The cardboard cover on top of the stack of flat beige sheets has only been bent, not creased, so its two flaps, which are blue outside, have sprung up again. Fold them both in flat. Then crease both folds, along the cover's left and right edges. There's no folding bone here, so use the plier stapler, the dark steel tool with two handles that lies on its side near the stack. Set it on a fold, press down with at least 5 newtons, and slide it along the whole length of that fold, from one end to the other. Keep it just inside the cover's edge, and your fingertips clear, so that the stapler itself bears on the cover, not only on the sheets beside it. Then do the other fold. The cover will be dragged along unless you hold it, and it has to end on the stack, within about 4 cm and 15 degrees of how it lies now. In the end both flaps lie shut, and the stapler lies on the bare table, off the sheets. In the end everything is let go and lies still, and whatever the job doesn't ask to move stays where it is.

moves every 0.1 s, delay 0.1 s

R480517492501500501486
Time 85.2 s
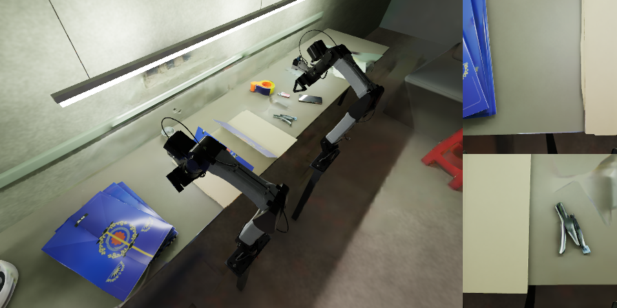C549 R589665512464588532566500575093 L463668372466589531568500573092

R461534484501501501486
R450546475500503501493
R451547475500507502500
R453546478501510502500 L506516522501500501486
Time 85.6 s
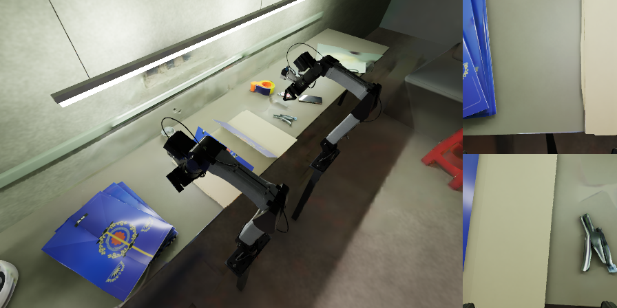C549 R573677505461587531561499580079 L463668372466589531568500573092

R454545479501510502500 L512533544502500502486
R453548481501510502500 L519545558502499501493
R452552482500510501500 L521544556503495502500
R452552481500510500500 L519542555503493503500
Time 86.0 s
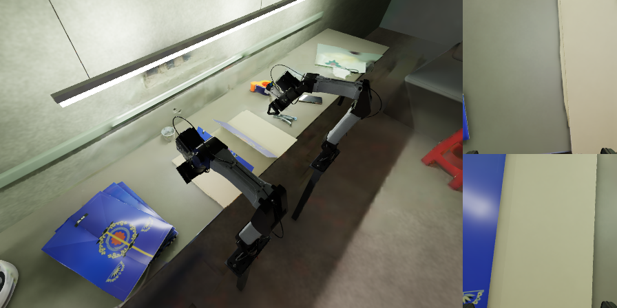C549 R554693496458584533562500578079 L467680389467588536573500568078

R451551481501509501500 L517544554503492503500
R456548482502508501500 L515548555502492502500
R462545483502508500500 L514551555501492502500
R470540484502507500500 L515549554501493502500
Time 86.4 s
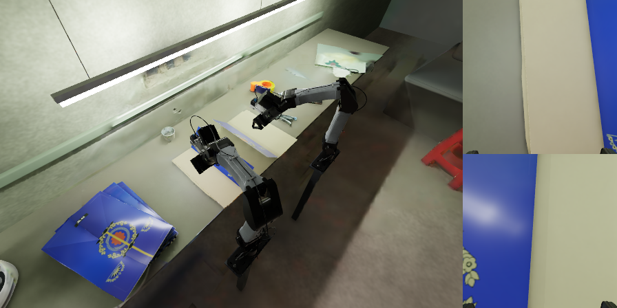C549 R537710488458584535564500577079 L474695411464584540573499568078

R473536484502506501500 L516548553501493503500
R478533485501505501500 L516542544500494502500
R482535485501505501500 L516536535500494502500
R487537489501505501500 L517530530501495502500
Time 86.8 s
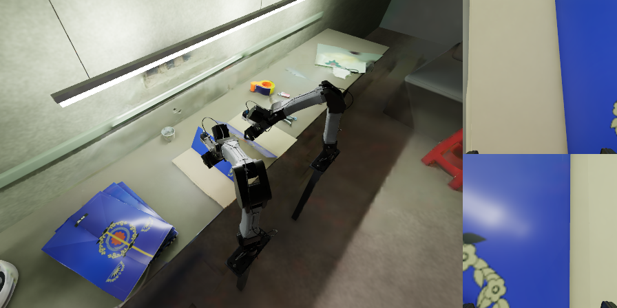C549 R527724481458583536566500575079 L481714430463584539572500569078

R491539491501504500500 L519526530502495503500
R498533496501504499500 L521527528501496502500
R500525499501503498500 L520527528502496502500
R501517500 L515527525503496502500
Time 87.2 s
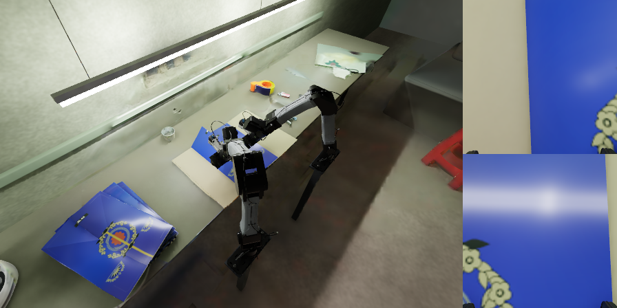C549 R524734478459583537567500574079 L488724438462585537571501570078

R500514501 L510526522504496502500
R501511500 L505520516503497502500
R502509500 L502517509502497502500
R501506500 L500513505501498502500
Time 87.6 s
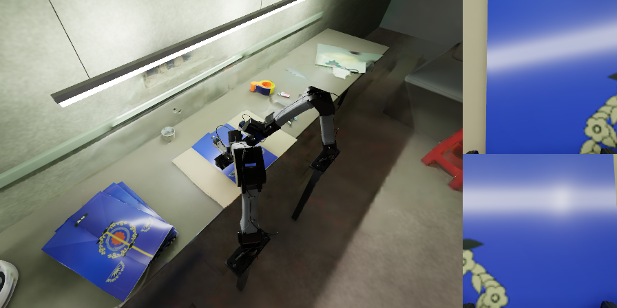C549 R524737478459583537568500574079 L492734443462584539570499571078

R501505500 L500513502
R501505500 L500511499
R501505500 L501509498
R502505500 L500505499
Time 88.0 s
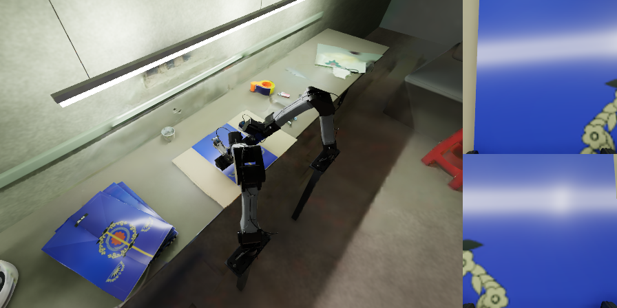C549 R524737478459583538568500573079 L492736444461583539570499572078

R502505500 L500504500
R502504500 L500503500
R503504500 L501503500
R502504500 L501503500
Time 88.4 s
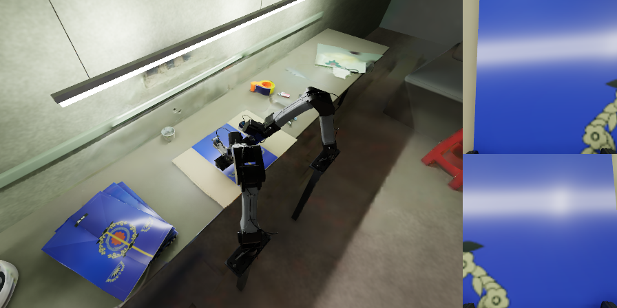C549 R524737478459583539569500572079 L492737444461583539570499572078

R502504500 L500503500
R502504500 L500502499
R502504500 L500502499
R502504500 L500502499
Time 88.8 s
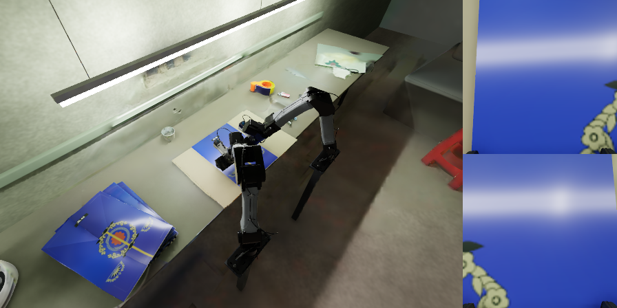C549 R524737478459583539569500572079 L492737445459583539569500572078

R502504500 L500502499
R502504500 L500502499
R502503500 L500502499
R502503500 L500502499
R502503500 L500502499
R502503500 L500502499
R502503500 L500505499
R502503500 L500509499
R502503500 L500509499
R502503500 L501508497
R502503500 L501508496
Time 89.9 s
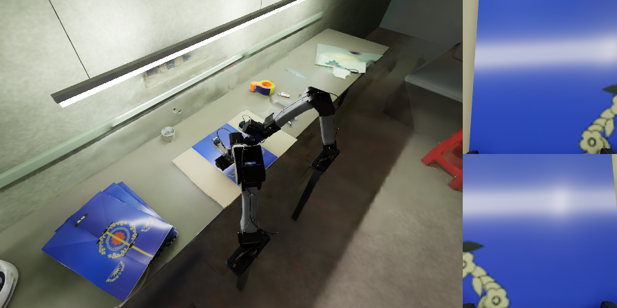C549 R524737478459583539569500572079 L491737445459582540569499572078

R502503500 L501508496
R502503500 L501508496
R502503500 L501508496
R502503500 L501508496
R502503500 L501508496
R502503500 L501508496
R502503500 L501508496
R502503500 L501508496
R502503500 L501508496
R502503500 L501508496
R512487508 L501508496
R523470515 L501508496
R535461523500497500500 L501508496
R539454532500495503500 L501508496
R540453539501491507500 L501508496
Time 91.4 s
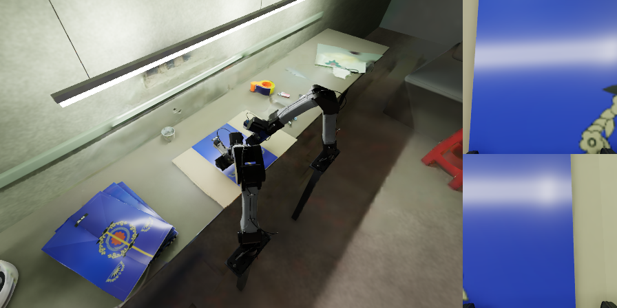C549 R534736483466586538569495572079 L491737445459582540569499573078

R544456540501487508500 L501508496
R548463542501484508500 L501508496
R548468541501482508500 L501508496
R547470539501480508500 L501508496
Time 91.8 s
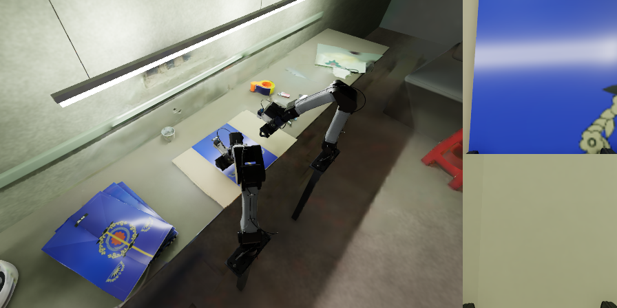C549 R554730499464586535567497574079 L491737445459582540569499573078

R545470538502478508500 L501508496
R545471537503476508500 L501508496
R545472536504475508500 L501508496
R544471537505474509500 L501508496
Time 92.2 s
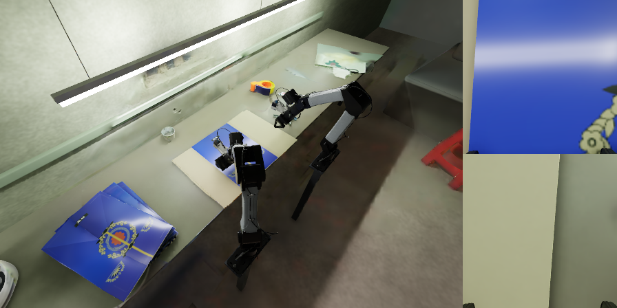C549 R576728514461588528560501580079 L491737445459582540569499573078

R542467540508474510500 L501508496
R538463548511474511500 L501508496
R539462553513474511500 L501508496
R520464540514478510500 L501508496
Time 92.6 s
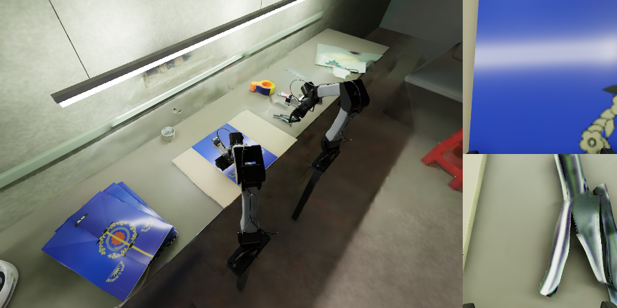C549 R597728525456589515549510586079 L491737445459582540569499573078

R502467527516483509500 L501508496
R490468514514487507500 L501508496
R490470512511492506500 L501508496
R491471513510495506500 L501508496
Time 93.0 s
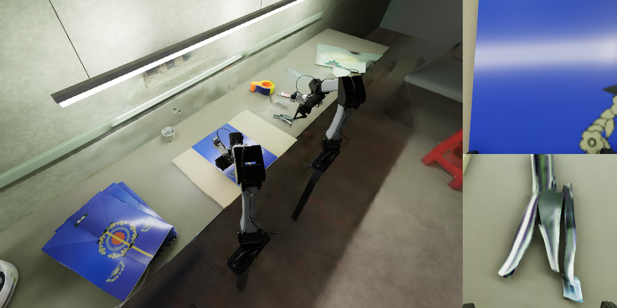C549 R602727531451586512538508592079 L491737445459582540569499573078

R492472513510497506500 L501508496
R494476510508498505500 L501508496
R496482506506499503500 L501508496
R498487505504500502500 L501508496
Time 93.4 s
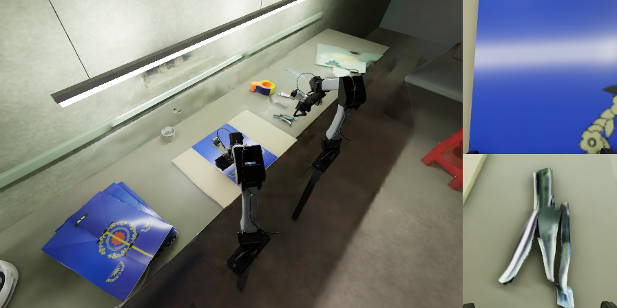C549 R600722533447584515534504594079 L491737445459582540569499573078

R499494502 L501508496
L501508496
L501508496
L501508496
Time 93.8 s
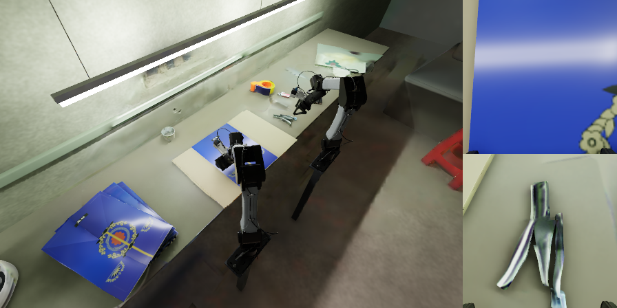C549 R599720534446582517533502594079 L491737445459582540569499573078

R490514504 L501508496
R479528509 L501508496
R474541507497501499500 L501508496
R476555498491502497500 L501508496
R483553494489504496500 L501508496
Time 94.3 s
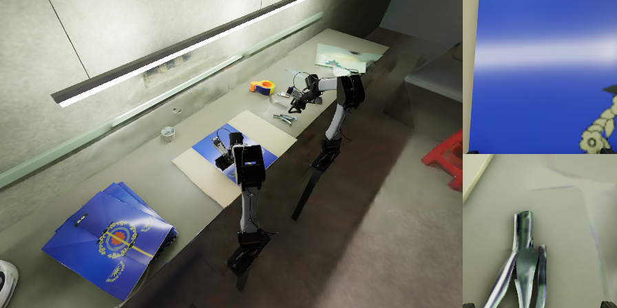C549 R592723540443579523531495595079 L491737445459582540569499573078

R487547494490504496500 L501508496
R494540493492504497500 L501508496
R499537490492504497500 L501508496
R503531488492503496500 L501508496
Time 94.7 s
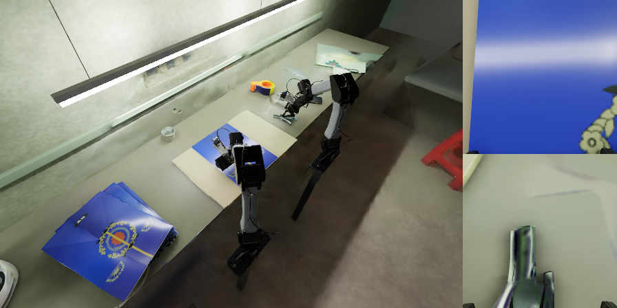C549 R586731542443580522532497595079 L491737445459582540569499573078

R504526488493502496500 L501508496
R504522489494502496500 L501508496
R504521489494502497500 L501508496
R504521489494502497500 L501508496
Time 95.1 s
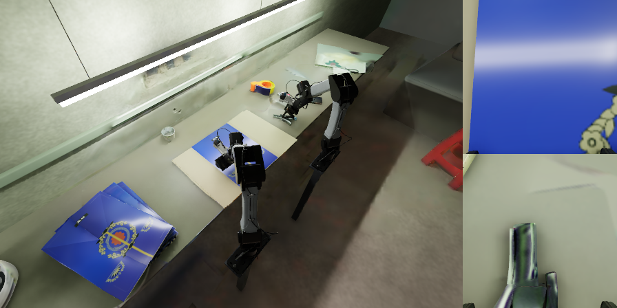C549 R586733542444580521533498594079 L491737445459582540569499573078

R504521489494501497500 L501508496
R503518491495501497500 L501508496
R502510495497501498500 L501508496
R501504498 L501508496
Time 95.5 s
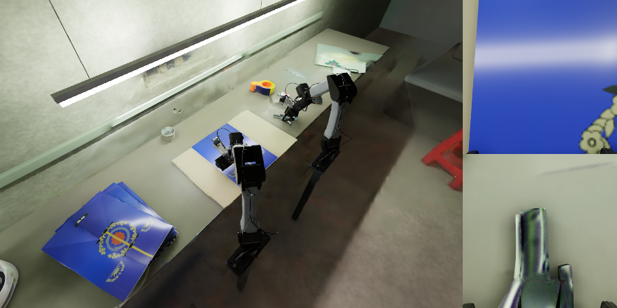C549 R587738539446582518534502594079 L491737445459582540569499573078

L501508496
L501508496
L501508496
L501508496
R500500500500500500460 L501508496
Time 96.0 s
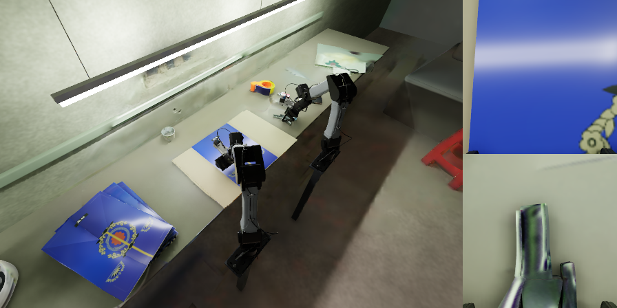C549 R587738539447583518535502594079 L491737445459582540569499573078

R500500500500500500460 L501508496
R500500500500500500460 L501508496
R502501500501500499460 L501508496
R502501500501499499460 L501508496
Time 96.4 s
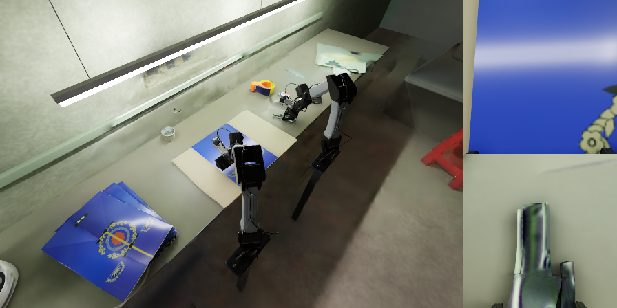C549 R586738539446582518535503594043 L491737445459582540569499573078

R502501500500499499460 L501508496
R502501500500499499460 L501508496
R502501500501499499460 L501508496
R494486498 L501508496
R487470496 L501508496
R475459496501501499490 L501508496
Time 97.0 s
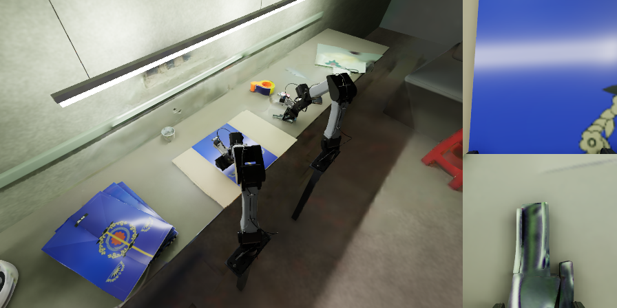C549 R586738536448584514534505594042 L491737445459582540569499573078

R463449501504503502490 L501508496
R444451504506508505490 L501508496
R430457501506513506490 L501508496
R422467496504516507490 L501508496
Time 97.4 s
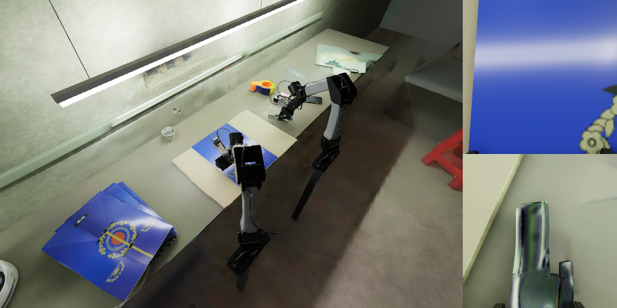C549 R572732532451586515533502594042 L491737445459582540569499573078

R422471495502520507490 L501508496
R423476498500522506490 L501508496
R424481498499523506490 L501508496
R423481498499523506490 L501508496
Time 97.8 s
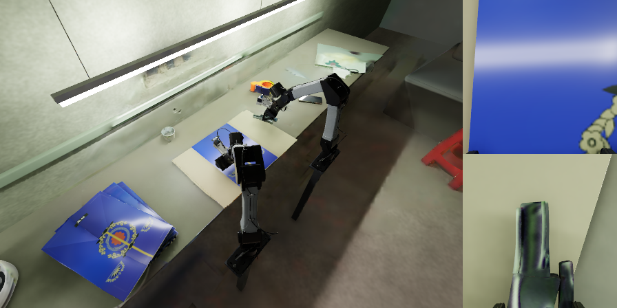C549 R550729526453586521542501591042 L491737445459582540569499573078

R422479497500523507490 L501508496
R421477497501522507490 L501508496
R421478495501522507490 L501508496
R422479495501522508490 L501508496
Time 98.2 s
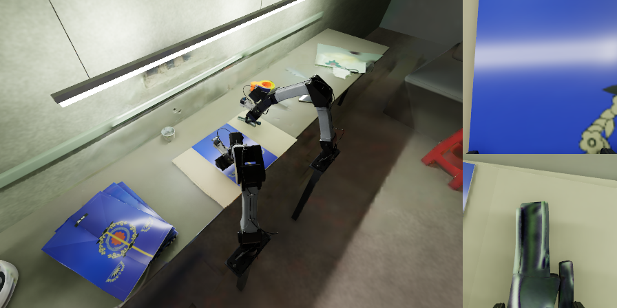C549 R525730520457586527554501584042 L491737445459582540569499573078

R421478495501522508490 L501508496
R434481498501519509490 L501508496
R446484500502517510490 L501508496
R468493504501513508490 L501508496
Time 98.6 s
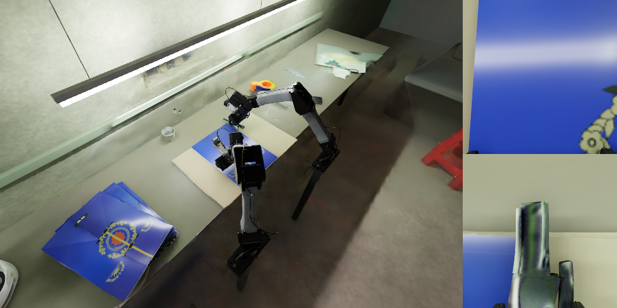C549 R502731515461586532566501575042 L491737445459582540569499573078

R480500507502510507490 L501508496
R488502507502507506490 L501508496
R489499506502505507490 L501508496
R492500504501504505490 L501508496
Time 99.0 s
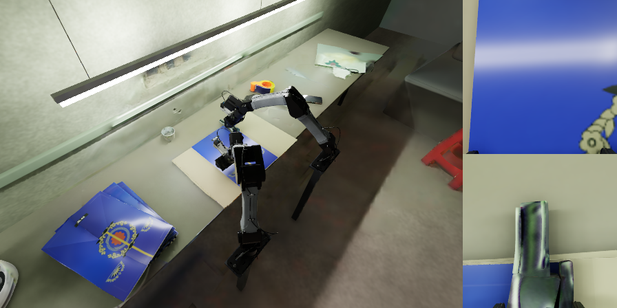C549 R497735516461585536571502571042 L491737445459582540569499573078

R495503502500503503490 L501508496
R496506501500503503490 L501508496
R497509501500503503490 L501508496
R499509500499503501490 L501508496
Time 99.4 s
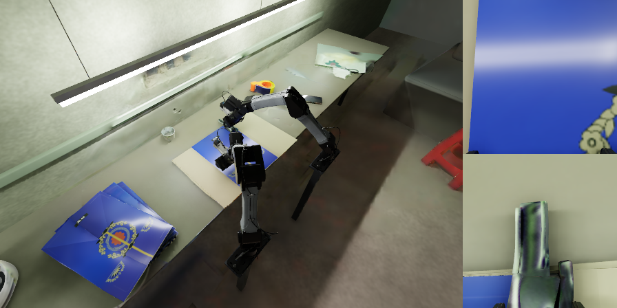C549 R496735517458583537571504570042 L491737445459582540569499573078

R501509499499503500490 L501508496
R502509499498503500490 L501508496
R502509499498503499490 L501508496
R502509499498503499490 L501508496
R501509499499503500490 L501508496
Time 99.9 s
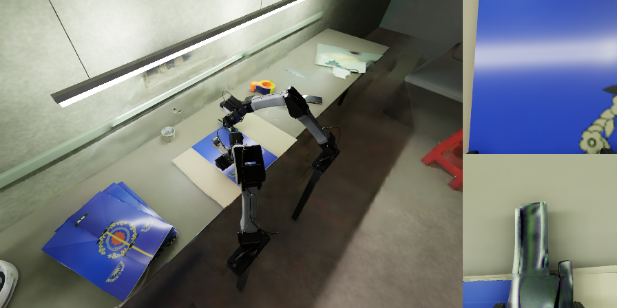C549 R495735517458582538571505570042 L491737445459582540569499573078

R501508499 L501508496
R502509499 L501508496
R502508499 L501508496
R502508498 L501508496
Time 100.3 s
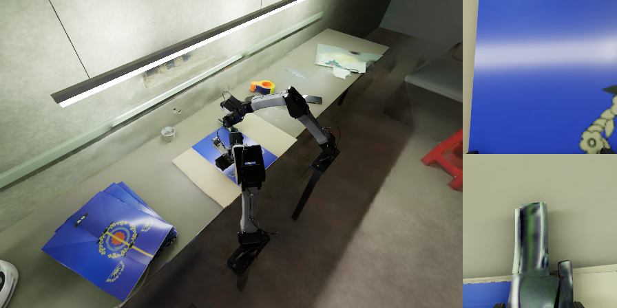C549 R495735517458582538573506568042 L491737445459582540569499573078

R502508498 L501508496
R502508498 L501508496
R502508498 L501508496
R502508498 L501508496
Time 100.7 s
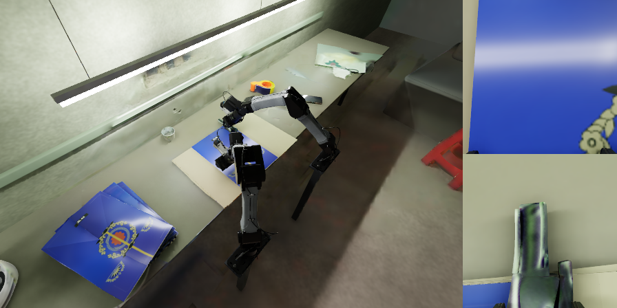C549 R495735517458582539573506568042 L491737445459582540569499573078

R502508498 L501508496
R512533489494497490490 L503514492494501498500
R522559479489496482490 L506521487490502496500
R526565474488495481490 L506523487490502496500
R533572468487495479490 L506524487490503496500
R536571467488495480490 L506525486490503496500
R537568465488495481490 L506524487490503496500
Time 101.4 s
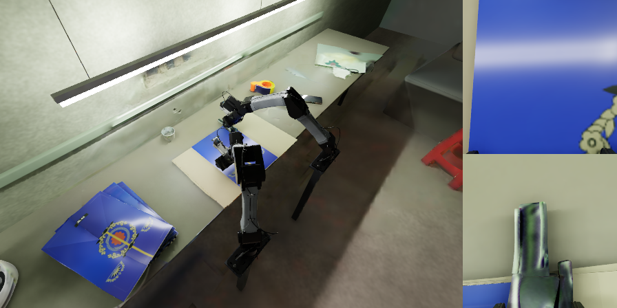C549 R495735517459582539574505567042 L491737445459582540568499573078

R541568462488495481490 L506524487490503496500
R543567459489494479490 L506524487490503496500
R544566458488493479490 L506524486491503496500
R544566458488492479490 L506524487491503496500
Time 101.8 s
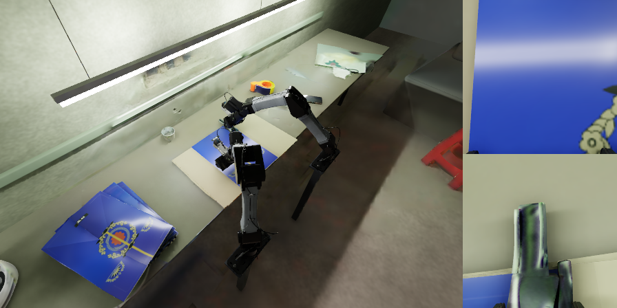C549 R497735516458581541576506565042 L491737445459582540568499573078

R544565457488492479490 L506525486491503496500
R544565456488491479490 L506524486491503496500
R544564456487491479490 L506524486491503496500
R544564456487491478490 L506524486491503496500
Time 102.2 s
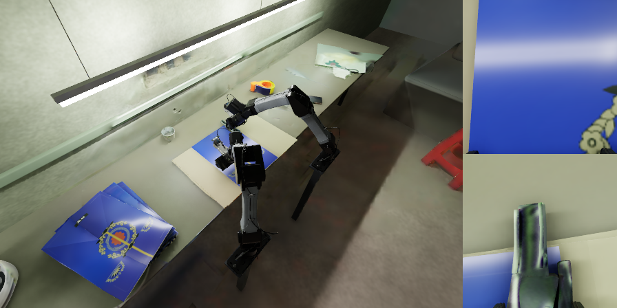C549 R500735513458581542576506565042 L491737445459582540568499573078

R544563456487491479490 L506524486490503497500
R544562455487491479490 L505524486491502497500
R545562455487490479490 L505524486491503496500
R544561455487490479490 L506525486491503496500
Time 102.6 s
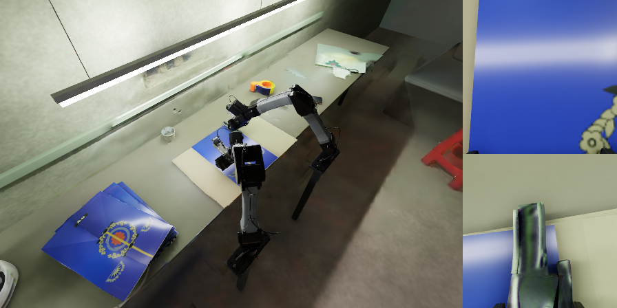C549 R503735511459581542576506564042 L491737445459582540568499573078

R544561455487491479490 L506525486491503496500
R544560455487491480490 L506524486491503496500
R544559455487491480490 L506525486490503496500
R544559455487491480490 L506524486490503496500
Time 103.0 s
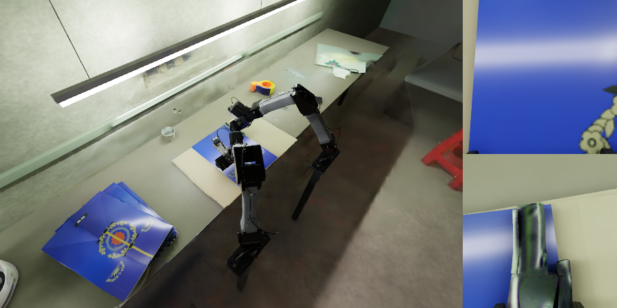C549 R507735508459581542576505565042 L491737445459582540568499573078

R544558456487491480490 L506524486491503497500
R544558456487491480490 L505524486491503497500
R544557456487491480490 L506524486491503496500
R544557455487491480490 L506525486490503496500
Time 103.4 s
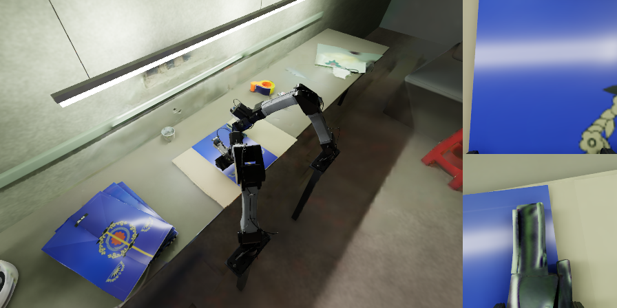C549 R510735505459581543576504564042 L491737445459582540568499573078

R544556455487491480490 L506525486490503496500
R544556455487490481490 L506524486491503496500
R544555456487490481490 L506524486491503496500
R544555456486490480490 L506524486491503496500
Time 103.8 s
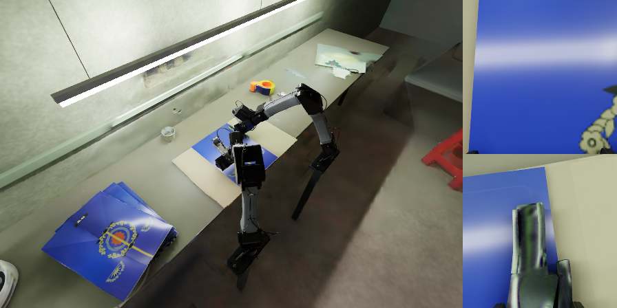C549 R513735502459580543577504564042 L491737445459582540568499573078

R544554456486490480490 L506524486491503496500
R544554455486490481490 L505524486491503497500
R545553455486490481490 L505524486490502497500
R545553456486490481490 L506524486491503497500
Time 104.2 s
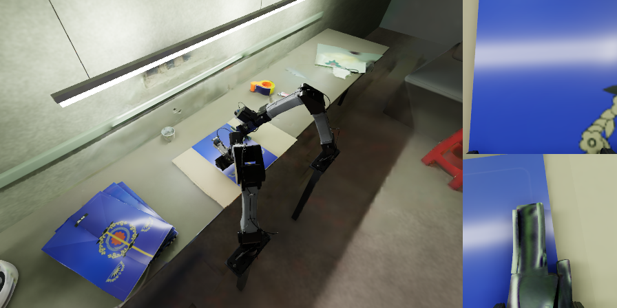C549 R516735499460581543576504564042 L491737445459582540568499573078

R544552456487490481490 L506524486491503496500
R544552456486491481490 L506525486491503496500
R544551456486491481490 L506525486491503496500
R544551456486490481490 L506525486491503496500
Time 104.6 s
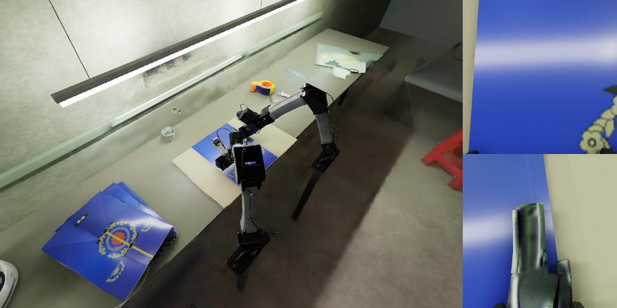C549 R519735496460580544576504564042 L491737445459582540568499573078

R545550456487490481490 L506524486491503496500
R545550456487490481490 L506524486490503496500
R545549457487490481490 L506524486491503496500
R544549457486490481490 L506524486491503496500
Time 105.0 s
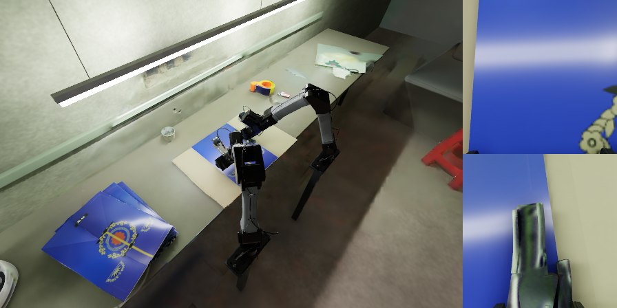C549 R522735493460580544576503564042 L491737445459582540568499573078

R544548457486490481490 L506524486490503497500
R544548458486490481490 L505524486491503497500
R542542461488491484490 L505522487491502497500
R538536464490492486490 L504520489492502497500
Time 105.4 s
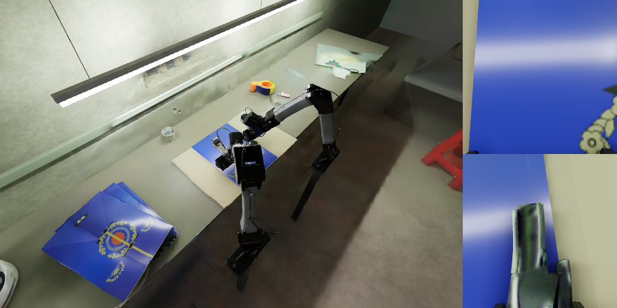C549 R525735490460580544576503564042 L491737445459582540568499573078

R521516477493493493490 L503512494495502498500
R502494490496495500490 L501504499498502499500
R500495492496495500490 L501504498
R502498491496494499490 L501505497497502499500
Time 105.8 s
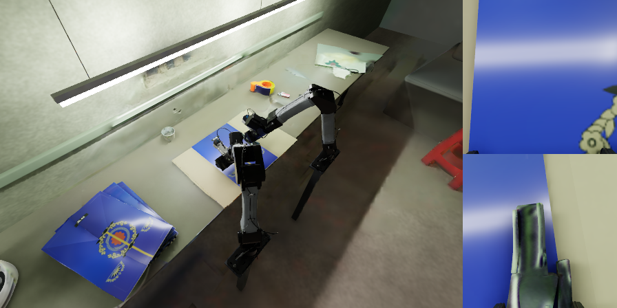C549 R527735489459580544576503565042 L491737445459582540568499573078

R502499491496494499490 L501505497497502499500
R503499491496494498490 L501505497497502499500
R504499491496494498490 L501505497497502499500
R503499491496494499490 L501505497497502499500
R502499491496495499490 L501505497497502499500
R501499493496496499490 L501505497497502499500
R500498495497498500490 L501505497497502499500
R499498496 L501505497497502499500
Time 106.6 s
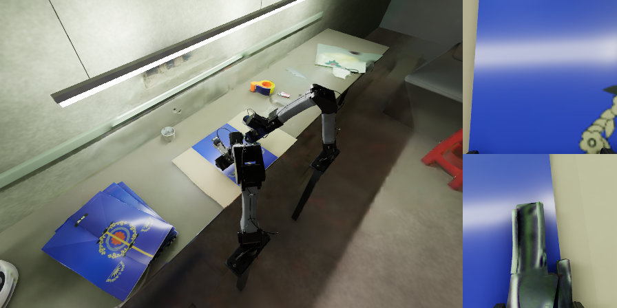C549 R528735487459582541574503567042 L491737445459582540568499573078

R498498497 L501505497497502499500
R498498498 L501505497497502499500
R498498498 L501505497497502499500
R498498499 L501505497497502499500
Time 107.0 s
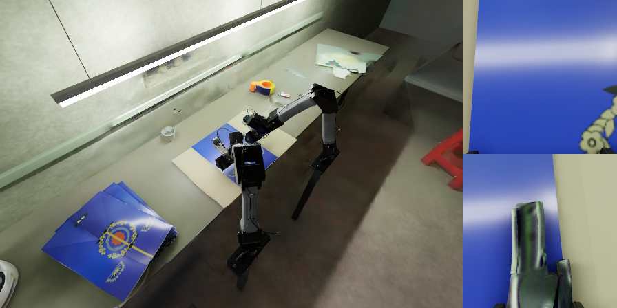C549 R528735487459582540574504568042 L491737445459582540568499573078

R498498499 L501505497497502499500
R498499499 L501505497497502499500
R498499499 L501505497497502499500
R498499499 L501505497497502499500
R498499499 L501505497497502499500
R498499499 L501505497497502499500
R498499499 L501505497497502499500
L501505497497502499500
L501505497497502499500
L501505497497502499500
R511519491496498493490 L503513492494502498500
R523540482492496485490 L506521488491503497500
R529545477491495484490 L506523487491503496500
R535549472491495482490 L506525486491503496500
R537548471491495483490 L506525486491503496500
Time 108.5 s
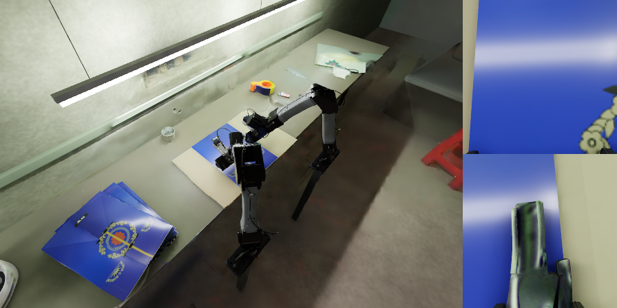C549 R528735486460583539573504568042 L491737445459582540568499573078

R538546469491495484490 L506525486490503496500
R540545469491495484490 L506524486491503496500
R540545471492496484490 L506524486491503496500
R541544473493497484490 L506524486491503496500
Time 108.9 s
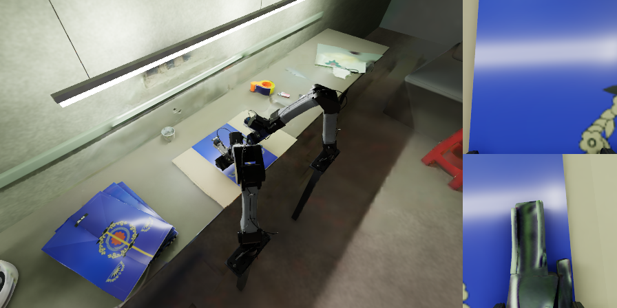C549 R530735483459583538572504569042 L491737445459582540568499573078

R541544474493497484490 L506524486491503496500
R542543475493497484490 L506524486490503496500
R542543477494497484490 L506524486490503497500
R542542477494497484490 L505524486491503497500
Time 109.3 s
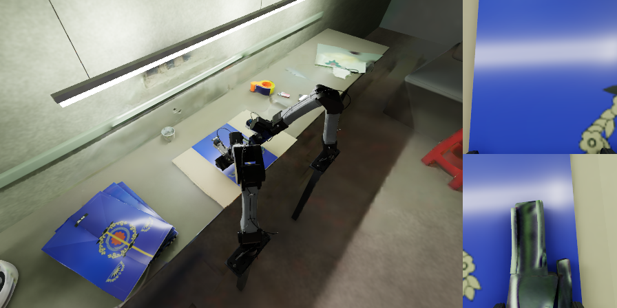C549 R533735479459583536572505570042 L491737445459582540568499573078

R543542478494498484490 L506524486491503496500
R543542479494498484490 L506524486491503496500
R543541480495498484490 L506524486491503496500
R543541480495498484490 L506524486490503496500
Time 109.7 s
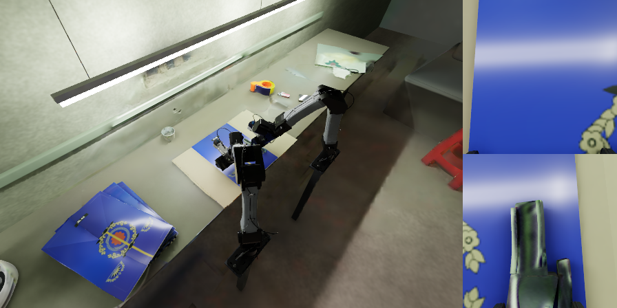C549 R536735475458583536571506570042 L491737445459582540568499573078

R544540480495499484490 L506524486490503496500
R544540481495499484490 L506524486491503496500
R544539482495499484490 L506524486491503497500
R544539482496499484490 L506524486491503497500
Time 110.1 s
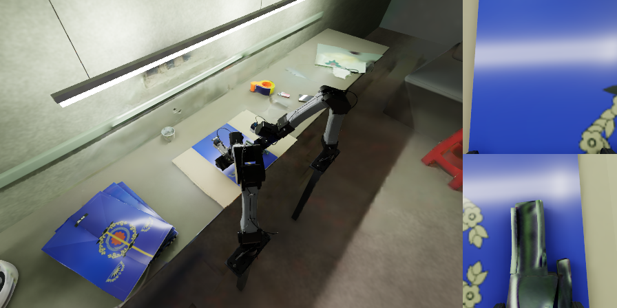C549 R539735471458584535571506570042 L491737445459582540568499573078

R544539482496498484490 L506524486490503496500
R543538483496498484490 L506524486490503496500
R543538484496498484490 L506524486491503496500
R543537485496499484490 L506524486491503496500
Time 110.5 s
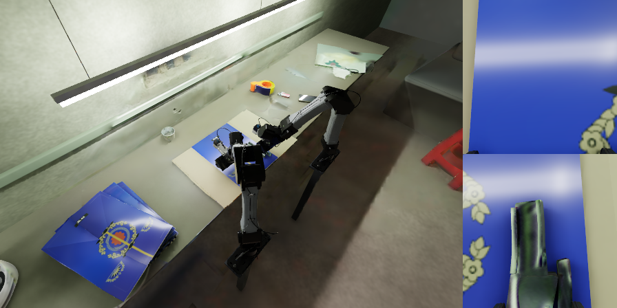C549 R542735468457583535571507570042 L491737445459582540568499573078

R543537484496499484490 L506524486491503496500
R543536485497499484490 L506524486491503496500
R542536486497499484490 L506524486490503497500
R542536487497498485490 L506524486490503497500
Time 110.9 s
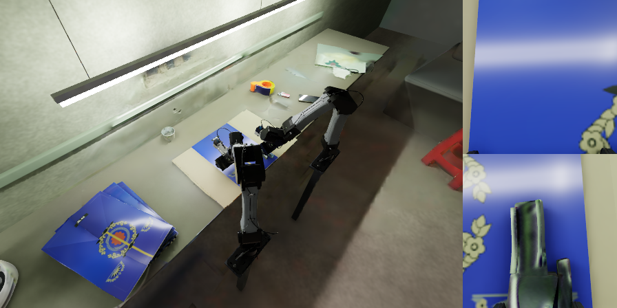C549 R545735465458584535571507570042 L491737445459582540568499573078

R541535487497498485490 L506524486491503496500
R541535487497498484490 L506524486491503496500
R540535488497499484490 L506524486491503496500
R541534488497499485490 L506524486491503496500
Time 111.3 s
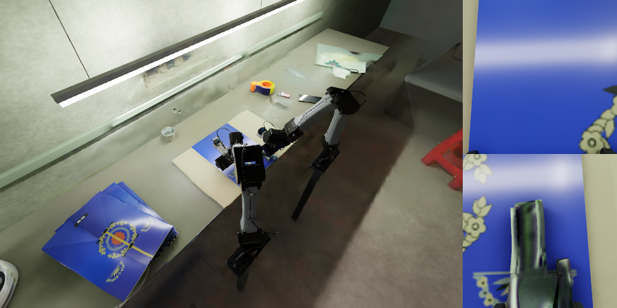C549 R547735463457583535571507570042 L491737445459582540568499573078

R541534488497498485490 L506524486491503496500
R541534488497498485490 L506524486490503496500
R540534489497498485490 L506524486490503496500
R540533489497499484490 L506524486491503497500
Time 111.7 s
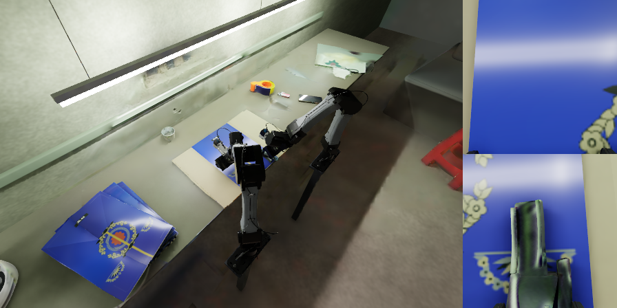C549 R550735460457583535571507570042 L491737445459582540568499573078

R540533489497499484490 L506524486491503497500
R540533489497499485490 L506524486491503496500
R540532489497498485490 L506525486490503496500
R540532489497498485490 L506524486491503496500
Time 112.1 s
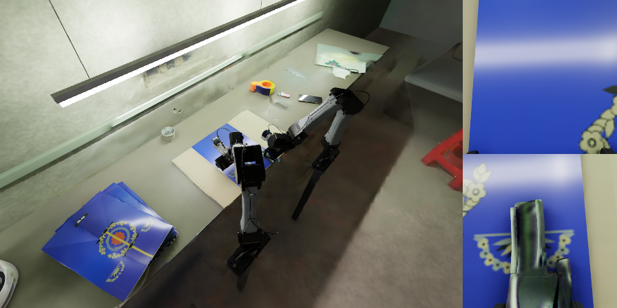C549 R552735458457583535571507570042 L491737445459582540568499573078

R539532489497498485490 L506524486491503496500
R538531490498498485490 L506524486491503497500
R538530491498498486490 L505524486491503497500
R500500500500500500490 L500500500500500500500
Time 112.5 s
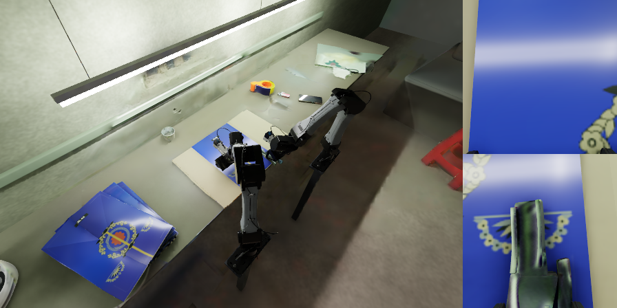C549 R555735456457583535571507570042 L491737445459582540568499573078

R500500500500500500490 L500500500
R497504505 L500502498
R497504505 L500502498
R514516503500499492490 L503513492494502498500
R532528499499498485490 L506524485490503496500
R536531496498498484490 L506525484489503496500
R541534492498498482490 L507527484489503495500
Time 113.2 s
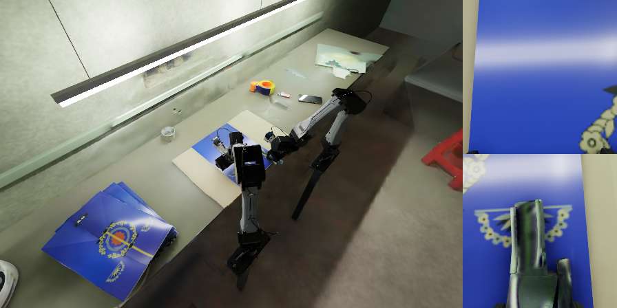C549 R556736455457583535571507570042 L491737445459582540568499573078

R524502500501501492490 L503507492494502498500
R507472509505503501490 L500486500499501500500
R503475511505502502490 L500487500
R489477511506503507490 L500488500
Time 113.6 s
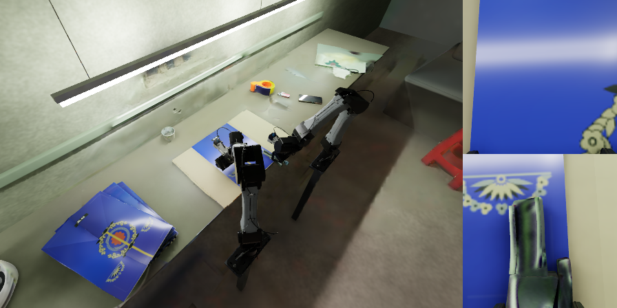C549 R563735453465587534571501570042 L491737445459583539568500573078

R483478511506503509490 L500489501
R483478511507503509490 L500489501
R483478511507503509490 L500489502
R483478511507503509490 L500489501
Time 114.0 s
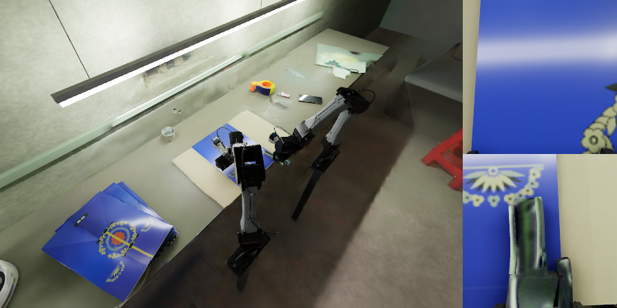C549 R564735453466588533571501570042 L492737445459583538568500573078

R484480512507503509490 L500489502
R488483512507503508490 L500489503
R492489510506503505490 L499490504
R495493508505502503490 L499490505
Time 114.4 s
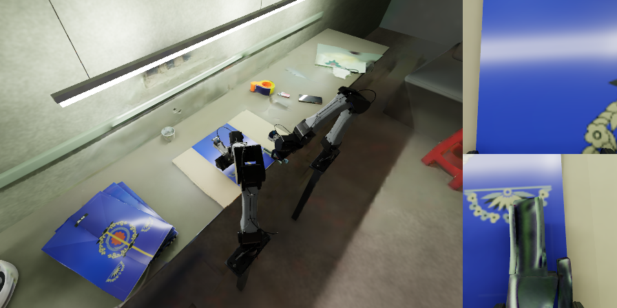C549 R561731454461585536572503569042 L492736444459584536569502573078

R496496505503501502490 L499490505503501500500
R499499503 L500491505
L500492506503500499500
L500492506503500499500
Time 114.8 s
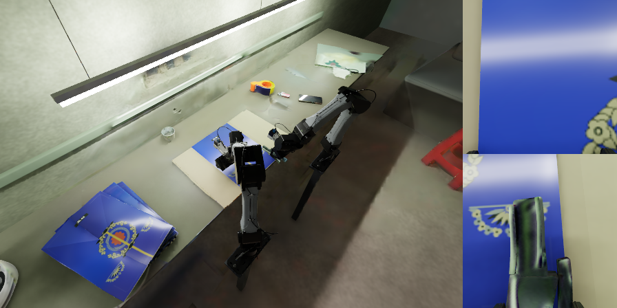C549 R560730455460583539572503569042 L492736443460584536570503572078

L499492506503500500500
L499492506503499500500
L499493505503499501500
L499495503
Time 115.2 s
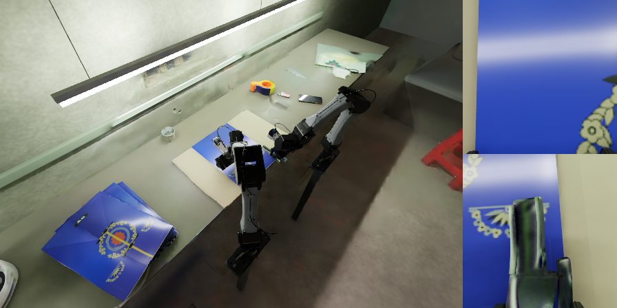C549 R560730455460583539573503569042 L492735444460584537570502571078

L499498501
hold
hold
hold
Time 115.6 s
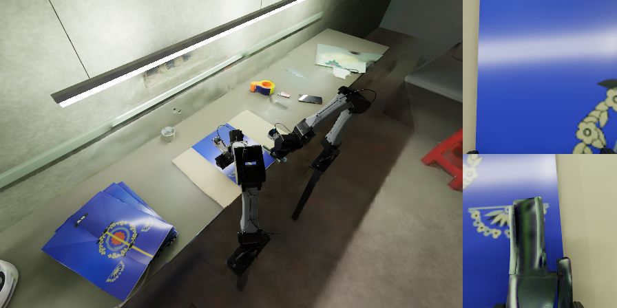C549 R560730455460583539573503569042 L492734445460584538570501571078

hold
hold
L498501499
hold
hold
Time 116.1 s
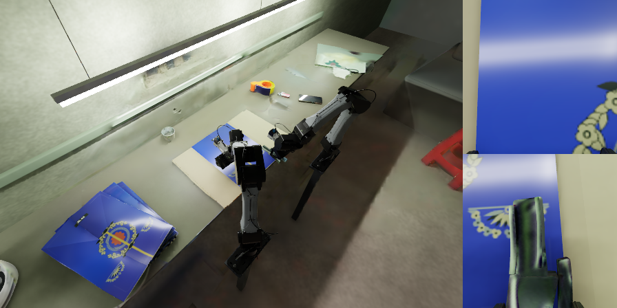C549 R560730455460583539573503569042 L492734445460583538570501572078

R481493493 L484493481
R461485486 L469486464
R438486479501500500490 L466482443
R429493475501501499490 L472484433498503499500
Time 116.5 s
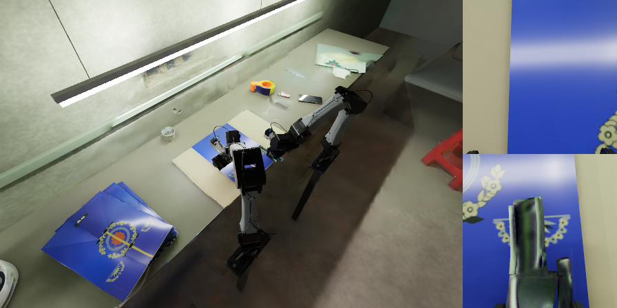C549 R551727453459583539572503569042 L486729439457582539567500574078

R428501474502501497490 L487491429497506498500
R428503474503501497490 L495495428496507497500
R429503474503502499490 L499496428496506497500
R430504475503502500490 L501497427495506497500
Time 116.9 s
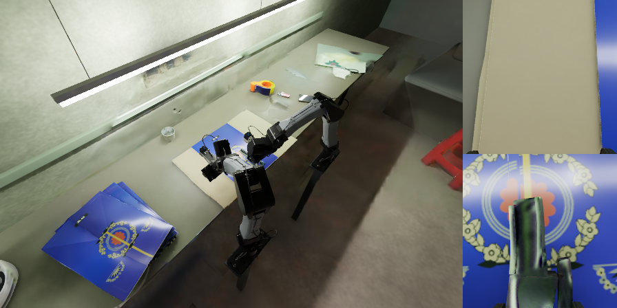C549 R526726444462584540573500569042 L477720416455580540566499575078

R451514482502502501490 L504505452495507497500
R471523488 L507511477495507496500
R491525494 L510519492494507495500
R496523495 L510522492494506495500
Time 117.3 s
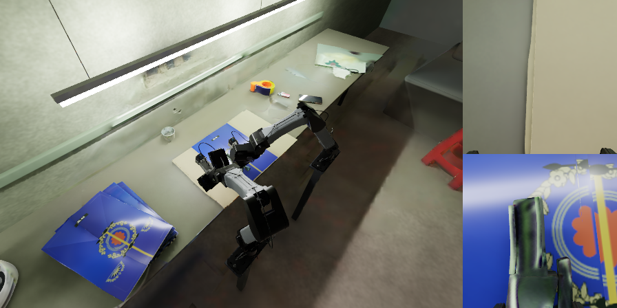C549 R510730439463584540573500568042 L475715403454579542567499575078

R499518496 L509521492494504495500
R502518497 L508520492494504495500
R505517498503501498490 L506515495496503496500
R507518499503501496490 L504512496496502497500
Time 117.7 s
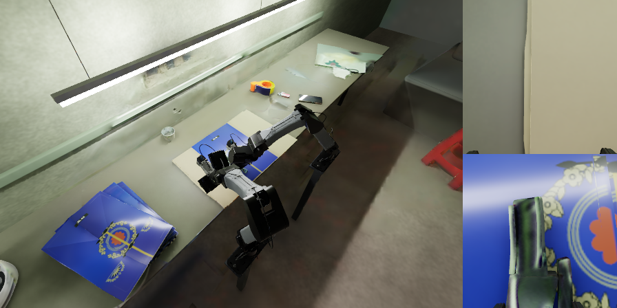C549 R508732438460583540573503568042 L477717402457581541569500573078

R508517499503501496540 L503509498497501498500
R508515499503501497540 L501505499
R508513499503501497540 L500502499
R508514498503501497514
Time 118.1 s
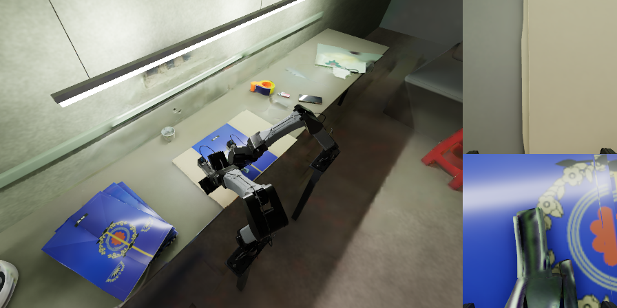C549 R508733438461582541574502568082 L478720401460583539570500572078

R508514498502501497507
R507513499501500497500
R505509501501500497500
R502505501
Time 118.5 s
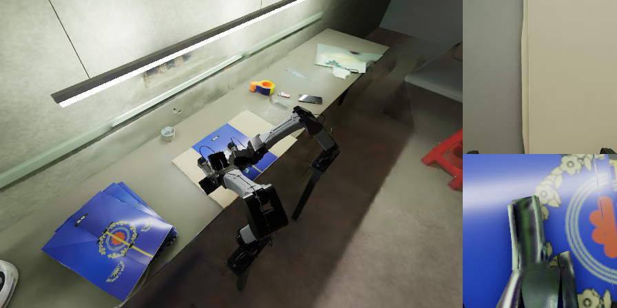C549 R509736438462582542574499567092 L478720401460583539570500571078

hold
hold
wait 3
R500484500
R500469500
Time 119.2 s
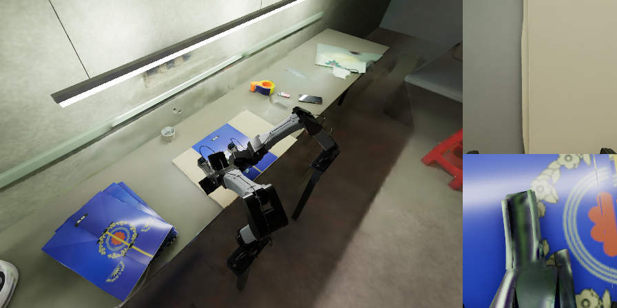C549 R510737438464583543574497567092 L478720401460583539570500571078

R495454499499500503487
R490444497498500506487
R496447511497500508493
R504451525497499509500
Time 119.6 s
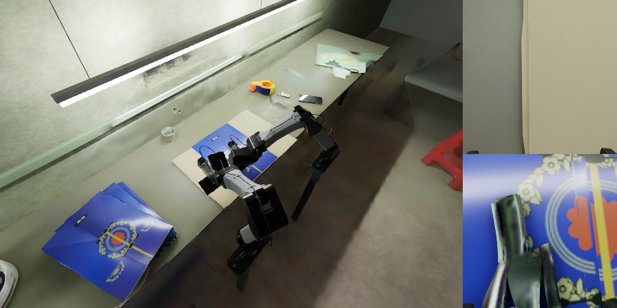C549 R512731439469584545574492567079 L478720401460583539570500572078

R518464544497497506500 L521498513
R526477560498497504500 L542496525
R531489566499496501500 L556492537
R533494563499494500500 L553483543505496502500
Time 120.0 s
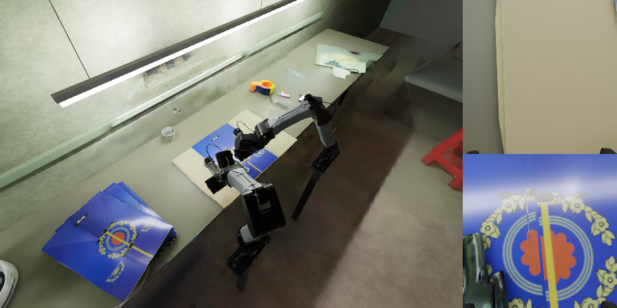C549 R518724454464582544575498566079 L488723404464586537573502568078

R533494559499492500500 L550475547508493504500
R533493558498491501500 L550475547508492504500
R532493557498490501500 L552476547508492503500
R532494557499490501500 L553477547509492503500
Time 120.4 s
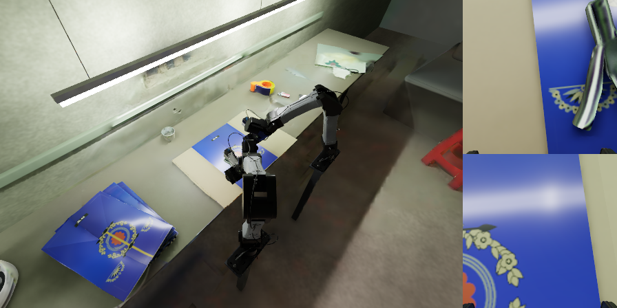C549 R531726479464583543575498566079 L511722417464587535575504566078

R519494534499490501500 L534479535509493502500
R507492511499490501500 L514482523509493502500
R497490496499491502500 L500483512508494502500
R495489494498493503500 L498484511507496503500
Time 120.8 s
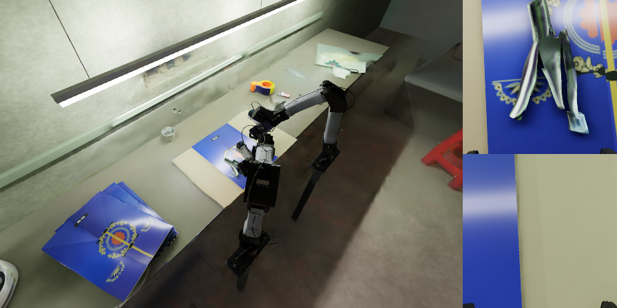C549 R537727490465584542573496569079 L520720423463586536573503568078

R496488495499495504500 L499485511506497502500
R496488496499496505500 L499486511506498502500
R497489497499498504500 L500488509504499502500
R498494498 L500493505
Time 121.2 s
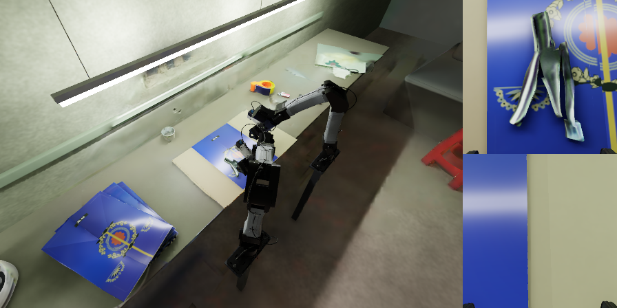C549 R536725489461583540570498572079 L519718425461584538571501571078

L501496503
L502499501
L502500500
L502500500
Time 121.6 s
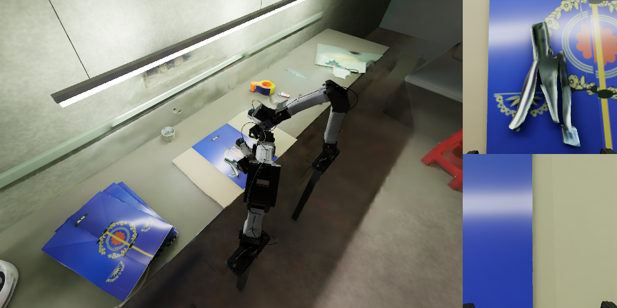C549 R536724488460583539569500572079 L518716426460583539570501571078

hold
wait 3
L493514511500496500500
L485528523500492500500
L478536527500490500500
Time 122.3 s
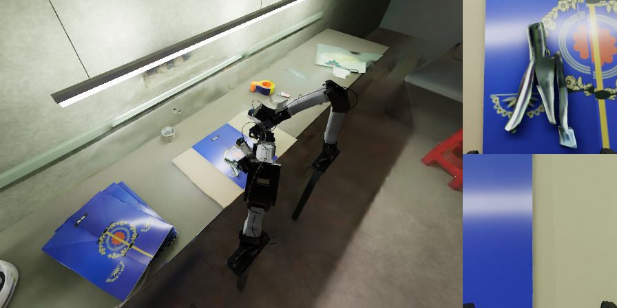C549 R536724488460583539569499572079 L519720430459583539570501571078

L473536524500489500500
L474527519501492500500
L477521517502495500500
L482517509
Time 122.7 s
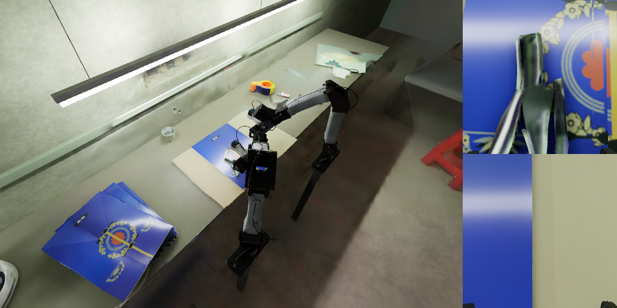C549 R536724488460583539569499572079 L513731436457583535564501577078

L487515505
L492510501
L494508498
L494506497
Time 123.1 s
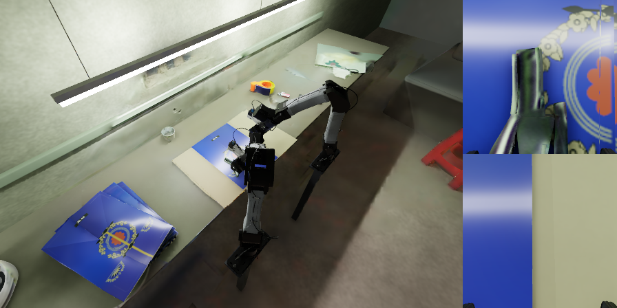C549 R536724488460583539569499572079 L510734439456582536563500578078

L494506497
L494506497
L494506497
L496506496
L498506496
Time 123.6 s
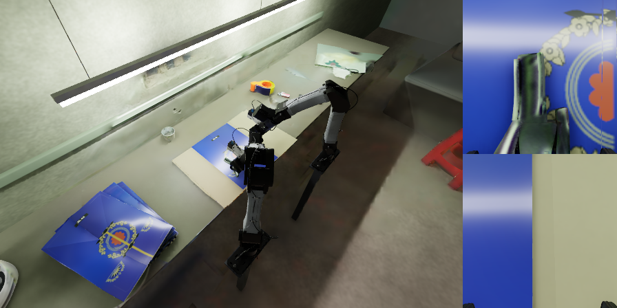C549 R536724488460583539569499572079 L509734439455582536562500578078

L500505496
L500505495
L500504496
L500502498
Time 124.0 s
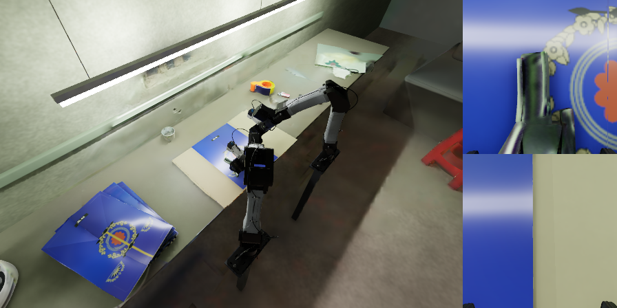C549 R536724488460583539569500572079 L509735439456583535562501578078

hold
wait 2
L500499500
L500499500500500500460
L500499500500500500460
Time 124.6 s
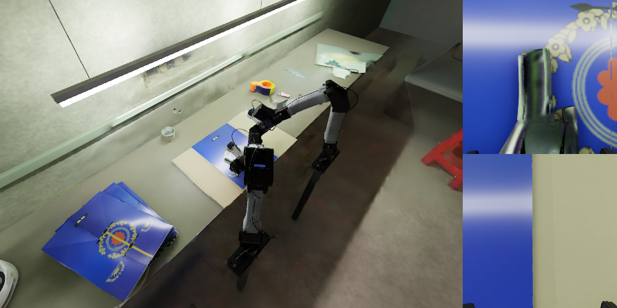C549 R536724488460583539569500572079 L509735438456583535562501578068

L501499500500500500460
L503500500500500498460
L504500501501500498460
L504500501501500498460
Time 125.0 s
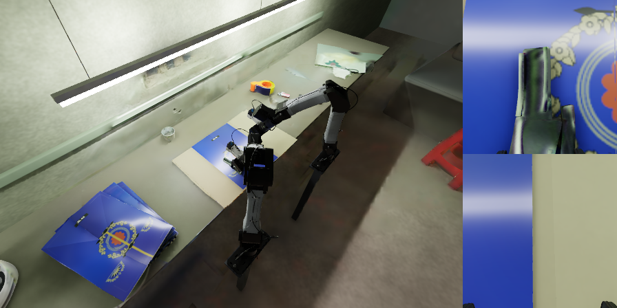C549 R536724488460583539569500572079 L508735438455582534563502578043

L503500500501500499460
L495484505
L487469509
R490506491 L470463522501502499490
R479511482 L453461536504503500490
R471519475 L438465548506505503490
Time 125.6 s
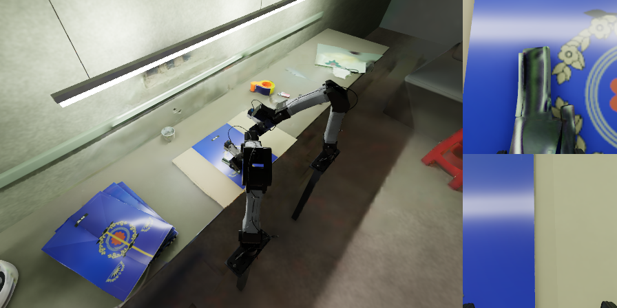C549 R534724487459583539569500572079 L504732439459586531562502578043

R471526473 L433478548503508504490
R479529481 L432488546500511504490
R485528488 L432488548501512504490
R493526495 L432484549502512505490
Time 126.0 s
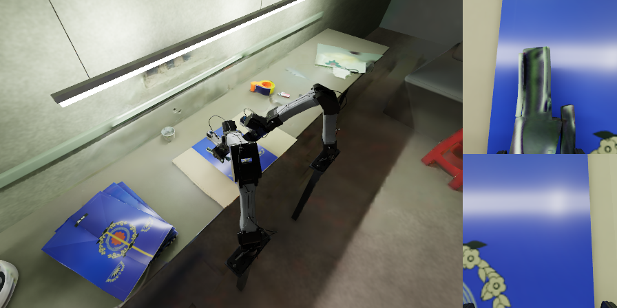C549 R525730479459583538568500573079 L482729453460585534564499577043

R497523498 L432481549502512505490
R500520498 L439485545502511505490
R503521498 L446488541503510505490
R506520497500499497500 L465498528503508505490
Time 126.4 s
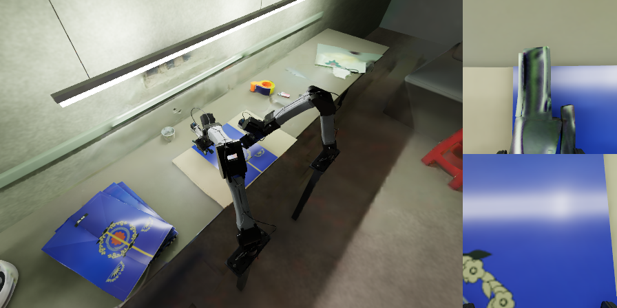C549 R522734479458582539570501572079 L460729466463586537569498573043

R508519497500499496500 L480505519503507505490
R509518497500499495500 L490505512502505505490
R510519497500499495500 L493503510502503505490
R510518497500499495500 L494501508502502505490
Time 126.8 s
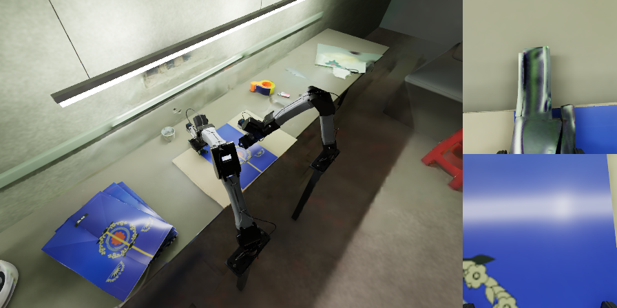C549 R521734479457581539570502572079 L455735470465585539572498569043

R510518497500499495500 L495503505501502504490
R509516497500499496500 L496507502500502503490
R505510498 L497509500499501503490
R503506499 L497508499499501503490
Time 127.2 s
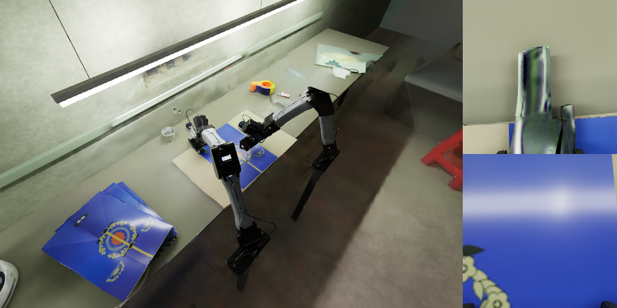C549 R523737478459582539569500572079 L454735472464583542573497569043

R503505499 L498509498498501503490
R504505499 L498508497497501502490
R503505499 L499509496497501502490
R503505499 L499508497497501502490
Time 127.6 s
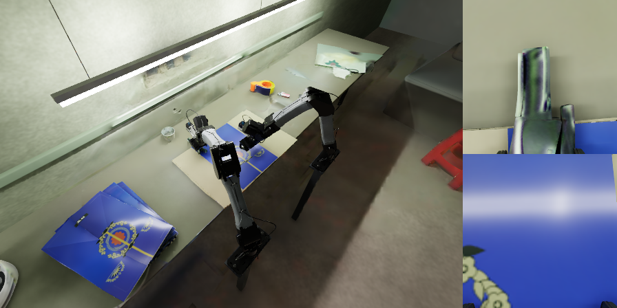C549 R523737478459582540569500572079 L454735473463582543573497569043

R503505499 L499508497497501502490
R503505499 L499508496497501501490
R503505499 L498508496497501501490
R503505499 L499508496497501501490
R503505499 L499508497
R503505499 L499508497
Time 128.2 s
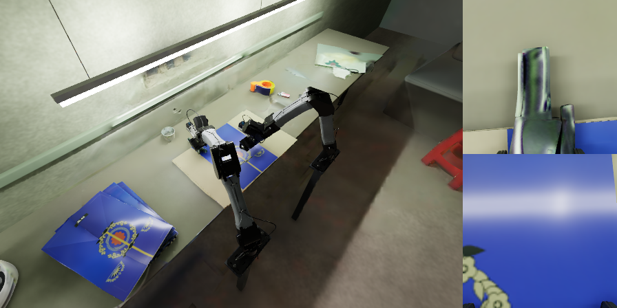C549 R523737478459582540569500572079 L454735473463582543574498568043

R503505499 L499508496
R503505499 L499508497
R503505499 L499507497
R510513496498499495500 L510535487490500495490
R516522494496498491500 L521563477482502490490
R517524494496498490500 L526570472481502489490
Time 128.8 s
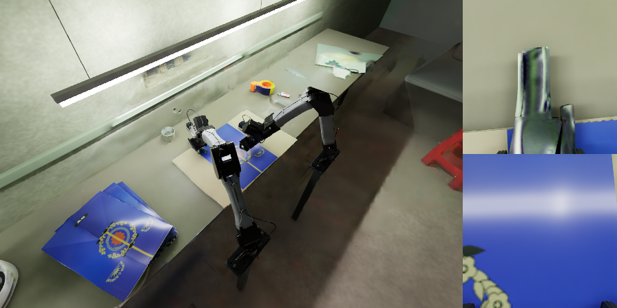C549 R523737478459582540569500572079 L454735473463582543574499567043

R517525493496498490500 L530578465479502488490
R517525494496498490500 L531576461480501488490
R517524494496498490500 L533574459481501488490
R517524494496498490500 L536573456480501486490
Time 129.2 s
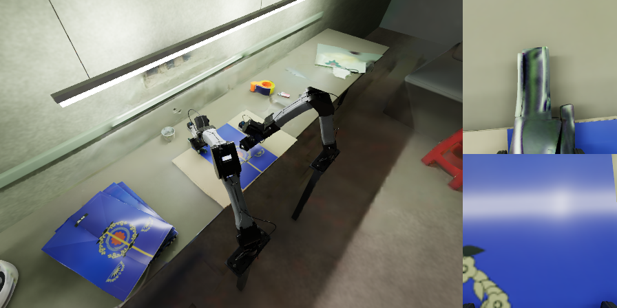C549 R523737478459582540569500572079 L454735472461582542574501567042

R517524494497498490500 L538573454480501486490
R517524494497498490500 L540572455480501485490
R517524494497498490500 L541571454480501485490
R517524494496498490500 L542570455480501485490
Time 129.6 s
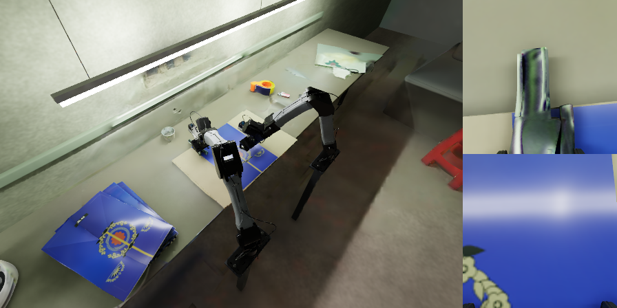C549 R523737478459582540569500572079 L455735470459581542574503567042

R516524494496498490500 L543570455480501485490
R516524494496498490500 L544569455481502485490
R516524494497498490500 L545568455481503485490
R516524494497498490500 L546568456480503485490
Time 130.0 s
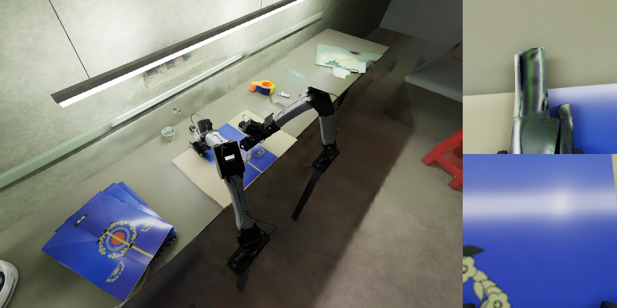C549 R523737478459582540570500572079 L457735466459581542573502568042

R517524494497498490500 L546567456480503485490
R517524494496498490500 L546567456480503485490
R516524494496498490500 L547566456481504485490
R516524494496498490500 L547565457481504485490
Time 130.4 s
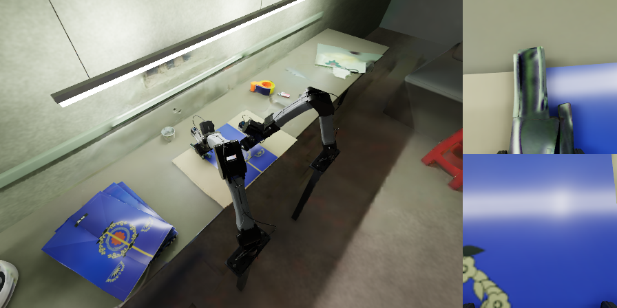C549 R523737478459582540570500572079 L460735462459581541572502569042

R516524494497498490500 L548565457481504485490
R517524494497498490500 L549564457481504485490
R516524494497498490500 L549564457481505485490
R517524494496498490500 L549563457481505485490
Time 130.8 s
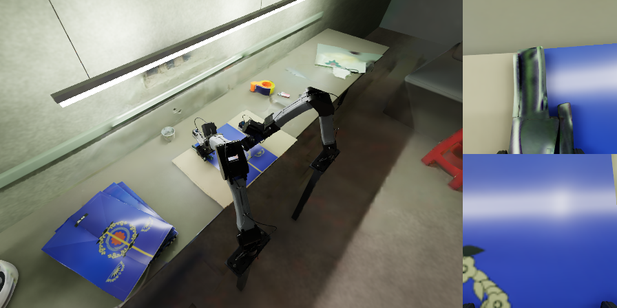C549 R523737478459582540570500572079 L462735460458581541572503569042

R516524494496498490500 L550562458481505485490
R516524494496498490500 L550562457481505485490
R516524494497498490500 L550561458482505485490
R516524494497498490500 L550561458482505485490
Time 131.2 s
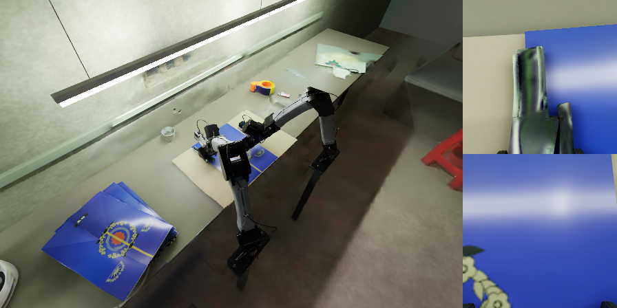C549 R523737478459582540570500572079 L466735456457581540572503570042

R516524494497498490500 L550560458482505485490
R516524494496498490500 L551560457482506484490
R516524494496498490500 L551559457482506484490
R516524494496498490500 L551559458482506484490
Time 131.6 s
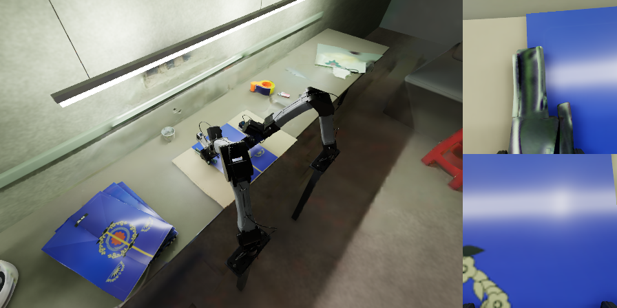C549 R523737478459582540570501572079 L468735454457581540571504570042

R516524494497498490500 L551558458482506484490
R516524494497498490500 L551558458482506484490
R516524494497498490500 L551557457482506484490
R516524494497498490500 L551557458482506484490
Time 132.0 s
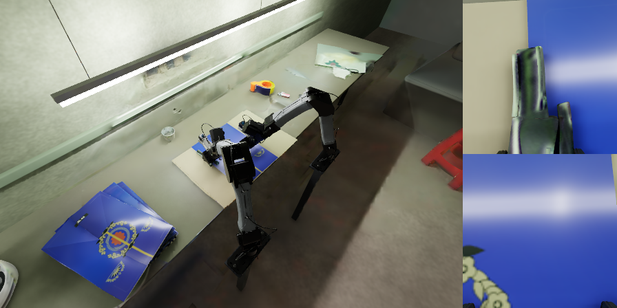C549 R523737478459582540570501572079 L471736451456581540571504570042

R516524494496497490500 L551556457482507484490
R516524494496497490500 L551555457482507484490
R516524494496497490500 L551555457482507484490
R516524494497498490500 L551554458483506484490
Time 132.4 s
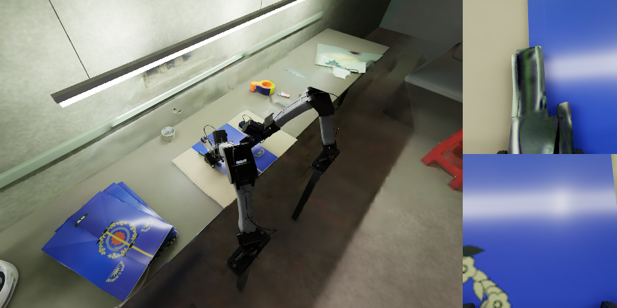C549 R523737478459582540570501571079 L474736448456581540571504570042

R516524494497498490500 L551554458483506484490
R516524494497498490500 L551553457483507484490
R516524494497498490500 L550553458483507484490
R516524494497497490500 L550552458483507484490
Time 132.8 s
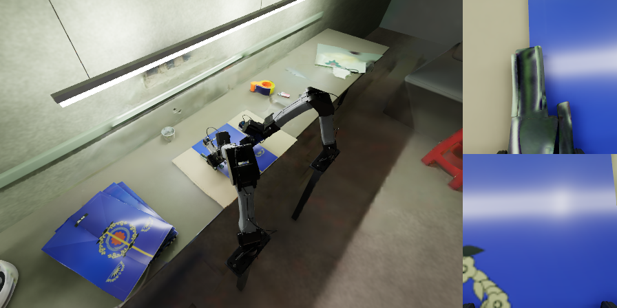C549 R523737478459582540570501571079 L477736445456580539571505570042

R516524494496497490500 L550552458483507484490
R515522495497498491500 L547546460485506485490
R514520496498498492500 L543540464487505487490
R509513498499498494500 L529518482495504491490
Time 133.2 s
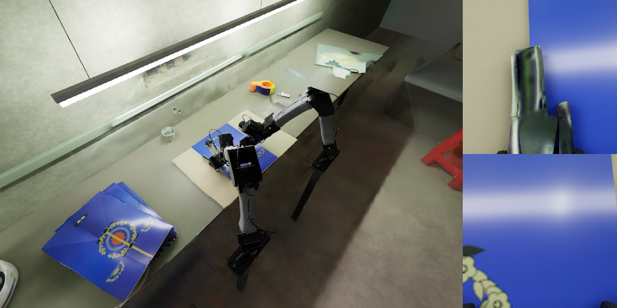C549 R523737478459582540570501571079 L480736442455580539571505570042

R504505498499499497500 L514495499502503494490
R504505498499499497500 L513496501502503494490
R504506498499499497500 L514499499500503493490
R504506498499499497500 L514499499500503493490
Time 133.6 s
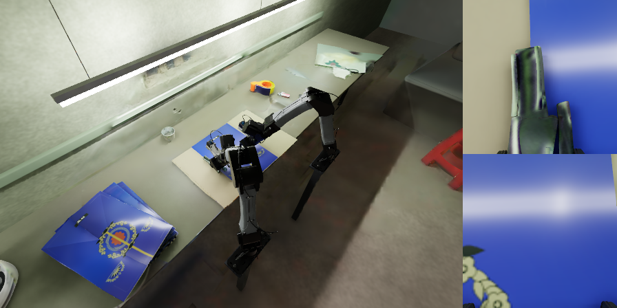C549 R523737478459582540570501571079 L481736441455580540571505571042

R505506498499499497500 L514499500501503493490
R505506498499499497500 L514499500500503493490
R505506498499499496500 L514499499500503493490
R506506498499499496500 L513499500501503494490
R504506498499499497500 L511499502502503495490
R504506498499499497500 L509499503502503496490
R504506498499499497500 L509499503502502496490
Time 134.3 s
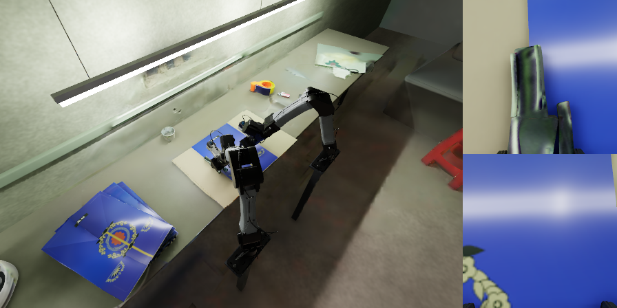C549 R523737478459582540570501571079 L482736440457582539571504570042

R504505498499499497500 L508499503501502497490
R504505498 L507499503501502497490
R503505499 L506499503501502498490
R503505498 L505499503
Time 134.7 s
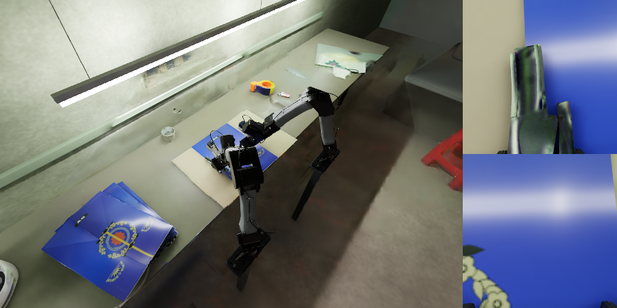C549 R523737478459582540570500571079 L483736440459582540572502570042

R503505498 L504499503
R503505499 L503499503
R503505499 L503499503
R503505499 L502499502
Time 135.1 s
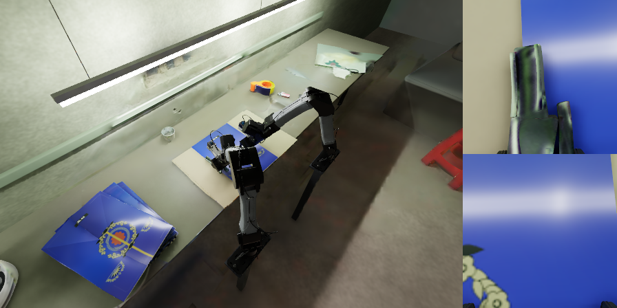C549 R523737478459582540570500571079 L484736440460583540572501569042

R503505499 L502499502
R503505499 L502499502
R503504499 L502499502
R503504499 L502499502
R503504500 L502499502
R503505499 L501499502
R503505499 L501499502
R503504500 L501499502
R503504500 L501499502
R507512498499498496500 L512521490493503496490
R512520496498498493500 L522542477485504492490
R514521495497498492500 L527547471484505491490
R515523495497498491500 L532552465482505490490
R515523495497498492500 L533550464483505491490
R514523495497498492500 L535549462483505491490
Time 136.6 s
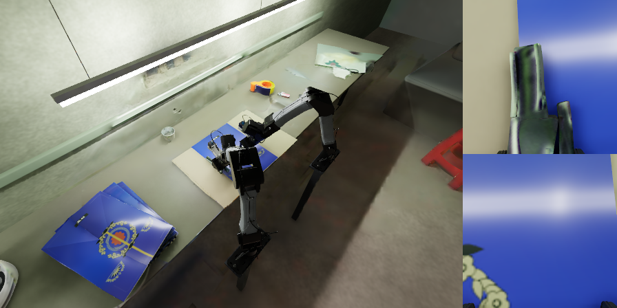C549 R523737478460583539570500571079 L485736439461583540573501568042

R514523495497498492500 L534549460484504491490
R500500500500500500500 L500500500500500500490
L500500500500500500490
L496504502
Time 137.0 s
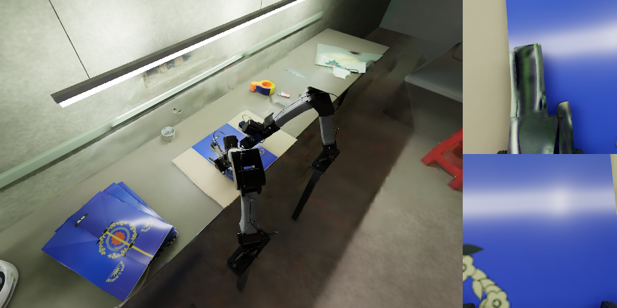C549 R523737478460583539570500571079 L488736438463583541575501567042

L495504502
R506511497498499496500 L505522488493500497490
R512520495497498493500 L516540473486500494490
R514522495497498492500 L521546467484500493490
R515524495497498492500 L525551461482501492490
R515524495497498492500 L527549461483501492490
R515523495497498492500 L528548459484501492490
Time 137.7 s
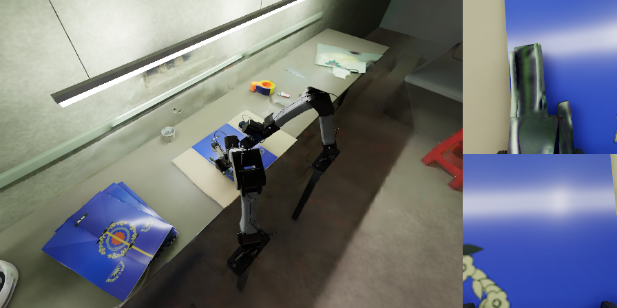C549 R523737478460583539570500571079 L489736438462583540575502566042

R515523495497498492500 L527548457484500491490
R515523495497498492500 L526547457484500491490
R515523495497498492500 L524546457484499491490
R515523495497498492500 L524546456484499492490
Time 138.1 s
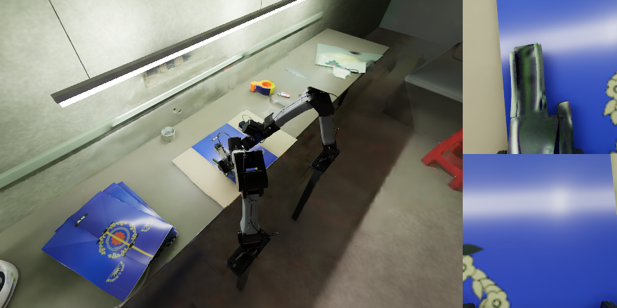C549 R523737478460583539570500571079 L493736436463584541576502565042

R515523495497498492500 L523546456484499493490
R515523495497498492500 L522545456484498493490
R500500500500500500500 L500500500500500500490
L500500500500500500490
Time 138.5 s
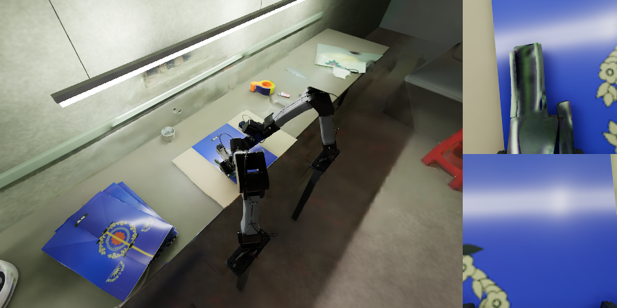C549 R523737478460583539570500571079 L496736434464584541577501564042

L493504504
L493504503
R506511497499499496500 L499520486493498498490
R512520495497498493500 L505537468488496495490
R513522495497498493500 L510542462486497494490
R515524495497498492500 L515545458484497494490
R515524495497498492500 L517545456484498494490
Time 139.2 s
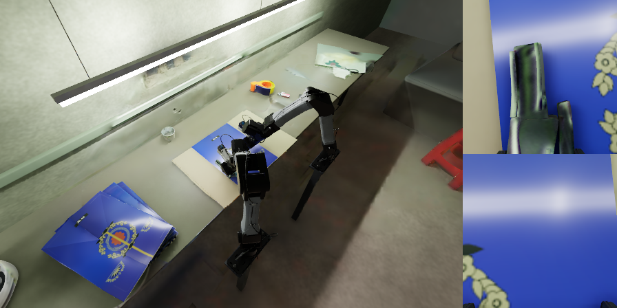C549 R523737478460583539570500571079 L497736433465584542577500564042

R515524495497498492500 L517544455484498495490
R515524495497498492500 L518543454484498495490
R515524495497498492500 L517543455484497495490
R515524495497498492500 L517542455484497495490
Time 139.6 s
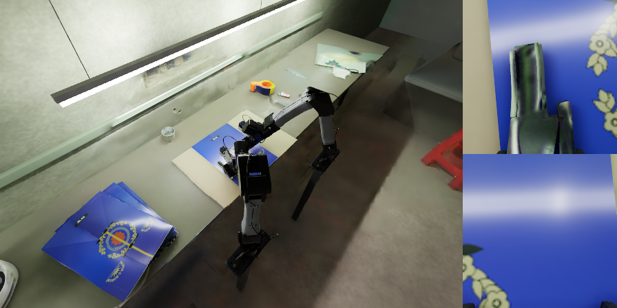C549 R523737478460583539570500571079 L500736430465584542577500564042

R514524495497498492500 L516542455484497495490
R515524495497498492500 L516541454484498495490
R515523495497498492500 L515541454484498495490
R500500500500500500500 L500500500500500500490
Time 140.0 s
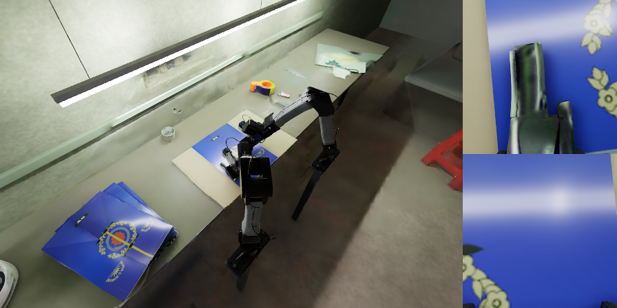C549 R523737478460583539570500571079 L503736428465584542577500564042

L500500500500500500490
L494503503
L494504503
R507511497499499496500 L498519484493498498490
R512520495497498493500 L502534466487496497490
R513522495497498492500 L507538460485497496490
R515524494497498492500 L512541456483497496490
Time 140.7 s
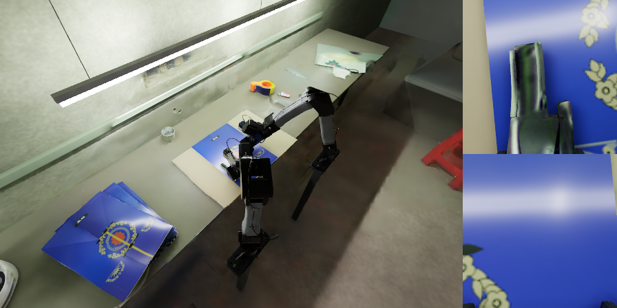C549 R523737478460583539570500571079 L504736427466584543577499564042

R515524495497498492500 L512540456483497496490
R515524495497498492500 L512540456484497496490
R515524495497498492500 L512539456484497496490
R515524495497498492500 L512539456484498496490
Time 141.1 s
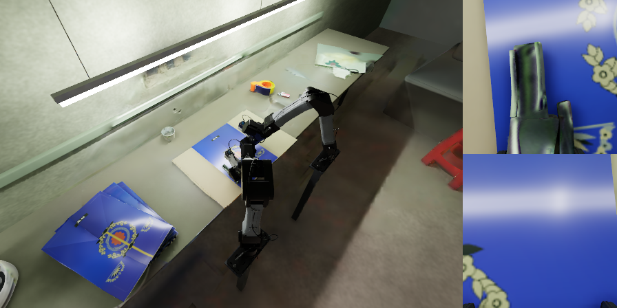C549 R523737478460583539570500571079 L507736425466584542577499564042

R515524495497498492500 L511539456484498496490
R515524495497498492500 L511538456485498496490
R515524495497498492500 L511538456485497496490
R515524495497498492500 L510537457485497496490
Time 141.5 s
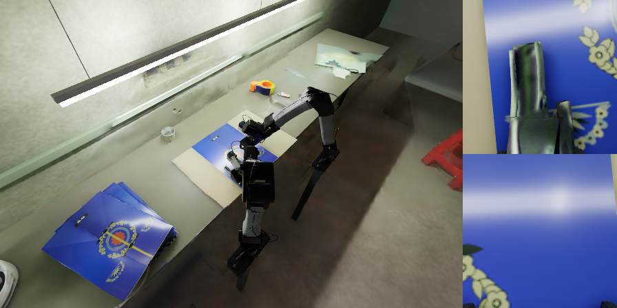C549 R523737478460583539570500571079 L509736422466584542577499563042

R515524495497498492500 L510537457484497496490
R500500500500500500500 L500500500500500500490
L500500500500500500490
L494504502
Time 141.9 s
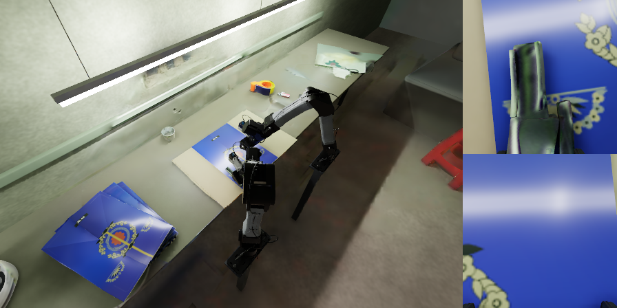C549 R523737478460583539570500571079 L511736421466584542578499563042

L494503502
R507511497498499496500 L498517483493498499490
R512521495497498493500 L501531465488496498490
R514522495497498493500 L505535460486496497490
R515524495497497492500 L508537458484497496490
R515524495497497492500 L508537459484497497490
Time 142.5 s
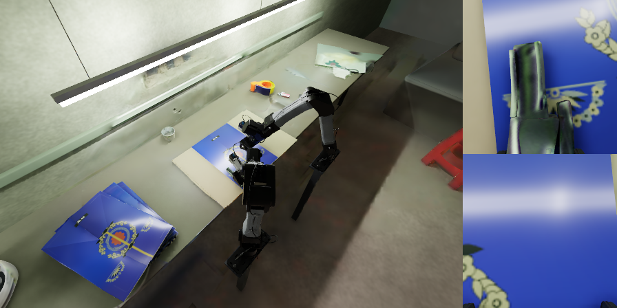C549 R523737478460583539570500571079 L512736420467584543577499563042

R515524495497498492500 L509536458485497497490
R515524495497498492500 L510536457485498497490
R515524495497497492500 L509536457485498496490
R515524495497497492500 L509535458485498496490
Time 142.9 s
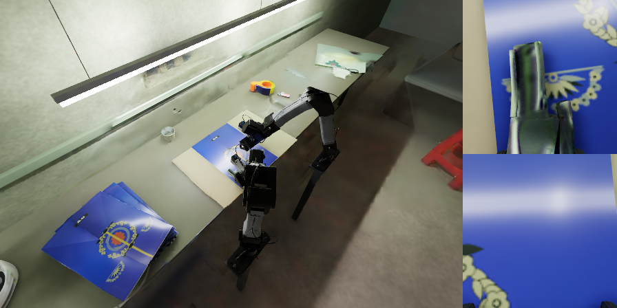C549 R523737478460583539570500571079 L514736418466584542577499564042

R515524495497498492500 L509535458485497496490
R515524495497498492500 L509535458485497496490
R515524495497497492500 L508534459485497496490
R515524495497498492500 L508533459485497497490
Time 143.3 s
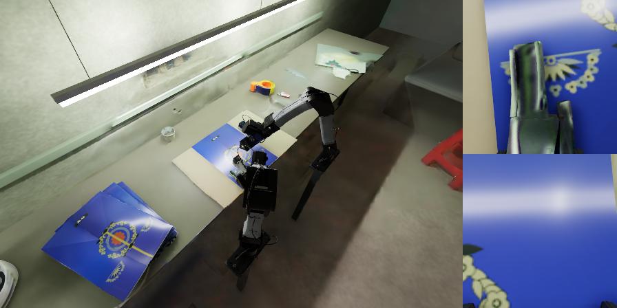C549 R523737478460583539570500571079 L516736416466584542577499564042

R515524495497498492500 L507532460486497497490
R512520497498498494500 L502524466490496499490
R509516498499498495500 L498515473494495501490
R505501499500499498500 L493493483498494503490
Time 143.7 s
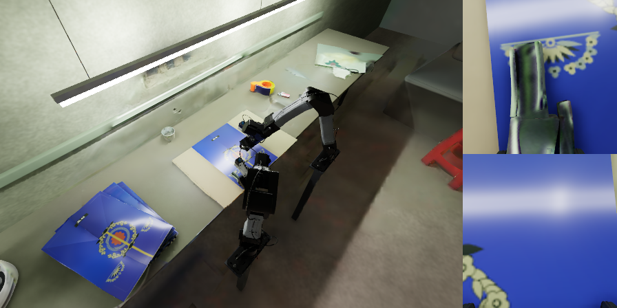C549 R523737478460583539570500571079 L518736413466584542577499564042

R500500500500500500500 L500500500500500500490
L500500500500500500490
L496500504
L496500504
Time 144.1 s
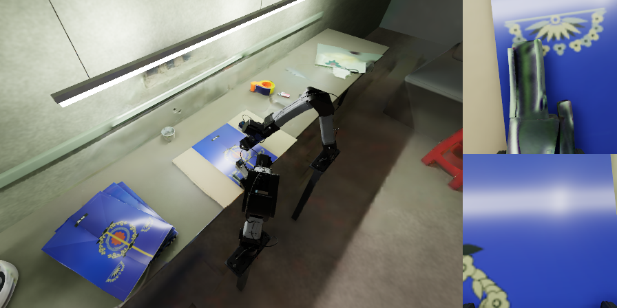C549 R523737478460583539570500571079 L520736410468586539577500564042

R500493500 L494485500504496505490
R499486500500499501500 L492471495507492508490
R499486500 L491471498508492508490
R497487500 L485472508511491508490
R496487500501499503500 L480474516512491509490
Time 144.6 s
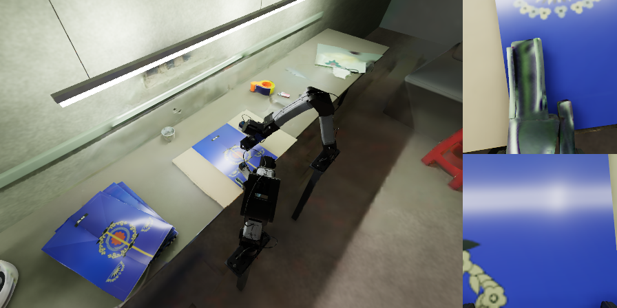C549 R524737478462584539570498572079 L524736404470589535578501563042

R496487500501499503500 L479474516512492510490
R495487500500499503500 L479474517512493510490
R495487500500499503500 L479474517512493510490
R494488500501499504500 L479476516511493511490
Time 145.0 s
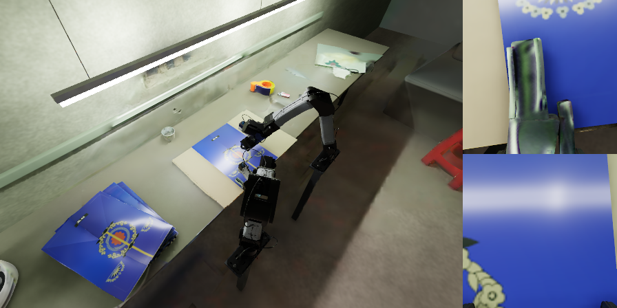C549 R525737478462584539570498572079 L524735405470588536577500564042

R493488501501499504500 L481479514509494511490
R494488501500500504500 L483483512507495510490
R494489501500501504500 L486485511506496508490
R494489501500501505500 L489487508505497506490
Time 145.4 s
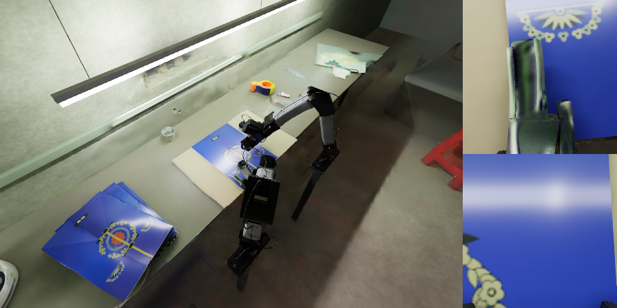C549 R525737478463585538568497573079 L521732407465585540575500566042

R494490502500501505500 L492492504502498505490
R494490502501501504500 L495496502501499503490
R495492502501502504500 L497499501
R497495502501502502500
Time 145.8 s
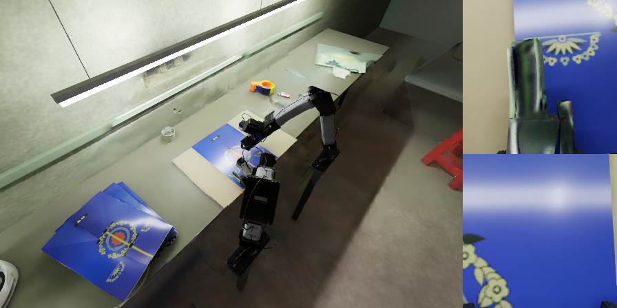C549 R525736478461584538568498573079 L519729409460582542573500568042

R497496502 L500502499
R498497502 L501502499
R498497502 L501502499
R498497502 L501502499
R498497501 L501502499
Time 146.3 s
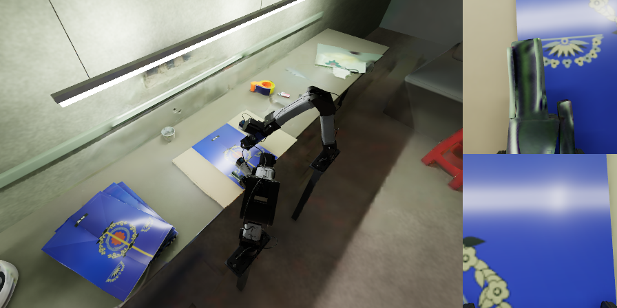C549 R525735478461584539569498573079 L519729409460581542573501568042

R498497501 L501502499
R498498500 L501502499
R498499500 L501502499
L501502499
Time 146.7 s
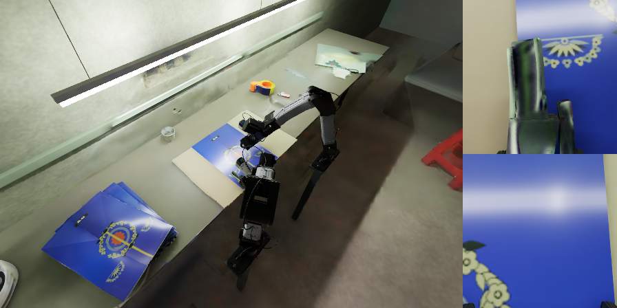C549 R524735478461583539569499572079 L519729409460581542573501568042

hold
hold
L501502499
R501488500 L481495492
R502475500 L462488485
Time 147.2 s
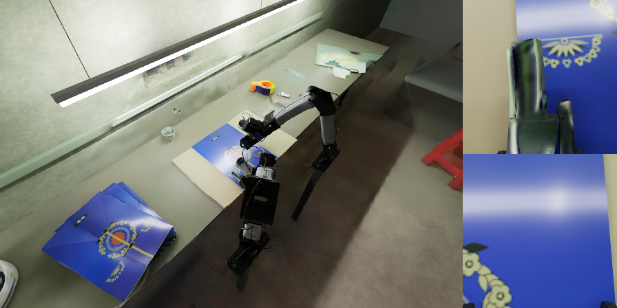C549 R524734478461583539569499572079 L518729409460582542573501568042

R507466504 L443488477499500500490
R511463507500499503500 L438495472498502500490
R520469511 L437505469495504500490
R527477513 L439510468494506499490
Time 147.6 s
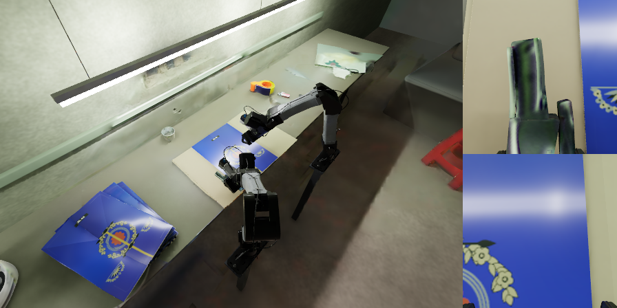C549 R526723478459582539569500572079 L497723403456580542567498574042

R534487516499499497500 L441510470494508498490
R539496515499498495500 L442509472495510497490
R540499514498498494500 L445511476496511497490
R540499513498497494500 L446512481497511496490
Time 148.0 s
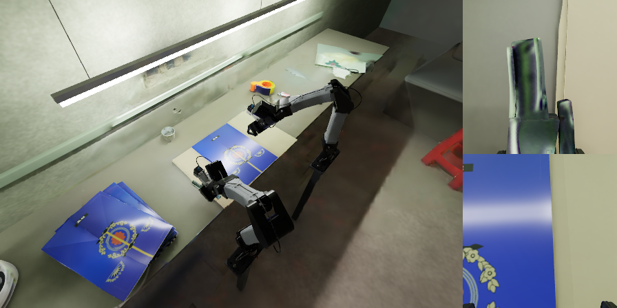C549 R534713484457580541570502571079 L472724390454581536562501578042

R538498513498497495500 L463514493500511497490
R538498512498497495500 L477514504503511499490
R538499511498497494500 L494521508503510499490
R537500511498496494500 L503529507502508497490
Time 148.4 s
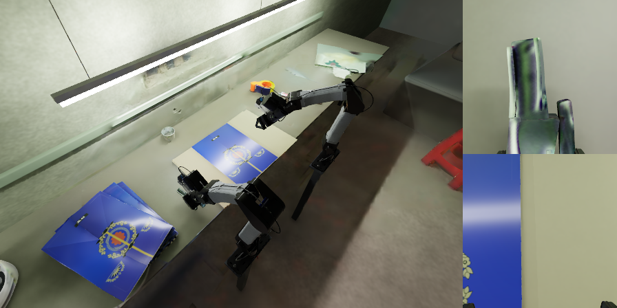C549 R544706489457580541571502570079 L457729385455582536565503576042

R526506506498496495500 L509530502500505496490
R516512501498496495500 L514531497499503494490
R509519496497496494500 L513525497499503494490
R508521497497497493500 L511521498500502495490
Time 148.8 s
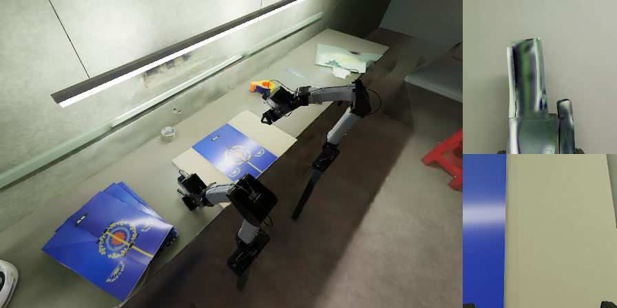C549 R550702492456580542570502571079 L456735387456581538568503573042

R508520497497498494500 L511518498500502495490
R508519498497498494500 L511515498500502495490
R507516498497498495500 L511512498500502495540
R503510499498499497500 L510511498500502495540
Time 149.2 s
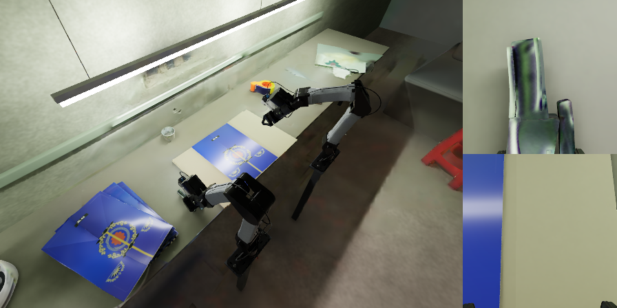C549 R552704492458581540569501572079 L456737387456581538568503573047

R501507499 L510511498500502495540
R501505500 L510511498500502495512
R501504500 L510511498500501496505
R501502500 L508510497499501496500
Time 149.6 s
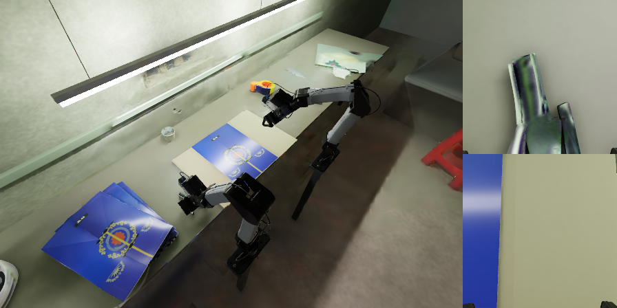C549 R552706492459583538569500573079 L457738387458582539569501572091

L505506498
L502503499
L501501499
hold
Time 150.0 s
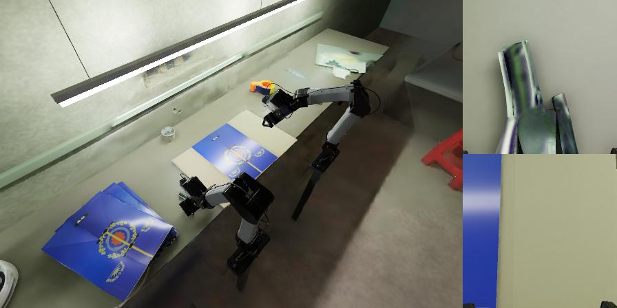C549 R552706492459583538569500573079 L458739387460583539570500572091

hold
hold
L499484500
L499468500
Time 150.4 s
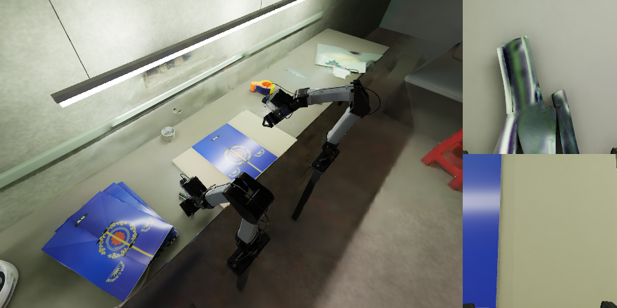C549 R552706492459583538569500573079 L460740386463585538570499571091

L495451504502499503500
L486436511506499507500
L485431511507499509500
L490433507506499508500
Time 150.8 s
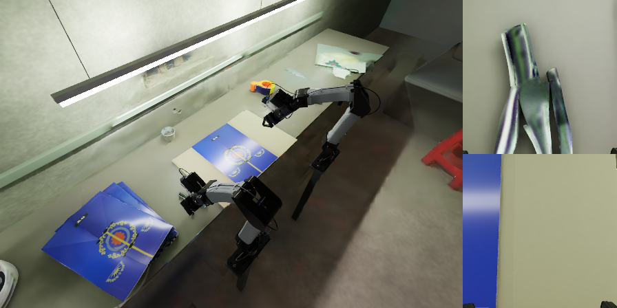C549 R552706492459583538569500573079 L462731384466587535570499571091

L497437501506499507500
L500438498506499507500
L497452500506499507500
L493465505506499507500
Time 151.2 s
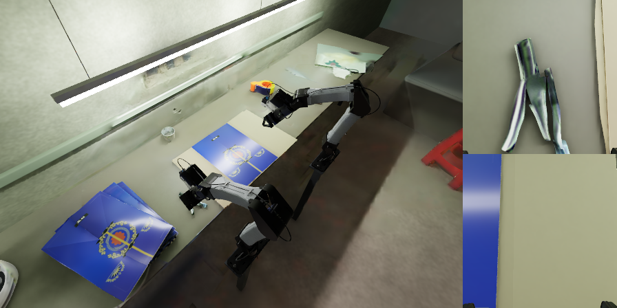C549 R552706492459583538569500573079 L464717382465587535570499572091

L494478506504500505500
L495482505503500504500
L494481505504500505500
L494481506504500505500
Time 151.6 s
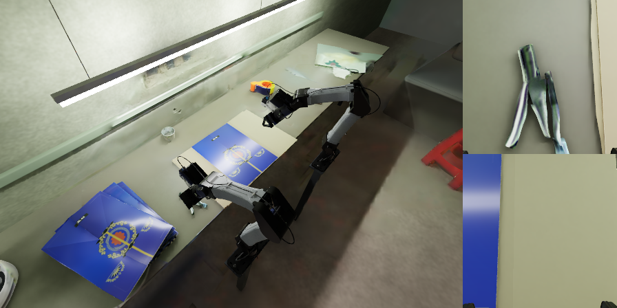C549 R552706492459583538569500573079 L463714382464586536570499572091

L495484505503500504500
L497489503502500503500
L499495502
hold
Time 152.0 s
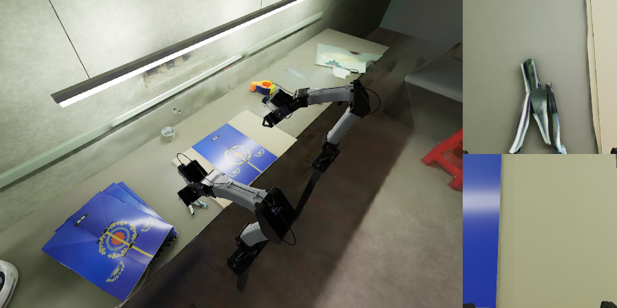C549 R552706492459583538569500573079 L462710383461583539570500572091

hold
hold
hold
hold
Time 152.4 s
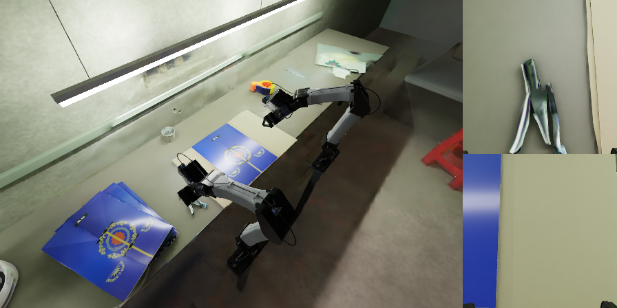C549 R552706492459583538569500573079 L462710383460583539570500572091

hold
hold
hold
hold
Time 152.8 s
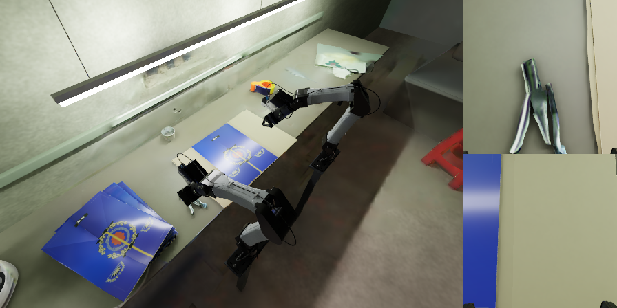C549 R552706492459583538569500573079 L462710383460583539570500572091

hold
hold
hold
hold
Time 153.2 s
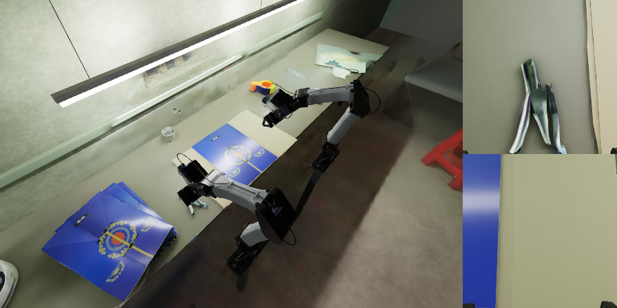C549 R552706492459583538569500573079 L462710383460583539570500572091

done
